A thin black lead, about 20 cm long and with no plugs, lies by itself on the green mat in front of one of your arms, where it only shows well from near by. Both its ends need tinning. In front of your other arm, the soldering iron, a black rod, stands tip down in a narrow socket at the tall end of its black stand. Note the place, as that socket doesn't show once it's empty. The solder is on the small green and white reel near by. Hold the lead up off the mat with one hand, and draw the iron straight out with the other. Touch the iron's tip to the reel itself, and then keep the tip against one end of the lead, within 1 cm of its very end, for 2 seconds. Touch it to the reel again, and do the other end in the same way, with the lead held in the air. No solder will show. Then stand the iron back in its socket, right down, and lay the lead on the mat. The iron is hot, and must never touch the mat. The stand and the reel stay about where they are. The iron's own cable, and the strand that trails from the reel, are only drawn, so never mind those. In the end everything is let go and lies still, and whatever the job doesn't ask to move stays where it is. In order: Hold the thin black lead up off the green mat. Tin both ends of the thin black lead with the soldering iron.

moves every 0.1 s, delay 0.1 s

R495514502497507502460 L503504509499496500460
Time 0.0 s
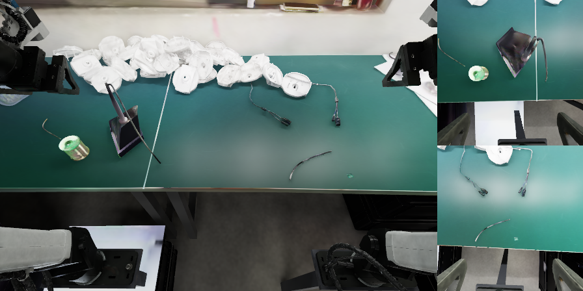C553 R591564339496587548600503504094 L417573344503591542600499496094

R490528503494513504460 L506507519497493501460
R491525504495513503460 L506507519497493501460
R491523506497517503479 L504506524498490501479
R492523509498521502489 L502500527501487502488
R493520508499518502500 L501495523502489503500
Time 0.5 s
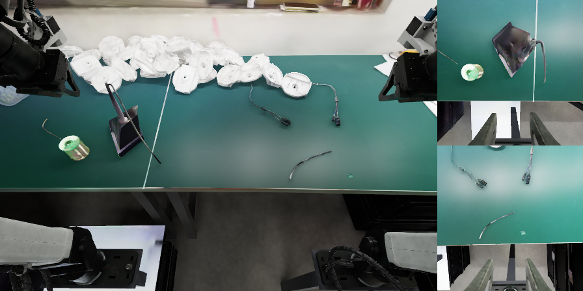C553 R587576340496592539599507493035 L420578349502594535600498500035

R493523508498520502500 L502496526502488503500
R493526510498523503500 L501498528501486503500
R494523509498519502500 L501497523502488503500
R492527509496520503500 L502499525501487503500
R492529510496522503500 L502500526500486503500
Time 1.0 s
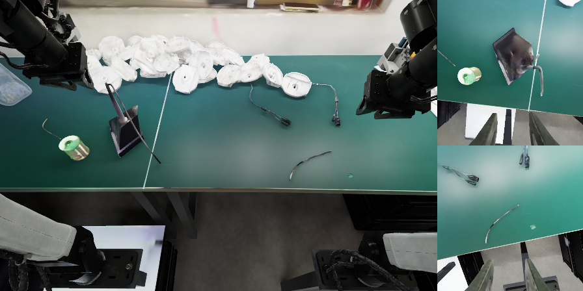C553 R583587341500595532596510472035 L423581357497595532599500511034

R493524508497518502500 L501497522501489503500
R491528508496520502500 L502501522499488502500
R490530509496522503500 L502502521498487503500
R492525507497518502500 L502499518499489503500
R491529507495519502500 L503504516496488503500
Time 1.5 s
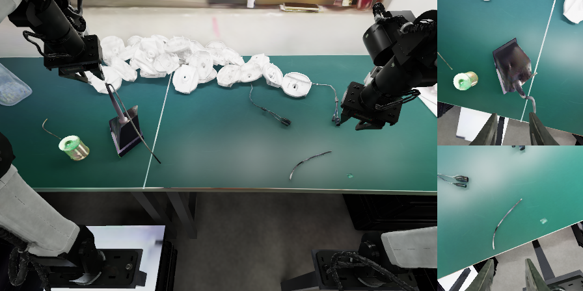C553 R579599342501597524587511452035 L425583368492595532597501523034

R490531507495521503500 L503506514495487503500
R491525506496517502500 L501503512496489503500
R490530505494519502500 L499503503496492503500
R487532506494520503500 L496500494496494503500
R489527504495517502500 L495495492497496503500
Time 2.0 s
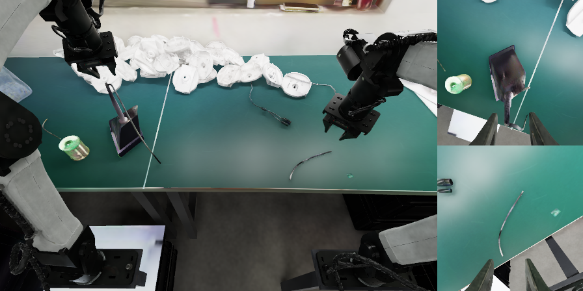C553 R576610344502599516575509434035 L427586375489595528595501532034

R488529502494517503500 L496495494498497503500
R488526502495517504500 L496497494498498503500
R487527502494516504500 L496499494497498503500
R488521500495512504500 L497499495498499502500
R489518499495510504500 L498499497
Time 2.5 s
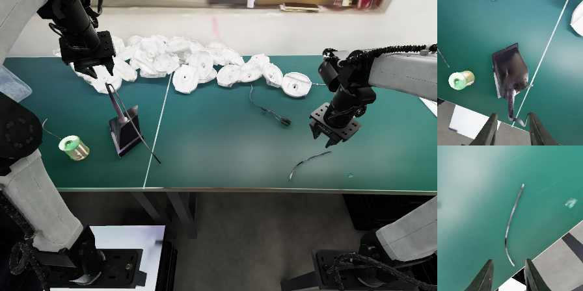C553 R573621346502600509560506420035 L426585374487595527594503534034

R489514498496509503500 L499500498
R489515497495509503500
R490515496495508503500
R491514496495507503500
R492513495495506502500
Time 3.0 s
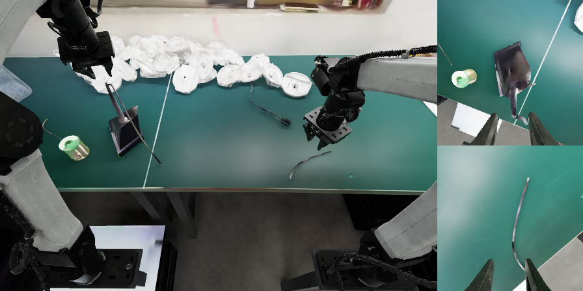C553 R571626348500600508552506415035 L426585373486596526594505535034

R492513495495506502500
R492513494494505502500
R493511494495504502500
R494508493495503502500
R494505493496502501500
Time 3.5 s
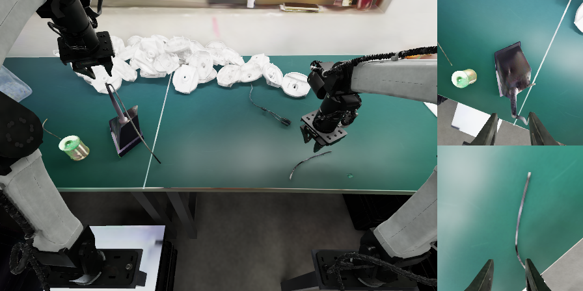C553 R570630348499600506547506412035 L426585373486596526594505535034

R495504493496501501500
R495504493496501501500
R496504493496501501500
R496504493496500501500
R498503493497500500500
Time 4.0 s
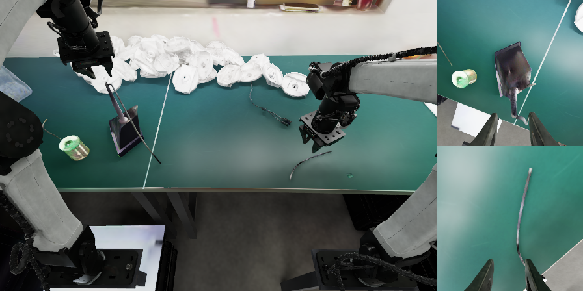C553 R569630348498600505545505411035 L426585373486596526594505535034

R499501494
R500500495
R501499496
R501499496
R501499496
R501499497
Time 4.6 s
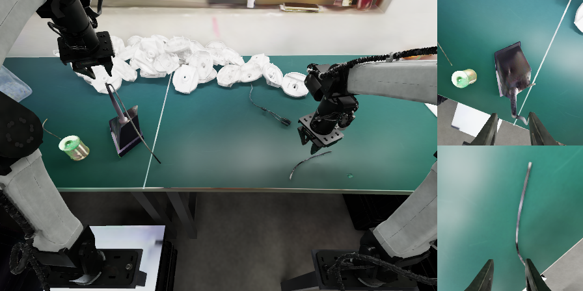C553 R569631347498600504545504411035 L426585373486596526594505535034

R501499498
hold
hold
hold
hold
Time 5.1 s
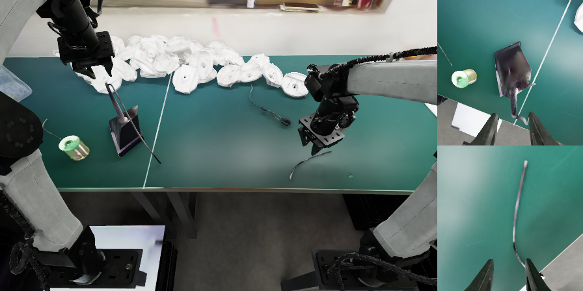C553 R569631346498600502545503411035 L426585373486596526594505535034

hold
R502508500500500500481 L501511500500500500489
R503517499500500500481 L501521499499500500489
R504525498500500500490 L501531497498500500494
R505530503 L500528495
R503522509504499501500 L501511498504500499500
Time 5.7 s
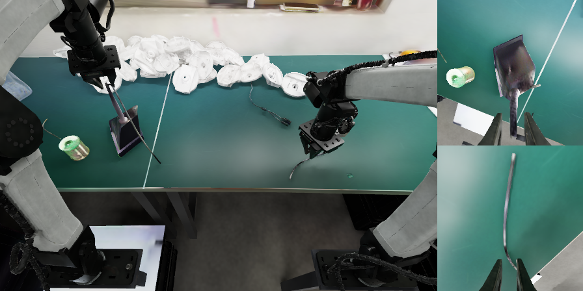C553 R569634343499600499545499411016 L426593373485597520594507534024

R502516513506499502500 L501504499507500499500
R501512514507499502500 L501502500507500499500
R502512513506499501500 L500507495505500499500
R502510512505500501500 L501503496504500499500
R502509512504500501500 L501502497504500499500
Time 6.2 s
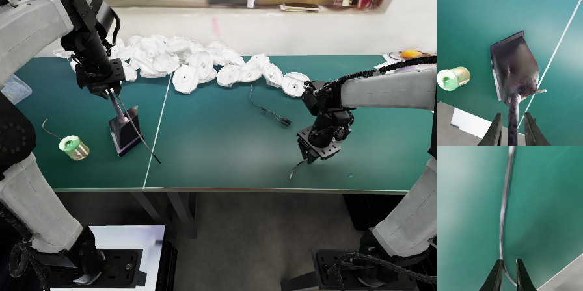C553 R570640342499600499546499411016 L426602372485597520594507534024

R502508511504500501500 L501500497504500499500
R502508509504500501500 L501501496503500499500
R502508509504500501500 L501502495503500499500
R502508509504500501500 L501501495503500499500
R502508510504500501500 L501502494503500499500
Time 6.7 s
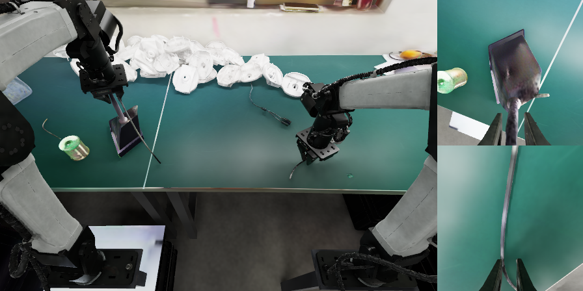C553 R569642343499600499546500411016 L426605372485597520594507534024

R502507509504500501500 L501499494503500499500
R502506509503500501500 L501496495503500499500
R502505509503500501500 L501496495503500499500
R502505509503500501500 L501496495
R502504509504500501500 L501496494
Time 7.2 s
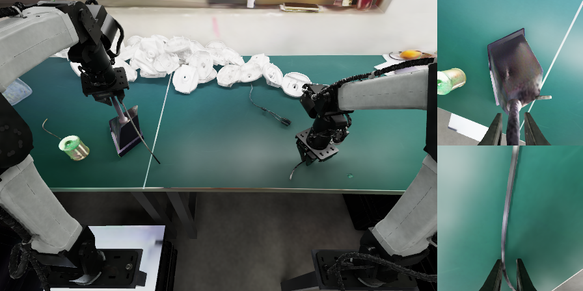C553 R569643343499600499546500411016 L426607372485597521594507534024

R502503509504499501500 L501496494
R502503507503499500500 L501496494
R502503507503499500500 L501496495
R502503507503500500500 L501495498
R502503507503500500500 L501497499
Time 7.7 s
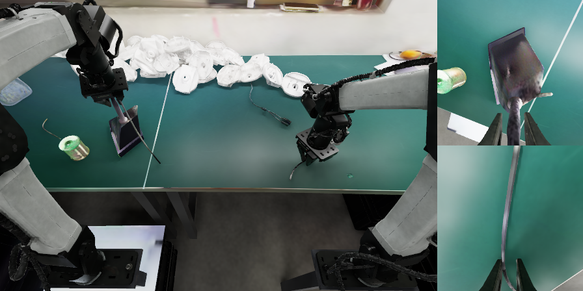C553 R570643343497600499546500411016 L426606371486596522594506534024

R501503507503500500500
R501503507503500500500
R502503507503500500500
R502503507503500500500
R502503507503500500500
R501503507503500499500
R502503507503500499495
R502503507503500499495
R502503506503500499495
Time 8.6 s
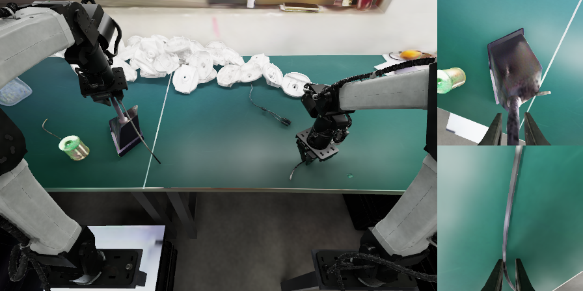C553 R569643343497600499546501411013 L426606371486596523594505534024

R502503505502500499495
R502503504502500499495
R503503501501500499495
R504503500
R503503500
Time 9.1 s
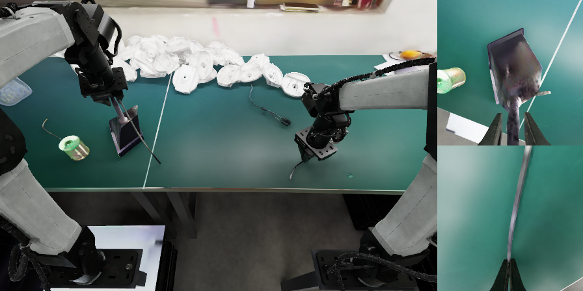C553 R569643344496600501546503411003 L426606371486596523594505534024

R503503500
R503503500500500498507
R504503500
R504503500
R503503500
R503503500
R503503500
R503503500
R504503500
R504503500
R504503500
R503503500
R503503500
R504503500
R504503500
R503497500 L500500500500500500476
R503491500 L500500500500500500476
R503477500 L500500500500500500489
R503464501 L500500500500500500489
R502449502 L500500500500500500489
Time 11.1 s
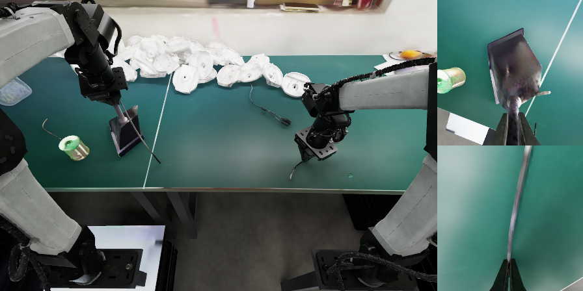C553 R569643345496600501546503411003 L426606371486596523594505534012

R501438500
R501443495
R493445492499499499500 L500496500
R485448489498498500500 L500492501
R486457489 L500491501
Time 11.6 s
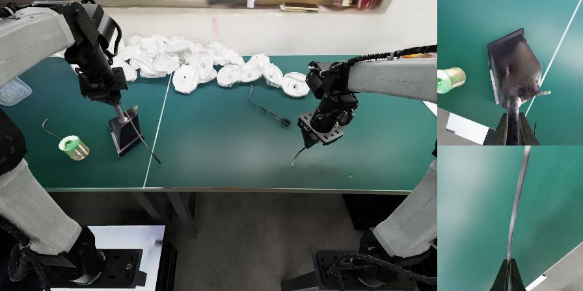C553 R568629349496600504546506412003 L426606371486596523594505534012

R481461489500495503500 L500481502
R479465487501492507500 L500472503
R472462491504489511500 L500466504
R464459495506486514500 L500469504
R457458496507485515500 L500475504496500500490
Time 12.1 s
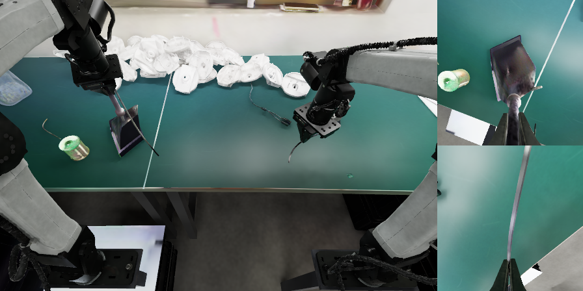C553 R562623349492600505552508415003 L426595372487595527594503534012

R453460497507484516500 L499479503494500500490
R453461496507484516500 L501475497499500503490
R454461498507485516500 L502471490503500505490
R462464499507488514500 L502476486503500505490
R461464500507488514500 L487471482508500506490
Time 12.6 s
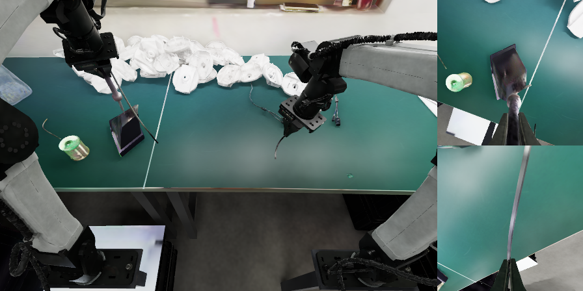C553 R548617350478597507564520426003 L428585374487595530594502533012

R460465501508487514500 L471466479512500506490
R462467501508488513500 L468471480512500506490
R463469501507489513500 L459480487511501505490
R464470502507489513500 L456491494509502504490
R463469504507489514500 L452499496507503503490
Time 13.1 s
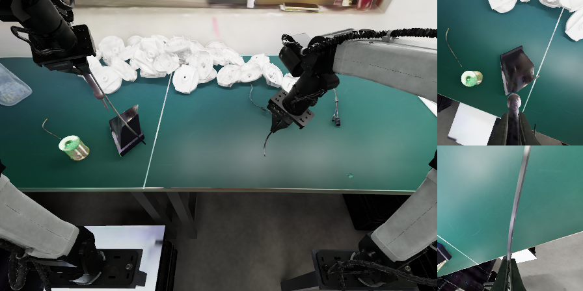C553 R538613351468594508569530434003 L421575364485591539594501534012

R468472504506490512500 L465498500507505502490
R467475503506490512500 L468494500508507501490
R466477503505490512500 L467492499509508500490
R462475503506489513500 L460493496510507500490
R466475503506490512500 L467493498509507501490
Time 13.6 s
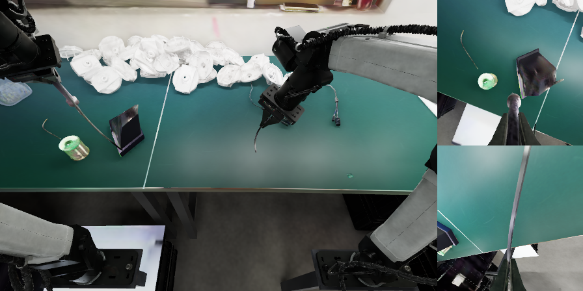C553 R529609352459591509572538442003 L404577359485589542594499535012

R466474503506490512500 L470496499509509501490
R465473503506489512500 L469498499510510501490
R462473504506488513500 L461501495510509500490
R466474502506490512500 L469498498510508501490
R463473502506489513500 L476506507507509501490
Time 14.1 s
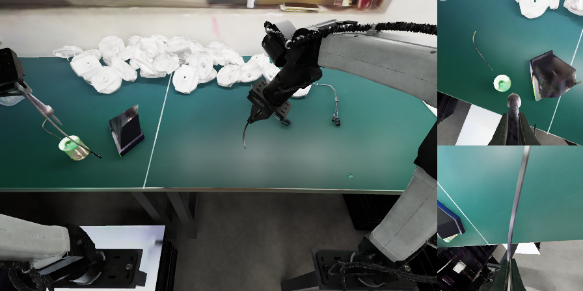C553 R521606354451587508573546450003 L390579352488587547594495534012

R459471502507487515500 L480516513503509501490
R460471503507487515500 L481519513501508501490
R458470502507486515500 L482529515498506500490
R458469502507486515500 L486537517496505499490
R459469502507487515500 L490537517496504499490
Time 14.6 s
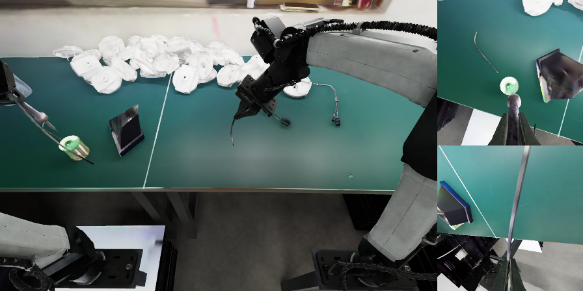C553 R511604356442582506573555460003 L384586352491588547595494529012

R460469500507487515500 L491529515498503500490
R462470499506488514500 L492520513501503501490
R464470499506488514500 L492514511502503502490
R468471499506489513500 L492512510502502502490
R473473497505491512500 L493509510502502502490
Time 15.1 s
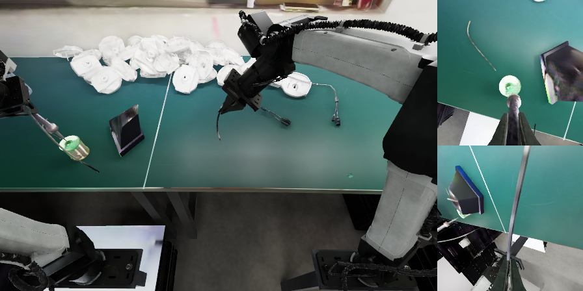C553 R501601358435576503572563470003 L384596354494590543596493529012

R479475497505493510500 L493509510502502502490
R482476496504494509500 L493510509502502502490
R484477497504494508500 L493511508502502502490
R485477496504494508500 L494511508502502502490
R485478497504495507500 L494510508502502502490
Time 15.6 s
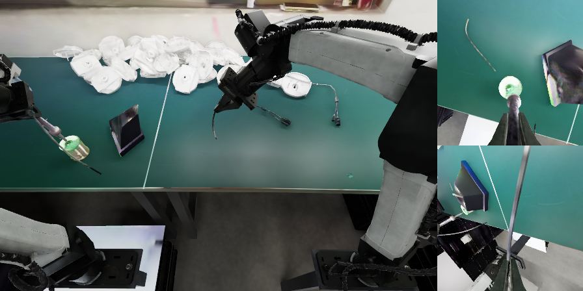C553 R498600358432574502570566473003 L383599354494590543596493529012

R486478496503495507500 L493507508502502502490
R488481497503496506500 L494507507502502502490
R493488497502497504500 L495507505
R497495498 L495507505
R499497499 L495507504
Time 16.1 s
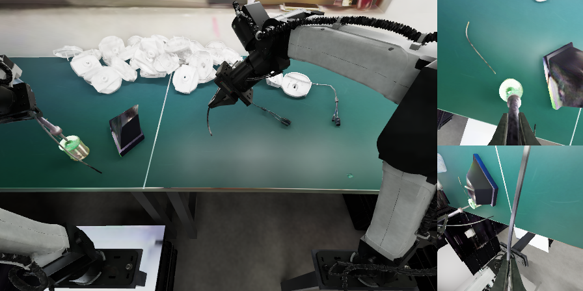C553 R495595357428570501568570477003 L383600355493589545596493528012

R500497500 L495507504
R500498501 L497507504
R500498501 L498507503
R500498500 L499507501
L499507500
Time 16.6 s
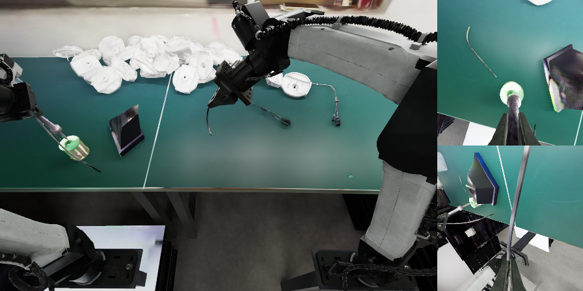C553 R494595357428569501567571478003 L382600356492588547596495526012

L500507500
L500507499497500498490
L500507499497500498490
L500506499497500498490
L500506499497500498490
L500506498497500498490
L501506498497500498490
L501506498497499498490
L501484495501499499490
L502461491504499500490
L507440488508499501490
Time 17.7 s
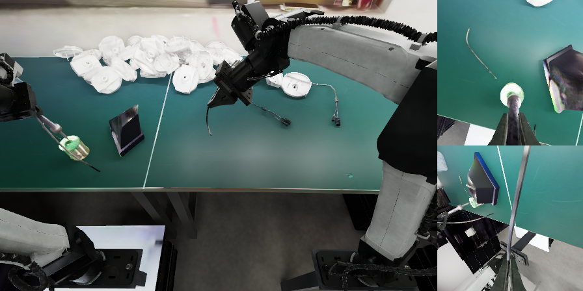C553 R494595357428569501567571478003 L382600357492588547597495525012

L512420486512499503490
L512431488512499503490
L525437491510501497490
L536445497506503491490
L546456504503505486490
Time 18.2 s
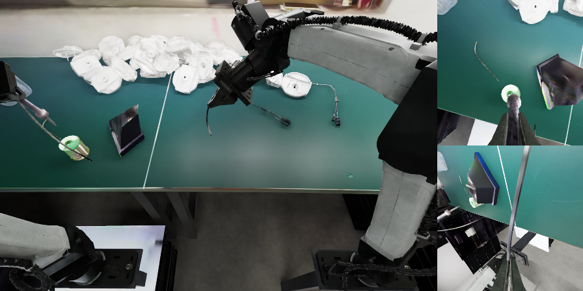C553 R494595357428569501567571478003 L383585355490584553597496525012

L553468509501506483490
L546484504498504484490
L544490504497503483490
L545487506498503483490
L540482506500503486490
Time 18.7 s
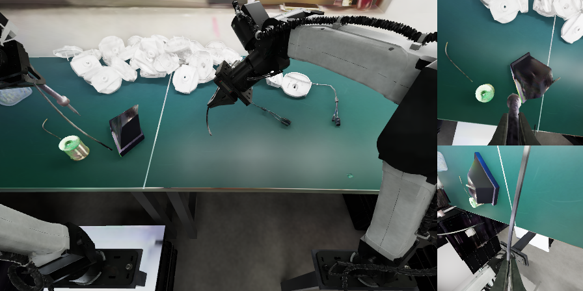C553 R494595357428569501567571478003 L399579361508585551597481516012

L543482508501503485490
L545482508500503484490
L541482507500502486490
L543483509500503485490
L544484509500503484490
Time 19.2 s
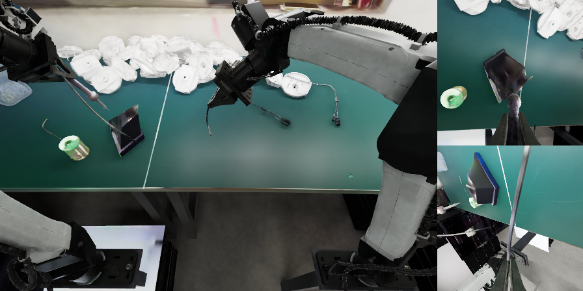C553 R494595357428569501567570478003 L414580367524585547594468510012

L541483508500503485490
L543483510500503484490
L544482512500503484490
L541481511501503485490
L543482514501503485490
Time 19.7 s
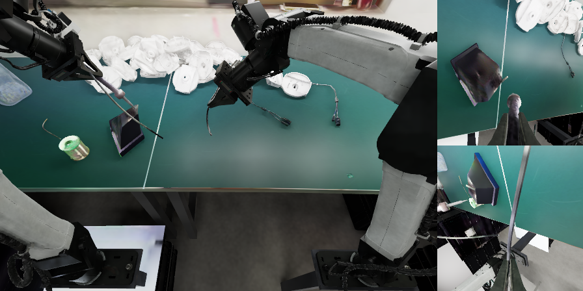C553 R494595357428569501567570478003 L429582371539583540589454507012

L543481516502503484490
L541479517503503485490
L542479519504503484490
L544479519504503484490
L542479519504503485490
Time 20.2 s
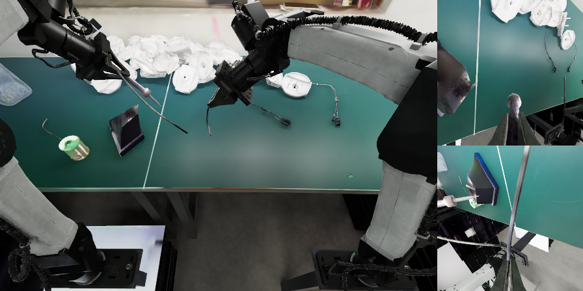C553 R494595357428569501567570478003 L443586376553578533582443505012

L545479519504504484490
L545479520503504484490
L543478519503504484490
L540476514504502487490
L535473507505501490490
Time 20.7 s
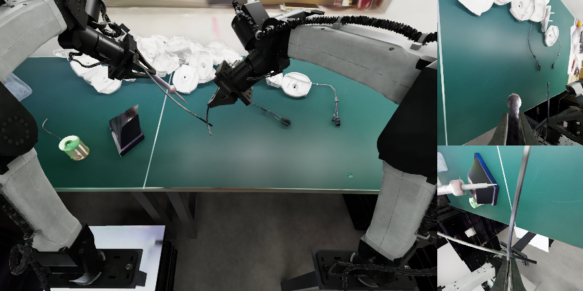C553 R494594357428569501567571478003 L459589382565571527573432503012

L531471503506500493490
L526474501505499494490
L517476500504499495490
L513477499503498496490
L511477499503498496490
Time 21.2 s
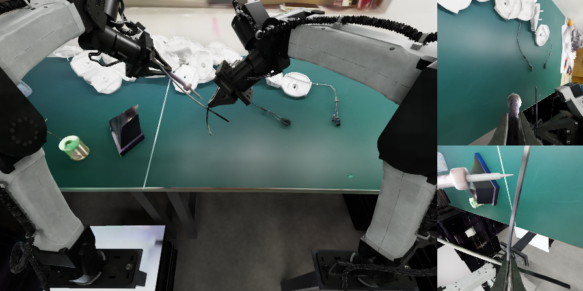C553 R494594357428569501567571478003 L468588384568568527570429501012

L513477498504498497490
L514477498504499497490
L513478498504499498490
L511478498504498498490
L508478499504498498490
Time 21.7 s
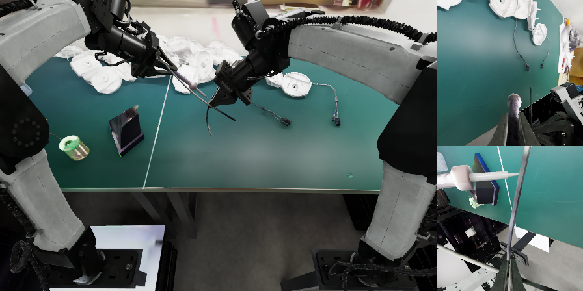C553 R494594357428569501567571478003 L472588384569567526569428501012

L505478499504498498490
L502478499504498498490
L501478499504498498490
L502479499504498498490
L502478499504498498490
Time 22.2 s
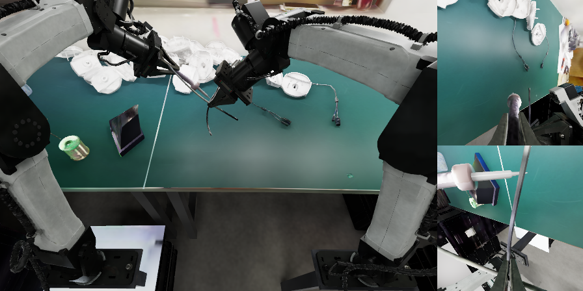C553 R494594357428569501567571478003 L474588384569567526569428501012

L502479499505499499490
L501480498505499499490
L501480499505500499490
L500483499505500499490
L500490501503500500490
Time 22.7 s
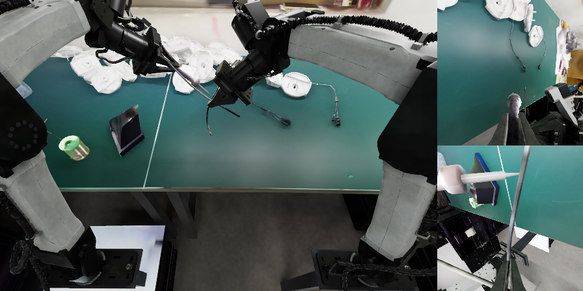C553 R494594357428569501567571478003 L474584384570566529568427501012

L500497501
hold
L500502501
L500503500
L500504500
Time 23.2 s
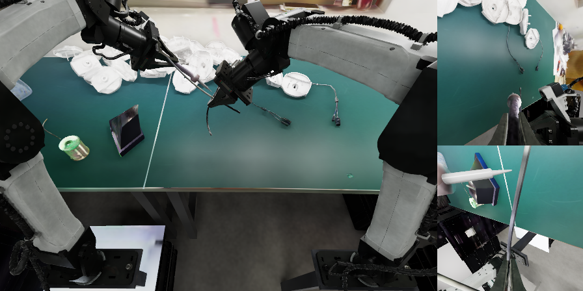C553 R494594357428569501567571478003 L474581384570565531568427499012

L500504500
L500505500
L500504500
L500504500
L500504500
L504504500
L507504500
L510504500
L511504501
L510503503
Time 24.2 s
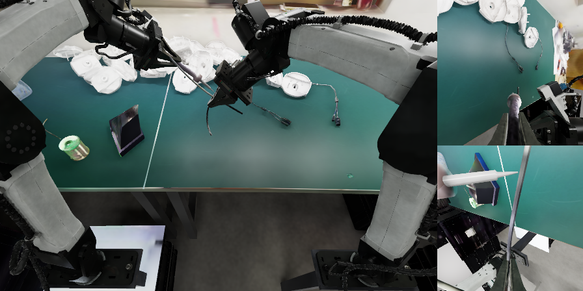C553 R494594357428569501567571478003 L476581383570565530569427498012

L509502505
L507500507
L505500507
L504501507
L503502506
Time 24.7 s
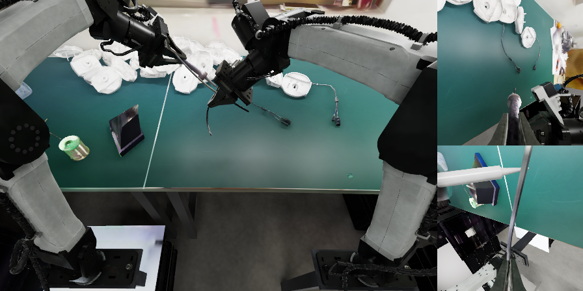C553 R494594357428569501567571478003 L480578384570565531568427497012

L503503505497499500490
L502505504496499500490
L501508502495499500490
L500510501495499500490
L500511500495499501490
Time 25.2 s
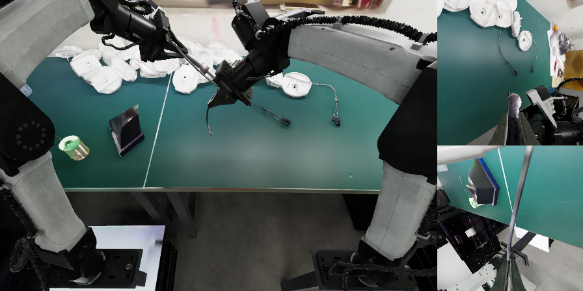C553 R494594357428569501567571478003 L481576385570563532568427496012

L500511500496499501490
L500510500496499501490
L500510500496499500490
L499510501496500500490
L499508500497500500490
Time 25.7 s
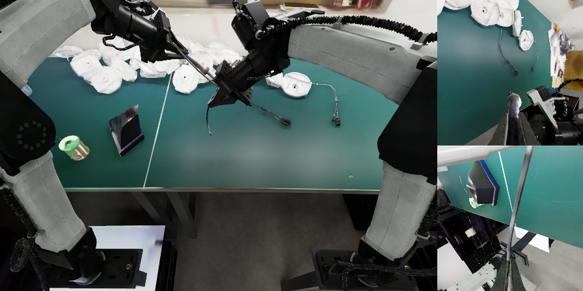C553 R494594357428569501567571478003 L481577385570564532568427498012

L499505500
hold
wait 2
L496498499
L493497500
L491498500
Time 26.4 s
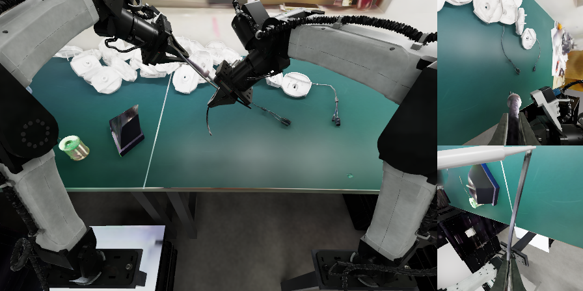C553 R494594357428569501567571478003 L481579385570565530569427500012

L488498501
L487501501
L489505500
L497507497
L503507495502503499490
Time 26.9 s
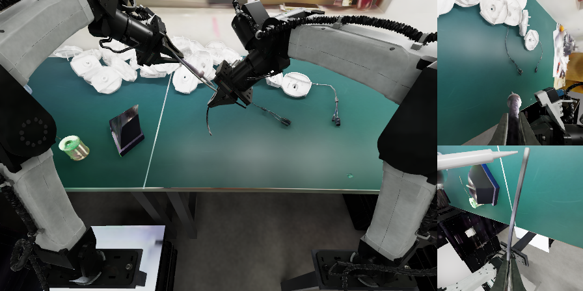C553 R494594357428569501567571478003 L477581386569566530569428502012

L508501495504503499490
L511494496506502498490
L509489498507502498490
L509484498507502498490
L507478500508501498490
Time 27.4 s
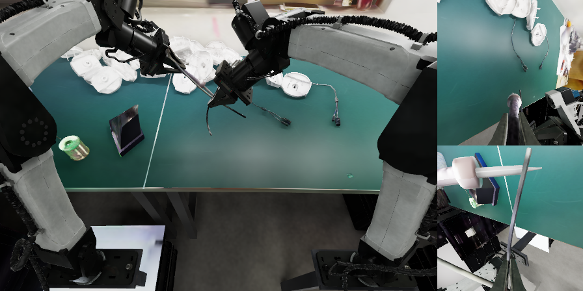C553 R494594357428569501567571478003 L478587384568568526570428505012

L507476502508500498490
L507474503508500498490
L507472504508500498490
L506473506508500499490
L504479504507500499490
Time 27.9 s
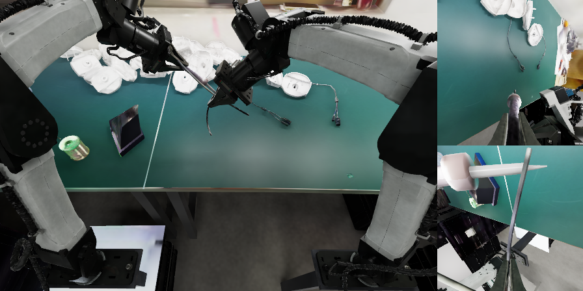C553 R494594357428569501567571478003 L480584385569567527569427503012

L503486502505500500490
L502493501
L502493501
L501493501
L501493501
L501493501
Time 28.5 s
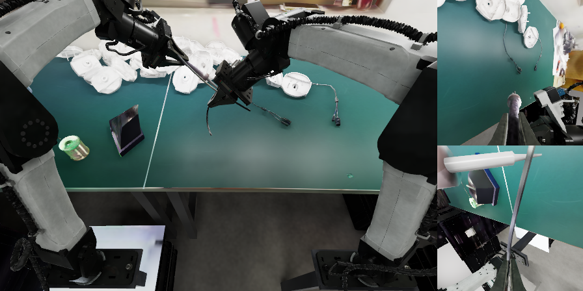C553 R494594357428569501567571478003 L480581385570566529568427501012

L501492501
L500492501
L500493501
L500495500
L500495500
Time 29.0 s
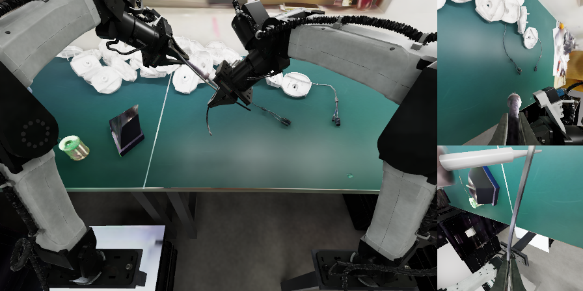C553 R494594357428569501567571478003 L481581385569566529569428501012

L500495500
L500495500
L500495500
L500495500
L500496500
L500496500
L500497500
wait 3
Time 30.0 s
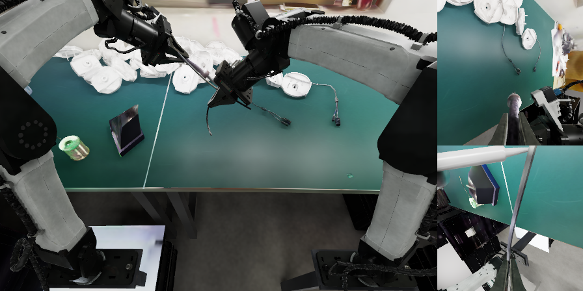C553 R494594357428569501567571478003 L481579385569565531569427500012

hold
hold
hold
hold
hold
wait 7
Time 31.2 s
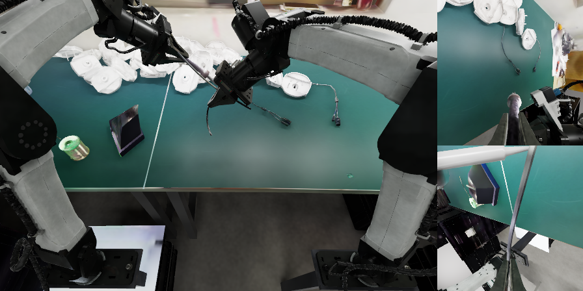C553 R494594357428569501567571478003 L481579385569565531569427499012

hold
hold
hold
hold
hold
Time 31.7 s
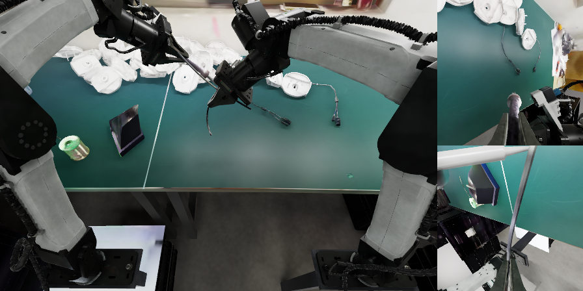C553 R494594357428569501567571478003 L481579385569565531569427499012

hold
hold
hold
hold
hold
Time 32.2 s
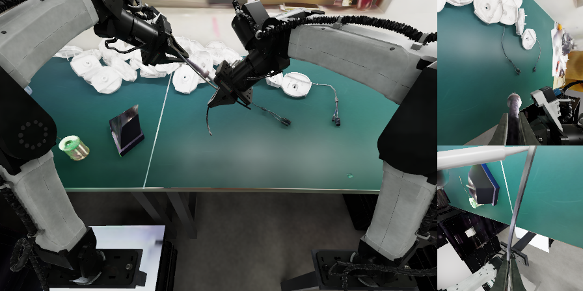C553 R494594357428569501567571478003 L481579385569565531569427499012

hold
hold
hold
hold
hold
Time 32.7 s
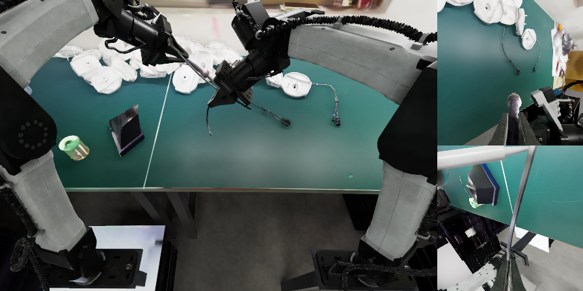C553 R494594357428569501567571478003 L481579385569565531569427499012

hold
L485504501
L471508501
L472508500
L464506496500500501490
L463500489501501503490
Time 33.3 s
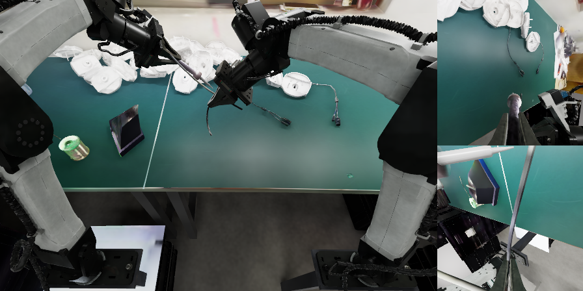C553 R494594357428569501567571478003 L474582387568566532569428501012

L469499485500502503490
L466495479500501505490
L465494474500500508490
L465495471499499509490
L460495470499497511490
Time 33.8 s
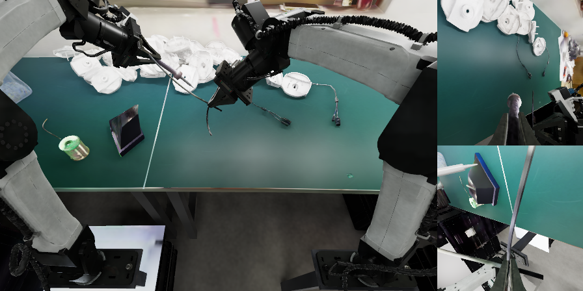C553 R494594357428569501567571478003 L461579385564567537572431500012

L456498471498496513490
L458502472497496513490
L457504472497496514490
L457505471497495514490
L460505472497496513490
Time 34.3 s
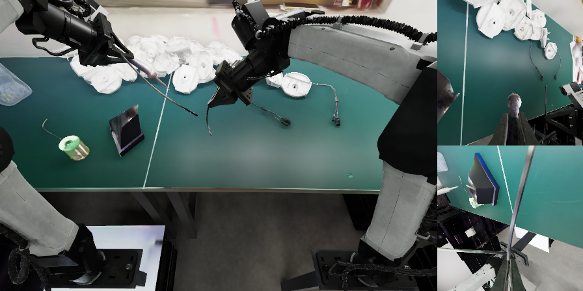C553 R494594357428569501567571478003 L445575379553573544580440502012

L458504472497495514490
L457503471497495514490
L461505473496496513490
L460505471496496513490
L459506471497496514490
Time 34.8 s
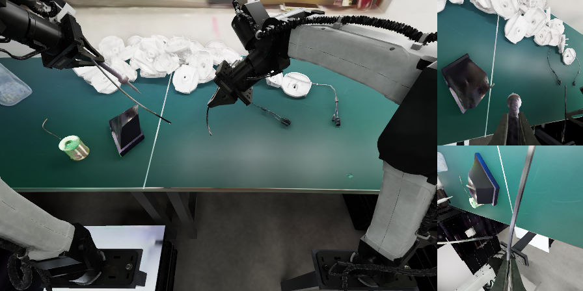C553 R494594357428569501567571478003 L430573373538577550588452507012

L463507472496496513490
L461505472497495513490
L460505472497495514490
L464506474496496512490
L462506474496496513490
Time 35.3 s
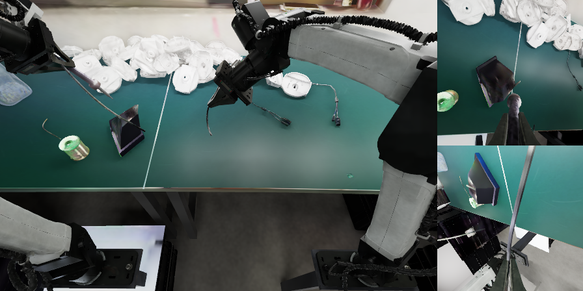C553 R494594357428569501567571478003 L414572366523580555593465513012

L461506474497496513490
L466508475497496512490
L464507475497495513490
L462505477499495514490
L464503481499496513490
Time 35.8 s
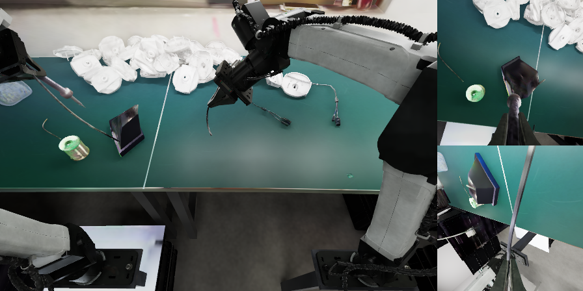C553 R494594357428569501567571478003 L401572359509582557595477519012

L462510483499495514490
L461515486500495516490
L469515489499496513490
L473521497496498509490
L476526506493500506490
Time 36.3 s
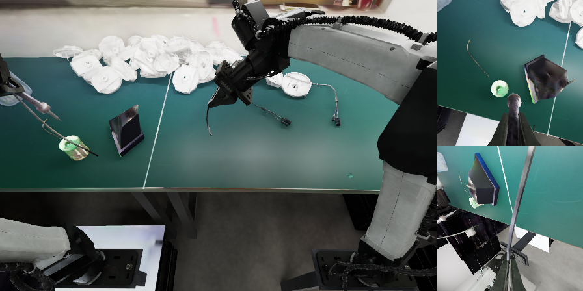C553 R494594357428569501567571478003 L389577353495583556596489526012

L480530507492501503490
L483540507490500501490
L486543506489500500490
L489540505490500500490
L490531505492500501490
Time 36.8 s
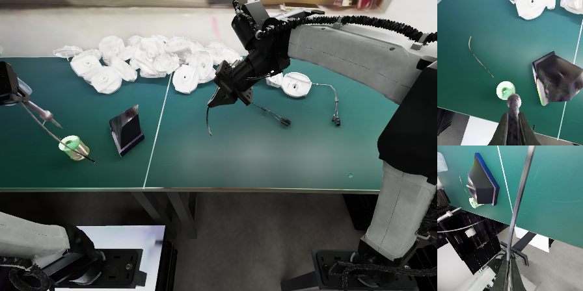C553 R494594357428569501567571478003 L385587355494586550596491526012

L492527503494500501490
L493525501496500502490
L494525500496500501490
L495520500496500501490
L495515500497501502490
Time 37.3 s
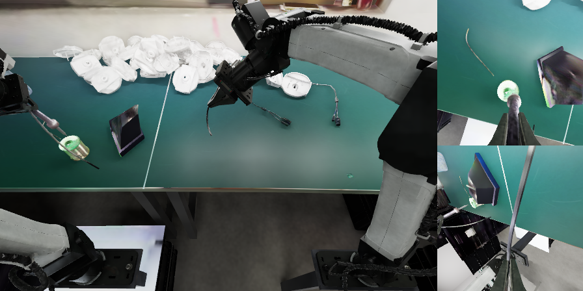C553 R494594357428569501567571478003 L384594356495588547596491527012

L495515500497501502490
L496519499497500502490
L496519498496500501490
L496518498497500501490
L496512499497500502490
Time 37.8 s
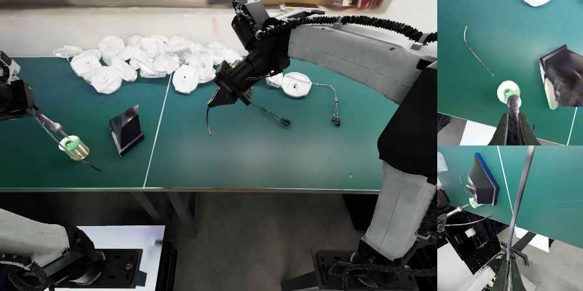C553 R494594357428569501567571478003 L383598356495588547596492526012

L496511499497500502490
L497508498497500502490
L497508498497500501490
L497508497497500501490
L497508497497500501490
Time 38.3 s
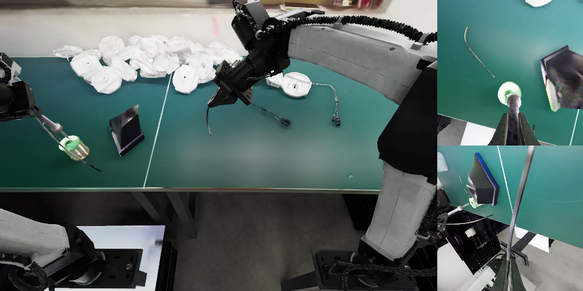C553 R494594357428569501567571478003 L383599356494588548596492527012

L498508497497500501490
L498506498
L499505499
L499505499
L499505499
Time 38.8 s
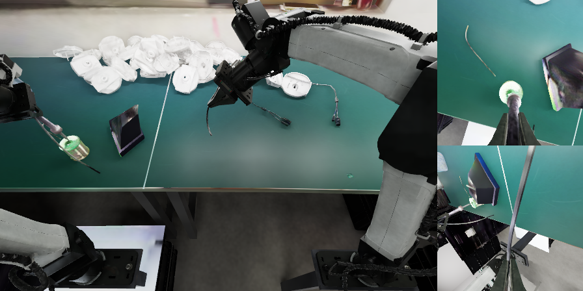C553 R494594357428569501567571478003 L383600356493588547596493526012

L499504499
L499505499
L499504499
L499504499
L499504499
L500504499
L500504499
L501482495502500501490
L501460492505500502490
L506439487509500503490
L512420484513500503490
L513430485513499503490
L526436480513501497490
L537445477511503491490
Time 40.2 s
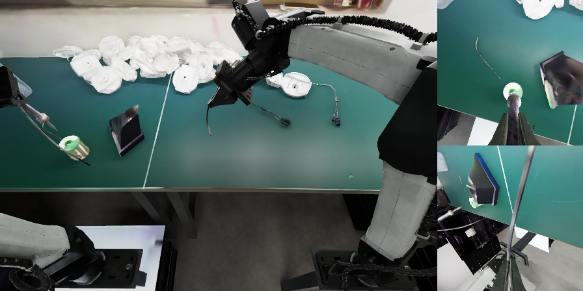C553 R494594357428569501567571478003 L383586354489585551596497526012

L549455476510505485490
L556461476510505482490
L551468480509504484490
L553474481509504483490
L557480481508505481490
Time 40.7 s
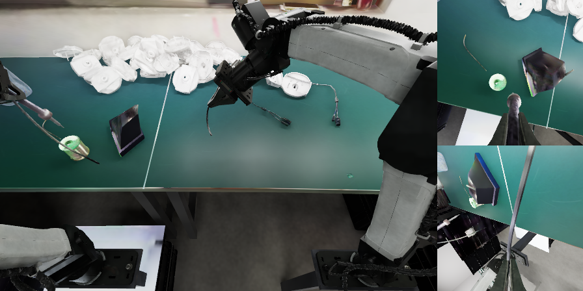C553 R494594357428569501567571478003 L393578348499583555596486523012

L552484483507505483490
L555485481507505482490
L557485481507505481490
L552486482506504482490
L554485481507504481490
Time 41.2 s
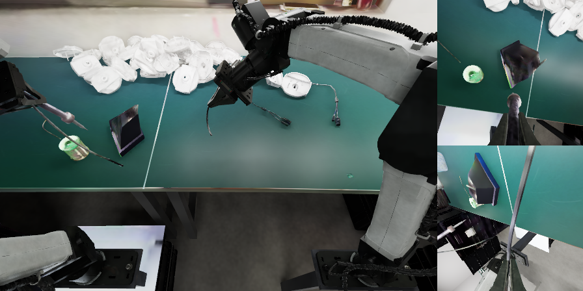C553 R494594357428569501567571478003 L408578343513581557595472518012

L555486481507505480490
L550486482506504482490
L551484483507504482490
L553484484507504481490
L548486485507504482490
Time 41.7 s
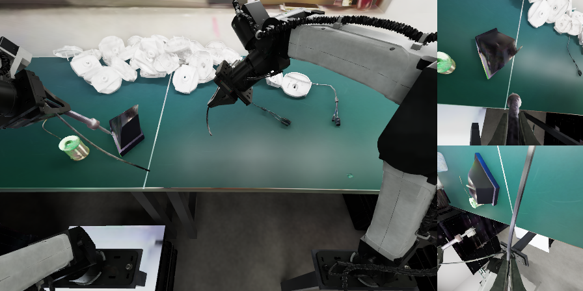C553 R494594357428569501567571478003 L423580338527578556590459513012

L547483487509504482490
L548482489510503481490
L545482490510504483490
L546481489509503482490
L546481490510503481490
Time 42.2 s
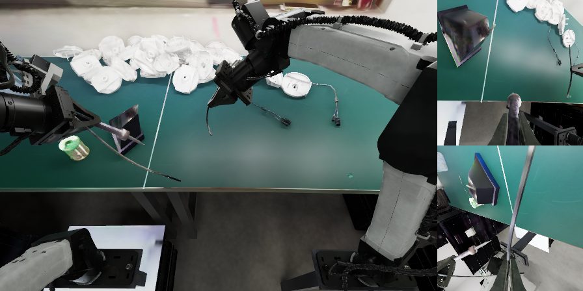C553 R494594357428569501567571478003 L438582333541573555584447509012

L543482491509503482490
L542482492509501481490
L541480495509500482490
L537481496509500483490
L532478500508498486490
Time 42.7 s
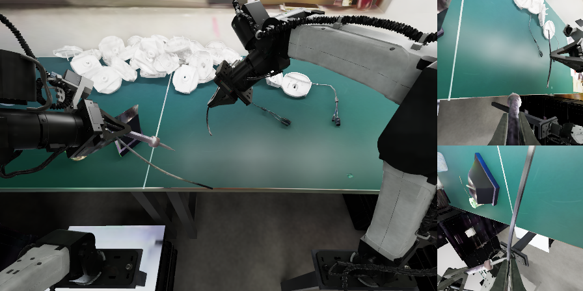C553 R494594357428569501567571478003 L456585329555565552576435502012

L526475505508496489490
L524474506508496491490
L520475506508496492490
L511478506507495493490
L509478506506496493490
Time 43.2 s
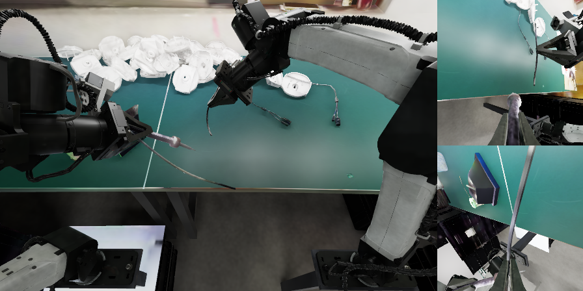C553 R494594357428569501567571478003 L466585328558562553573432500012

L509478504506497493490
L512477502506498492490
L513475502507499492490
L512475502507499492490
L511475502506499492490
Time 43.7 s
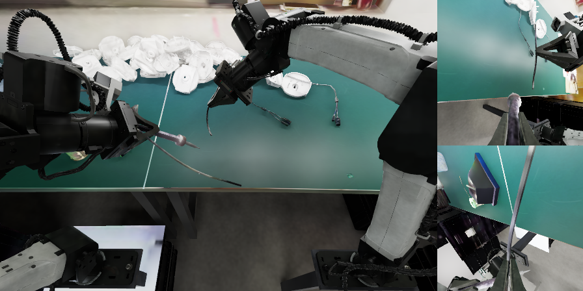C553 R494594357428569501567571478003 L468585330556562554573432502012

L509475502506499492490
L506474501506499492490
L505473501507499492490
L505473500507500491490
L505472500507500491490
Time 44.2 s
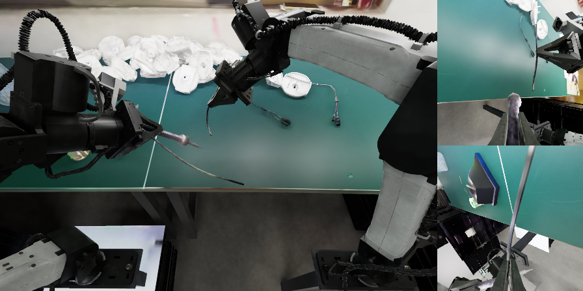C553 R494594357428569501567571478003 L470586330555563555574433503012

L505473499506500491490
L504475498506500492490
L504478498505501494490
L504483498504502495490
L503489500502501497490
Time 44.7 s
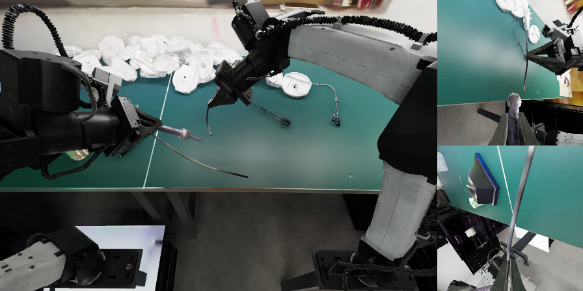C553 R494594357428569501567571478003 L470581331558557558570429501012

L502495499
L501498499
hold
hold
hold
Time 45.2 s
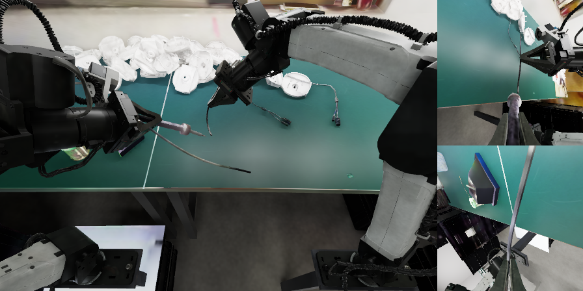C553 R494594357428569501567571478003 L471579331559555559568427500012

L500502499
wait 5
L502502502
L505503505
L507504508
L508503511
L506500510
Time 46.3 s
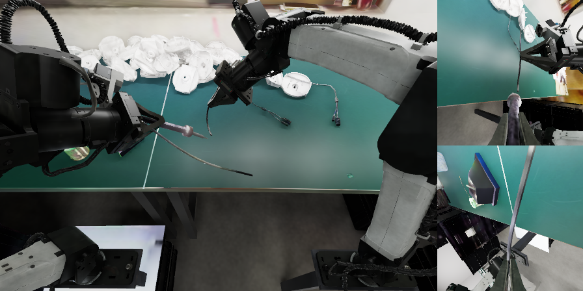C553 R494594357428569501567571478003 L472580331560556557569428499012

L505496508
L505492506
L505491505
L504491505502498500490
L501494505502497501490
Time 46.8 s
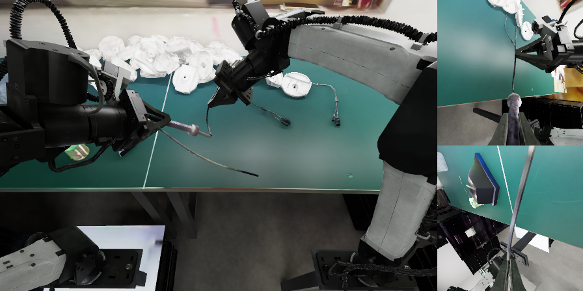C553 R494594357428569501567571478003 L476579331562556555568427498012

L500496504501496501490
L499498504501496501490
L497500505500496501490
L496502506500496502490
L496502506500496502490
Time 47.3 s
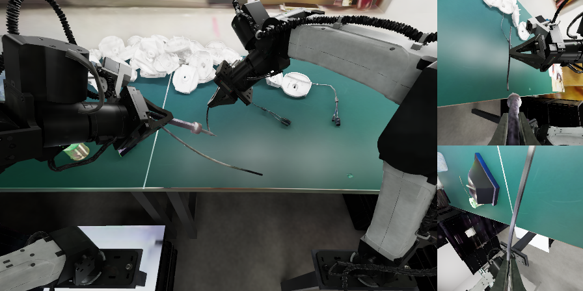C553 R494594357428569501567571478003 L477577330563555556567426496012

L496502506500496502490
L496502506500496502490
L496503505500497502490
L497502503
L498501502
hold
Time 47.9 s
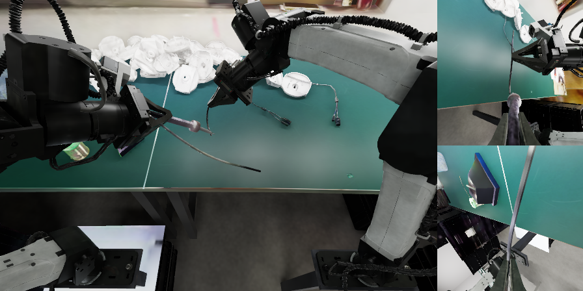C553 R494594357428569501567571478003 L476577332560555558569427498012

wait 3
L499502499
L497503499
L496504499
L495505499
L495505499
L497506497
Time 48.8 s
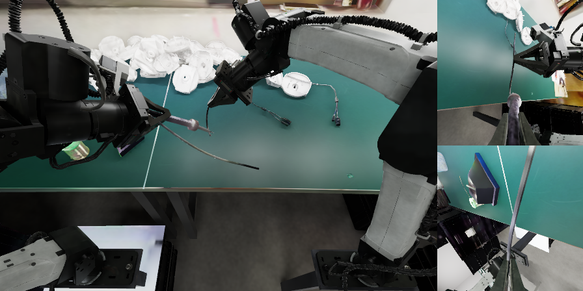C553 R494594357428569501567571478003 L475577333559555559569428499012

L499506496
L500506495
L500506495
L500506495
L500506496
L500507497
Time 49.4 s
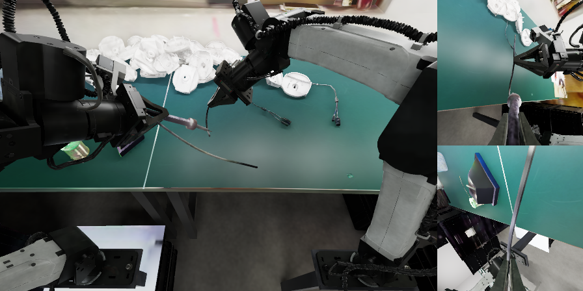C553 R494594357428569501567571478003 L474577332559555559569427499012

L501506499
L501504499
hold
hold
hold
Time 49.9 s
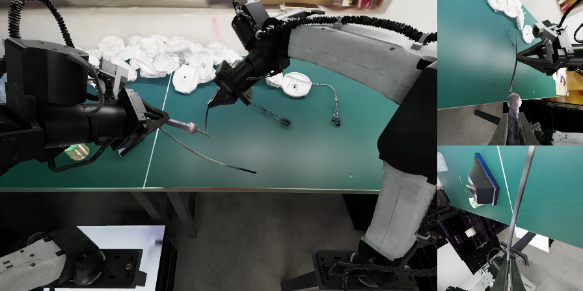C553 R494594357428569501567571478003 L474579332560556558569428498012

hold
hold
hold
hold
hold
hold
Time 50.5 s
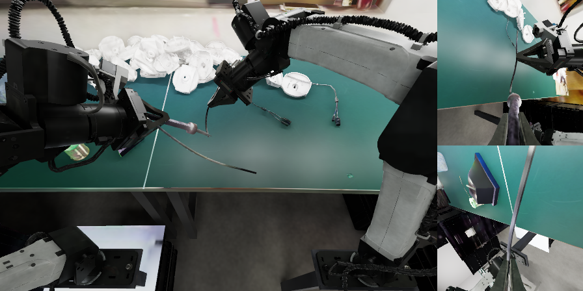C553 R494594357428569501567571478003 L474579332560556558569428498012

hold
hold
hold
hold
hold
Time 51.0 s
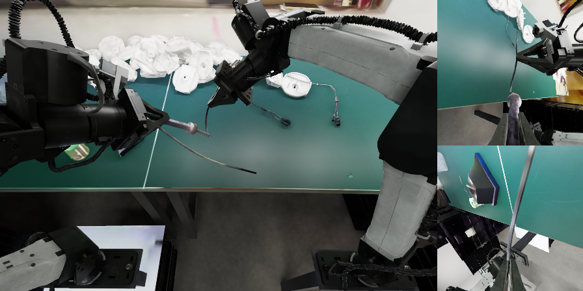C553 R494594357428569501567571478003 L474579332560556558569428498012

hold
hold
hold
hold
hold
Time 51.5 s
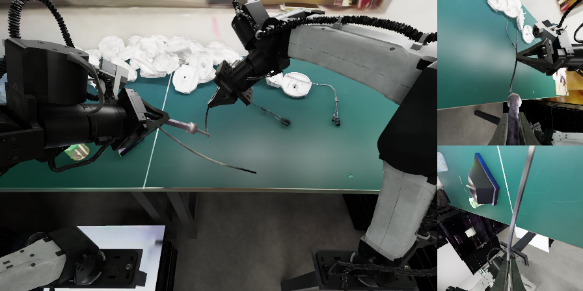C553 R494594357428569501567571478003 L474579332560556558569428498012

hold
hold
hold
hold
hold
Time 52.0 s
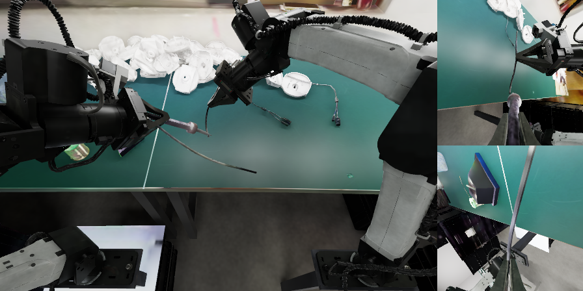C553 R494594357428569501567571478003 L474578332560556558569428498012

hold
hold
L496498499
L491496499
L487498499
L485501499
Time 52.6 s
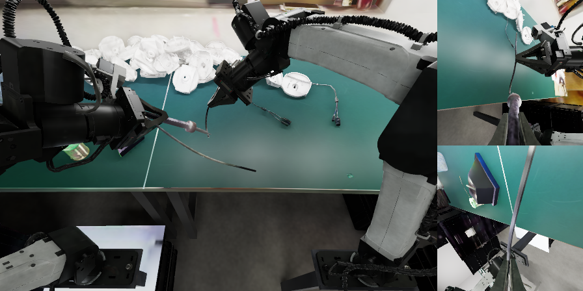C553 R494594357428569501567571478003 L473577332560555559568427498012

L489508498
L492515497497502502490
L500518498497503502490
L506515500498503502490
L507508501
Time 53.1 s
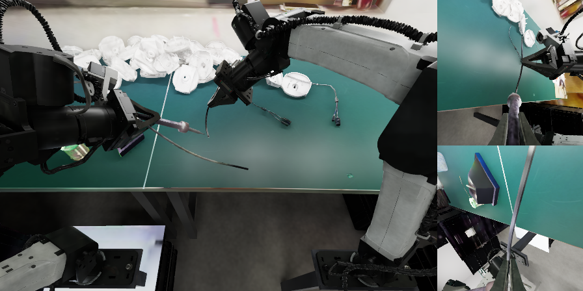C553 R494594357428569501567571478003 L469580333559555559568427500012

L507501502
L508499503
L507498502
L506497502
L504494502
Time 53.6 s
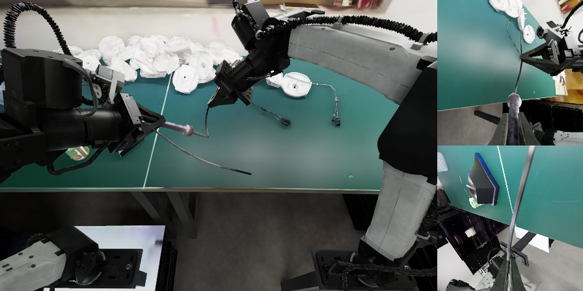C553 R494594357428569501567571478003 L472581332561555557568427498012

L503492503
L503491503
L502489504
L502488504
L502486504501497500490
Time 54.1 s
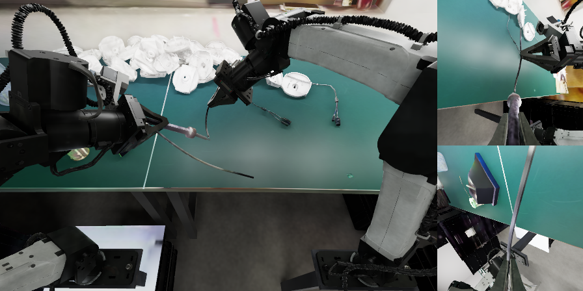C553 R494594357428569501567571478003 L474582331561556556569427498012

L501488503
L500489503
L499491504
L499491504
L499491504
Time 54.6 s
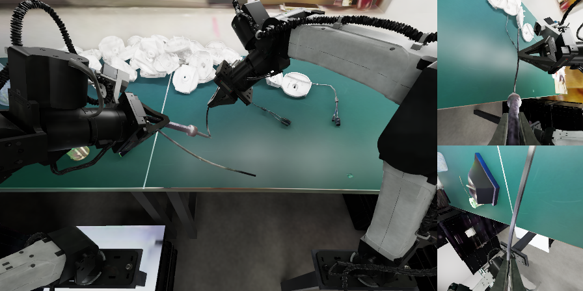C553 R494594357428569501567571478003 L474580331561555557568427498012

L499491503
L499494502
hold
L498504499
L499504498
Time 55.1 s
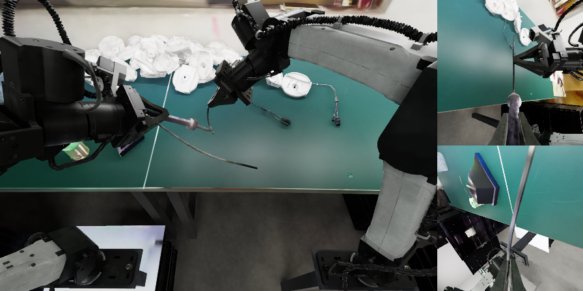C553 R494594357428569501567571478003 L474577333560553559568427497012

L499503498
hold
hold
hold
hold
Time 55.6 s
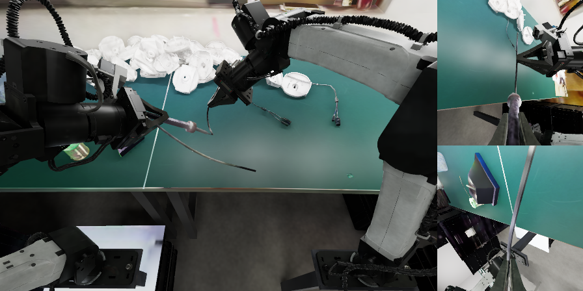C553 R494594357428569501567571478003 L474578332559556558569427499012

hold
L502499501
L504498501
L505498501
L505497500
L503497500
L503496501
L502497501
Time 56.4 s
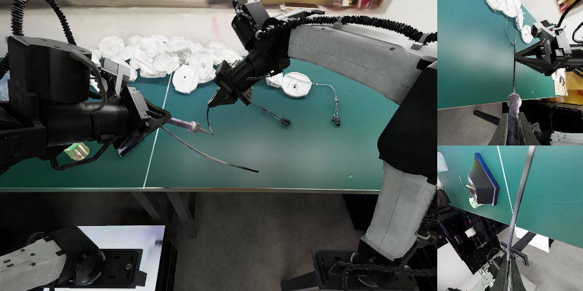C553 R494594357428569501567571478003 L476578332560556558569428498012

L501498501
hold
hold
hold
hold
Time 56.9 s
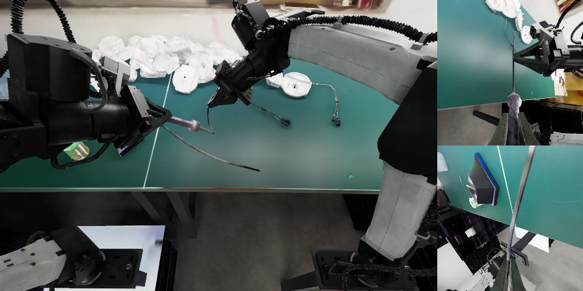C553 R494594357428569501567571478003 L476577332560555558569427499012

hold
hold
hold
hold
hold
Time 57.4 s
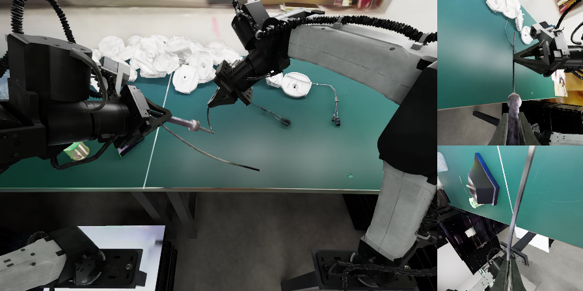C553 R494594357428569501567571478003 L476577332559556558569427499012

hold
hold
hold
hold
hold
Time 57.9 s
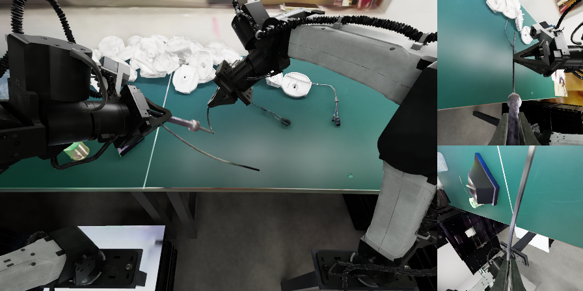C553 R494594357428569501567571478003 L476577332559556558569427499012

hold
hold
hold
hold
hold
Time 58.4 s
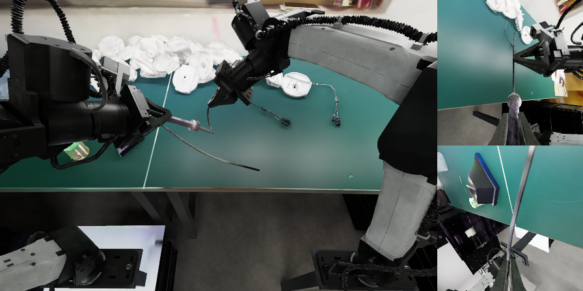C553 R494594357428569501567571478003 L476577332559556558569427499012

hold
hold
hold
hold
hold
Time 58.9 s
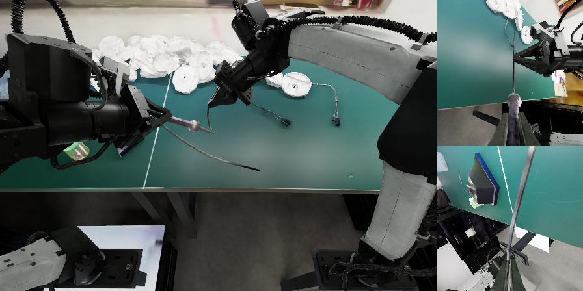C553 R494594357428569501567571478003 L476577332559556558569427499012

L486503499
L471507497
L473507495
R515505499498505496500 L473511492498503503490
R529510497496509492500 L478518491495505506490
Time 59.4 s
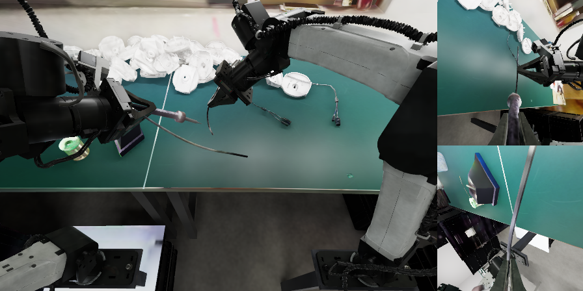C553 R494594357428569501567570478003 L468574335557552564567426500012

R534512496495511491500 L478521493494505507490
R542510496495514489500 L480514497494503511490
R548510497494516487500 L483505500494502514490
R544511496494515488500 L486500502495501514490
R546514494493516486500 L481499507496498516490
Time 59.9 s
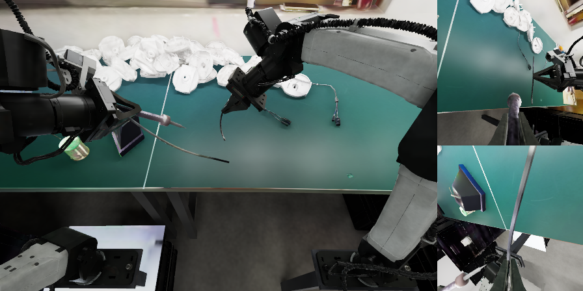C553 R505598355435576505571563467003 L460575336551559562574432503011

R549517492492516485500 L476506510494495519490
R545516492492515486500 L476505508494495518490
R548515492492516486500 L474504510495494519490
R550516491492517485500 L472506510494493520490
R546515490492515486500 L474507509494493518490
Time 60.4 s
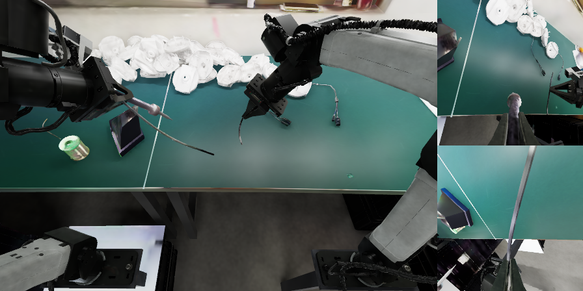C553 R519603354446584510572551452003 L455572342537569563584447509012

R549515490492516485500 L473507511494493519490
R551517489491516484500 L472507512493492520490
R547516489492515486500 L474507510494493519490
R549516488491515485500 L473507511494493520490
R551516486491516484500 L472509511493492521490
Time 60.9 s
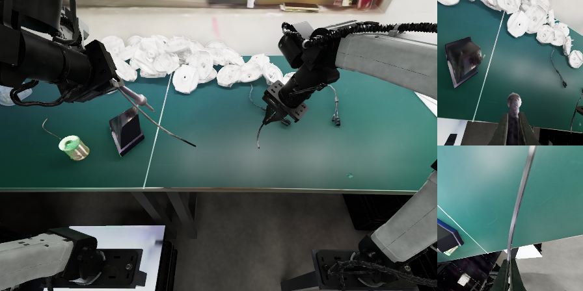C553 R533608353459591512568539438003 L448571350518576563591464518012

R547514486491515485500 L475508510493493519490
R550515485490516484500 L474509512493493520490
R552516484490516484500 L472509512492493521490
R547515484491515485500 L474508509493494519490
R549517482490516483500 L476513511492493521490
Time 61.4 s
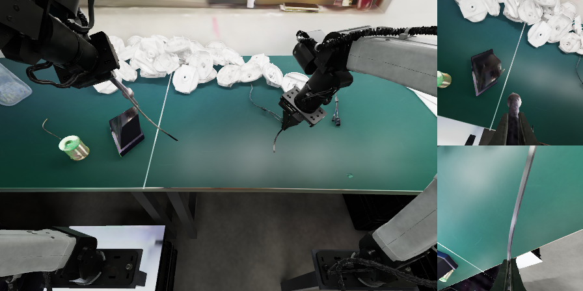C553 R548613351474596511561525425003 L441571358497579561594482528012

R549517483489518482500 L477517511492491523490
R550524482489517483500 L476524510492493519490
R549529482490515485500 L477528506494496514490
R541529482490511487500 L478525500495498509490
R528528489494507490500 L483525499496499507490
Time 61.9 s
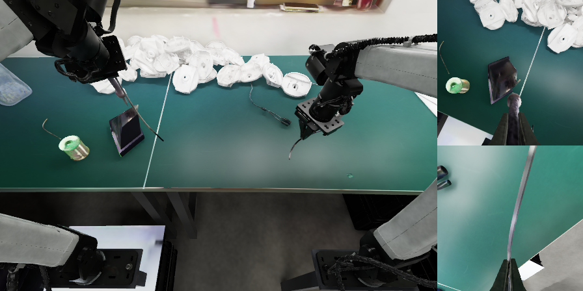C553 R563620347489599505550510414003 L436577364479580557594500534012

R518526495497504493500 L486519499498499505490
R513528496498503494500 L488517499499499504490
R512526497497503495500 L488515498499499504490
R512523499497503495500 L488512497499499504490
R512522498497503495500 L489510496499499503490
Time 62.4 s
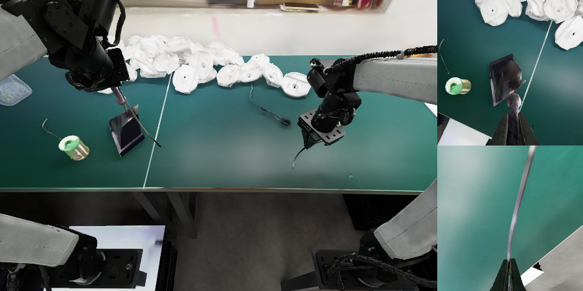C553 R566627346492600504548508413003 L434583365478580555594503534012

R512522496496503495500 L489509496499499503490
R512522494496503495500 L488510495499499503490
R512521495496503495500 L489511494499499503490
R512521495496503495500 L489511494499499503490
R512518495495503495500 L490508494499499503490
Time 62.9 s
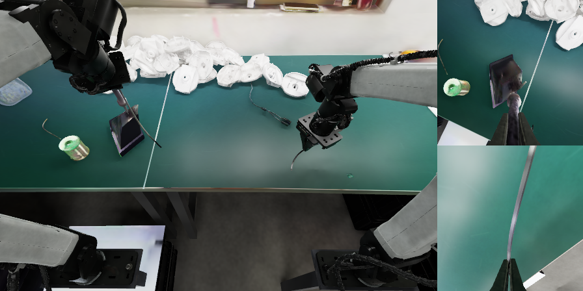C553 R566630346492599506548509413003 L434585366477580555594503535012

R511515494495503495500 L490506494499499503490
R511513494495503495500 L489505493499499503490
R511512493495503495500 L489505493498499503490
R511512493495503495500 L489505493498499503490
R512512492495503495500 L491504494498499503490
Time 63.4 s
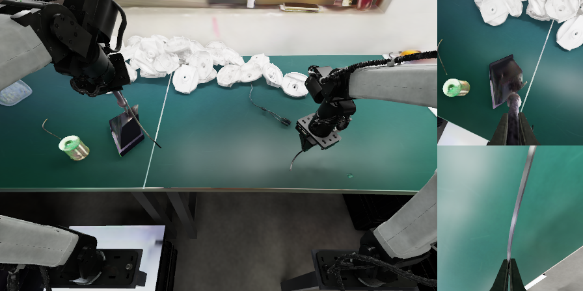C553 R566632347492599506548509413003 L433586365477580556594503535012

R510510493495502496500 L494503495
R507506495497502497500 L497502497
R503502497 L498502498
R501500497 L499501498
R500500498 L499501498
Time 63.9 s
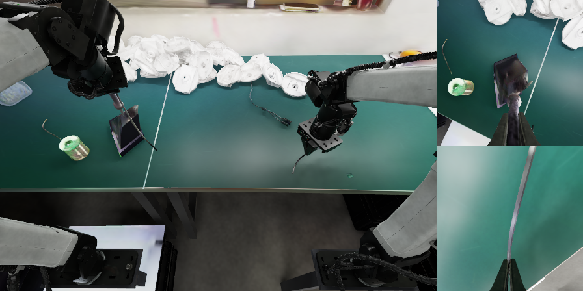C553 R569635346496600503546504411003 L432586364475580555593505535012

R500499498
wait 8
L499506499
L498509499
L498510500
L500507502
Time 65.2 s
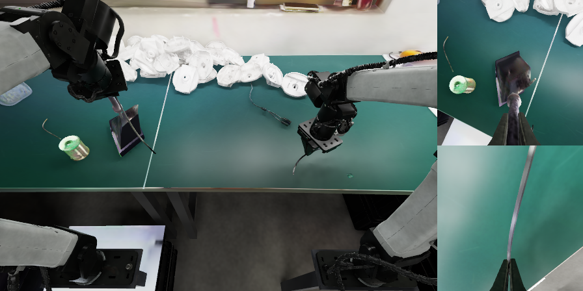C553 R569635345496600503546504411003 L430589363474581553593507536012

L502504505503501499490
L503503505504501499490
L504504504503501499490
L505505503
L505506502
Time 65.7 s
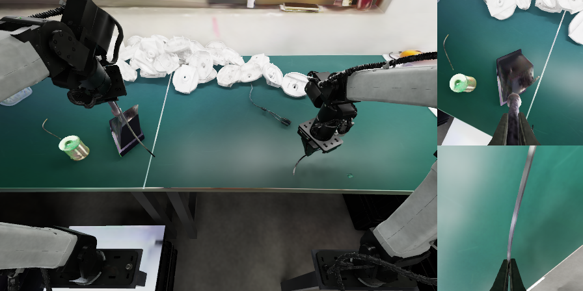C553 R569635345496600502546504411003 L430590362474580553593507536012

L506506502
L505506502
L505506503
L504506503
L504506503
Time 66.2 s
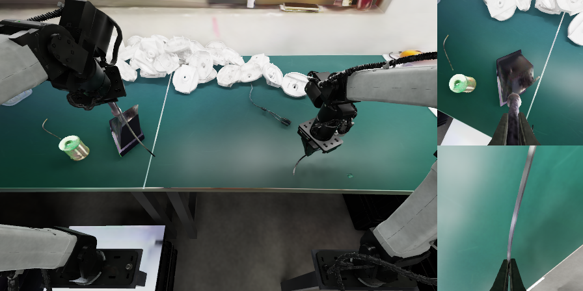C553 R569635345496600502546503411003 L430590361474580554593506536012

L504506503
L504505503
L504505502
L504505501
L504505501
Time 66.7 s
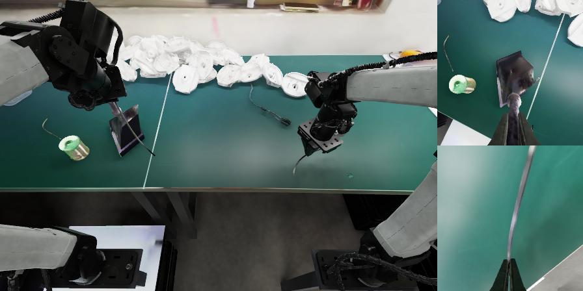C553 R569635345496600502546503411003 L430590362474579555593506536012

L503505501
L503504501
L503504501
L502504500
L502504499
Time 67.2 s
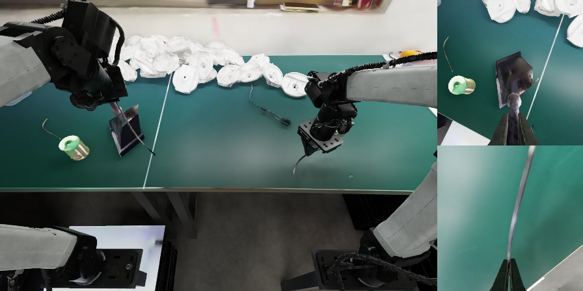C553 R569635345496600502546503411003 L430590362473579556593506536012

L502504499
L502504499
L502504499
L500503498
L499500497
L499497497
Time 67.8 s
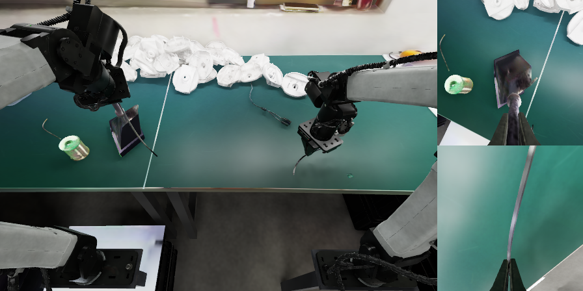C553 R569635345496600502546504411003 L431592363474580554593506536012

L499497497
L497497501497499499490
L496497504494499497490
L496497508492499496490
L496498510491499496490
L496499509490500495490
L497499509490500495490
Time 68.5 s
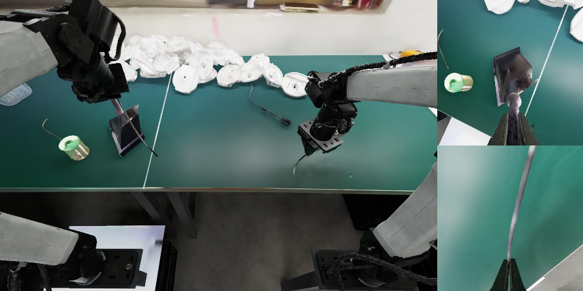C553 R569635345496600502546504411003 L430593365476584549593506536012

L496499510490501495490
L497499510490501496490
L497498510490501496490
L497497510491502496490
L496496509492502496490
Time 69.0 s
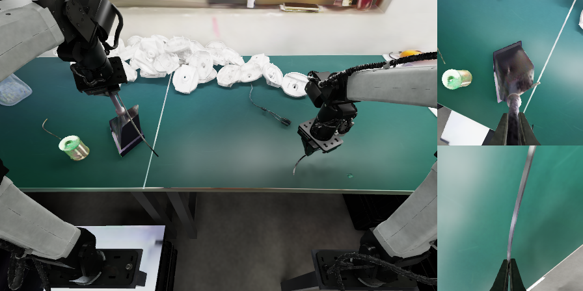C553 R569635345496600502546504411003 L428595369480591535592506538012

L496495508493502496490
L497494507494502497490
L497495507494502497490
L497495508494502497490
L497495508495502497490
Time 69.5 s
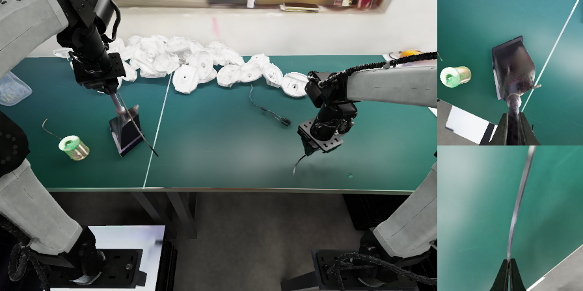C553 R569635345496600502546504411003 L427596371483595525592506538012

L498494506498502498490
L499494503
L499493502
L499493503
L499493503
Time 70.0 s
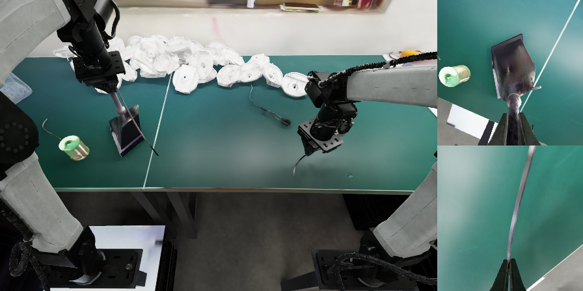C553 R569635345496600502546504411003 L427596373485596522592506538012

L499493503
L499496503
L499498503
L499500502
L499500502
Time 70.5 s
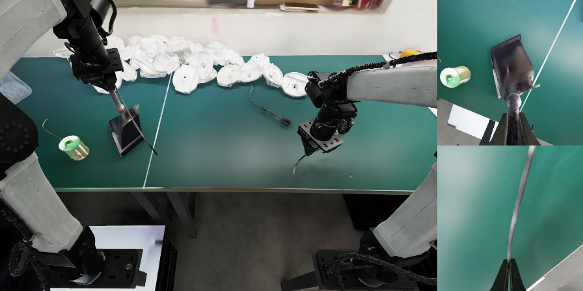C553 R569635345496600502546504411003 L427595373486597522593505536012

L499500502
L499500502
hold
R500503500 L500502501
R500505500 L500504500
R500508501 L500508499
R500509503 L500511498
R499510505 L500515498
R499511507 L500514498
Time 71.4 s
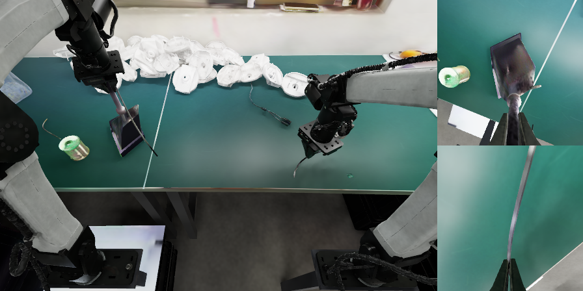C553 R569636343497600500546502411003 L427597372487597521593505536012

R499513508 L500512497
R499514508 L500510497
R499515508 L500506497503500500490
R499514508 L500502496504500500490
R499514509 L500501496504500500490
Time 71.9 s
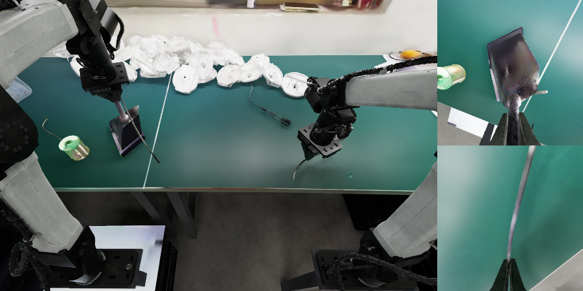C553 R569638343497600501546503411003 L427604372487597518593506536012

R499515508 L500503496504499500490
R499516508 L500504497504499500490
R499517506 L499505497504499500490
R499516506 L499503497503499501490
R499514506 L499501498503499501490
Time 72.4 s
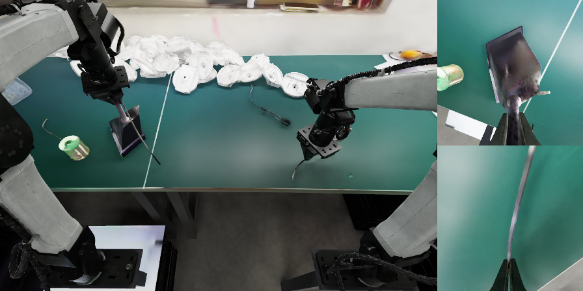C553 R569639343496600502546504411003 L427606371487597520593505536012

R499512506 L499501498
R499512506 L499501498
R499512505 L499501498
R499510504 L499501498
R500505504
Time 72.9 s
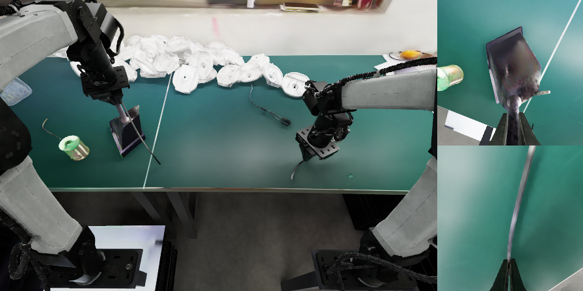C553 R569642344497600502546503411003 L427606371487597521593505536012

R500502503
hold
hold
hold
hold
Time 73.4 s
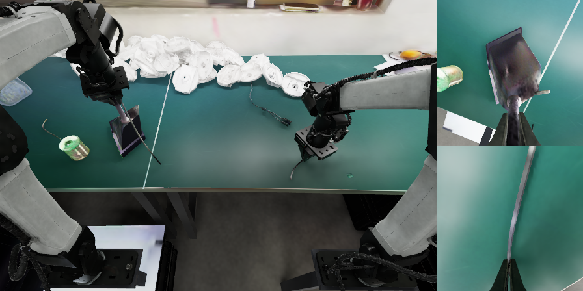C553 R569643345496600503546504411003 L427606371487597522593504536012

hold
R500499499499500500528 L498501500500500501529
R500499500499500500528 L498501500500500501529
R500499499499500500516 L499500500500500501522
L501496502
L501495503
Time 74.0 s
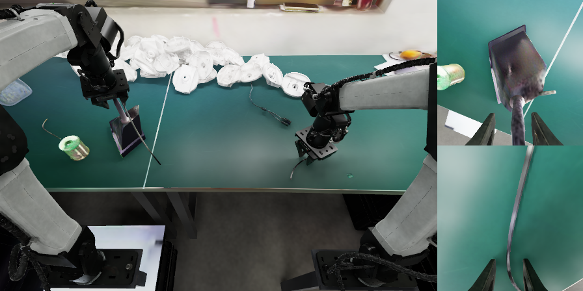C553 R569643345496600502546504411030 L426607370486597521593506537039

L501495503
R500483500 L501480505503500500500
R500468500 L500464507505501500500
R500454500 L499451507506501501500
R500446499 L498451502504501502500
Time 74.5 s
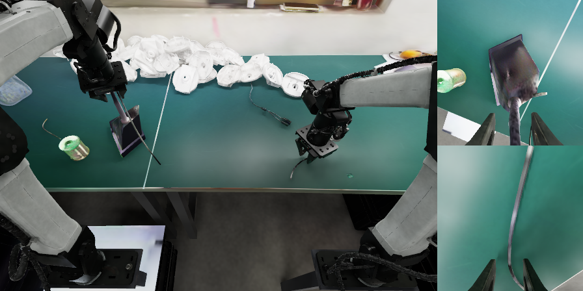C553 R569640346497600501546503411030 L426600373486595528593503537039

R501441496 L497456496500501503500
R501440493 L496461494498501504500
R502457490 L497480493495501503500
R502473488 L498497490492501503500
R502485487 L499509489491501502500
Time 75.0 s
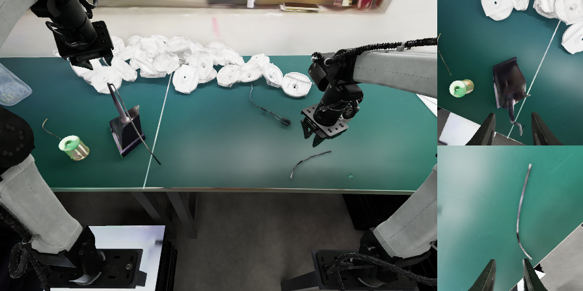C553 R568624348496600503546504411030 L425579377484591538592500538039

R502488491 L500511492492501502500
R501488495 L501507495494502501500
R501488497 L501506495495502501500
R500489498 L502505497496502501500
R500491500 L502502498498502501500
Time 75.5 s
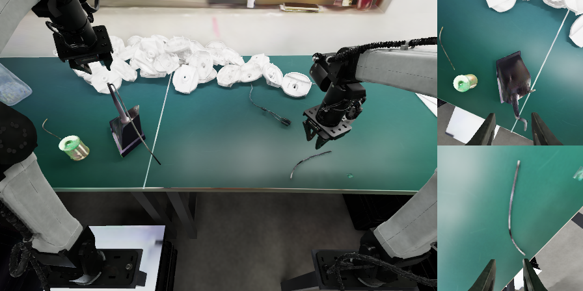C553 R569623345497600500546501411030 L425581375483593533592503538039

R500495501
R500498501
hold
hold
hold
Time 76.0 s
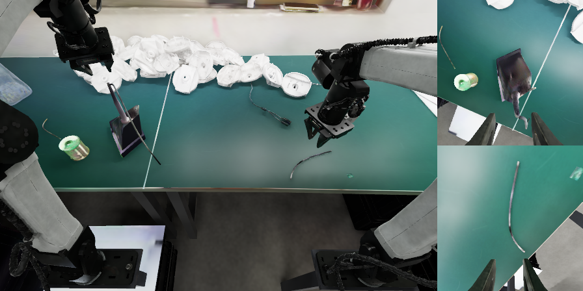C553 R569620345497600501546503411030 L425582374483593531593505537039

hold
hold
hold
hold
hold
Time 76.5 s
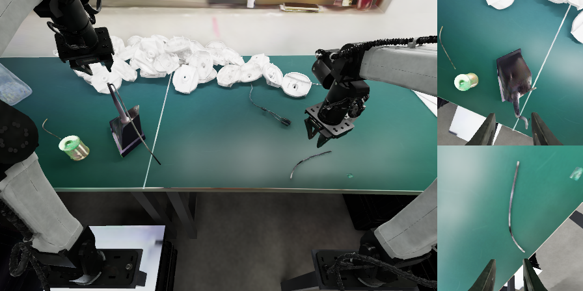C553 R569620345497600501545503411030 L425582374483593531593505537039

hold
hold
hold
hold
hold
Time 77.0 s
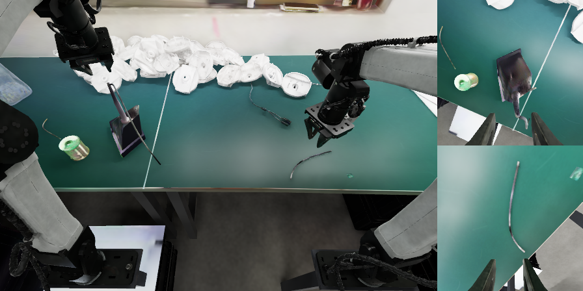C553 R569620345497600502545503411030 L425582374483593531593505537039

hold
hold
hold
hold
hold
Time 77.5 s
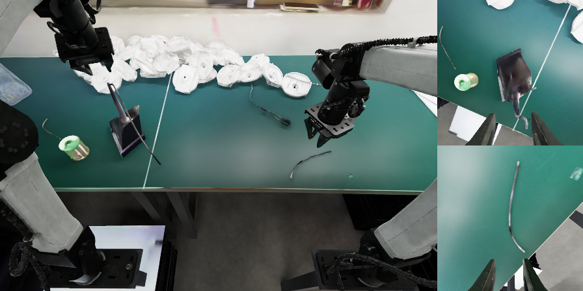C553 R569620345497600501545503411030 L425582374483593531593505537039

done
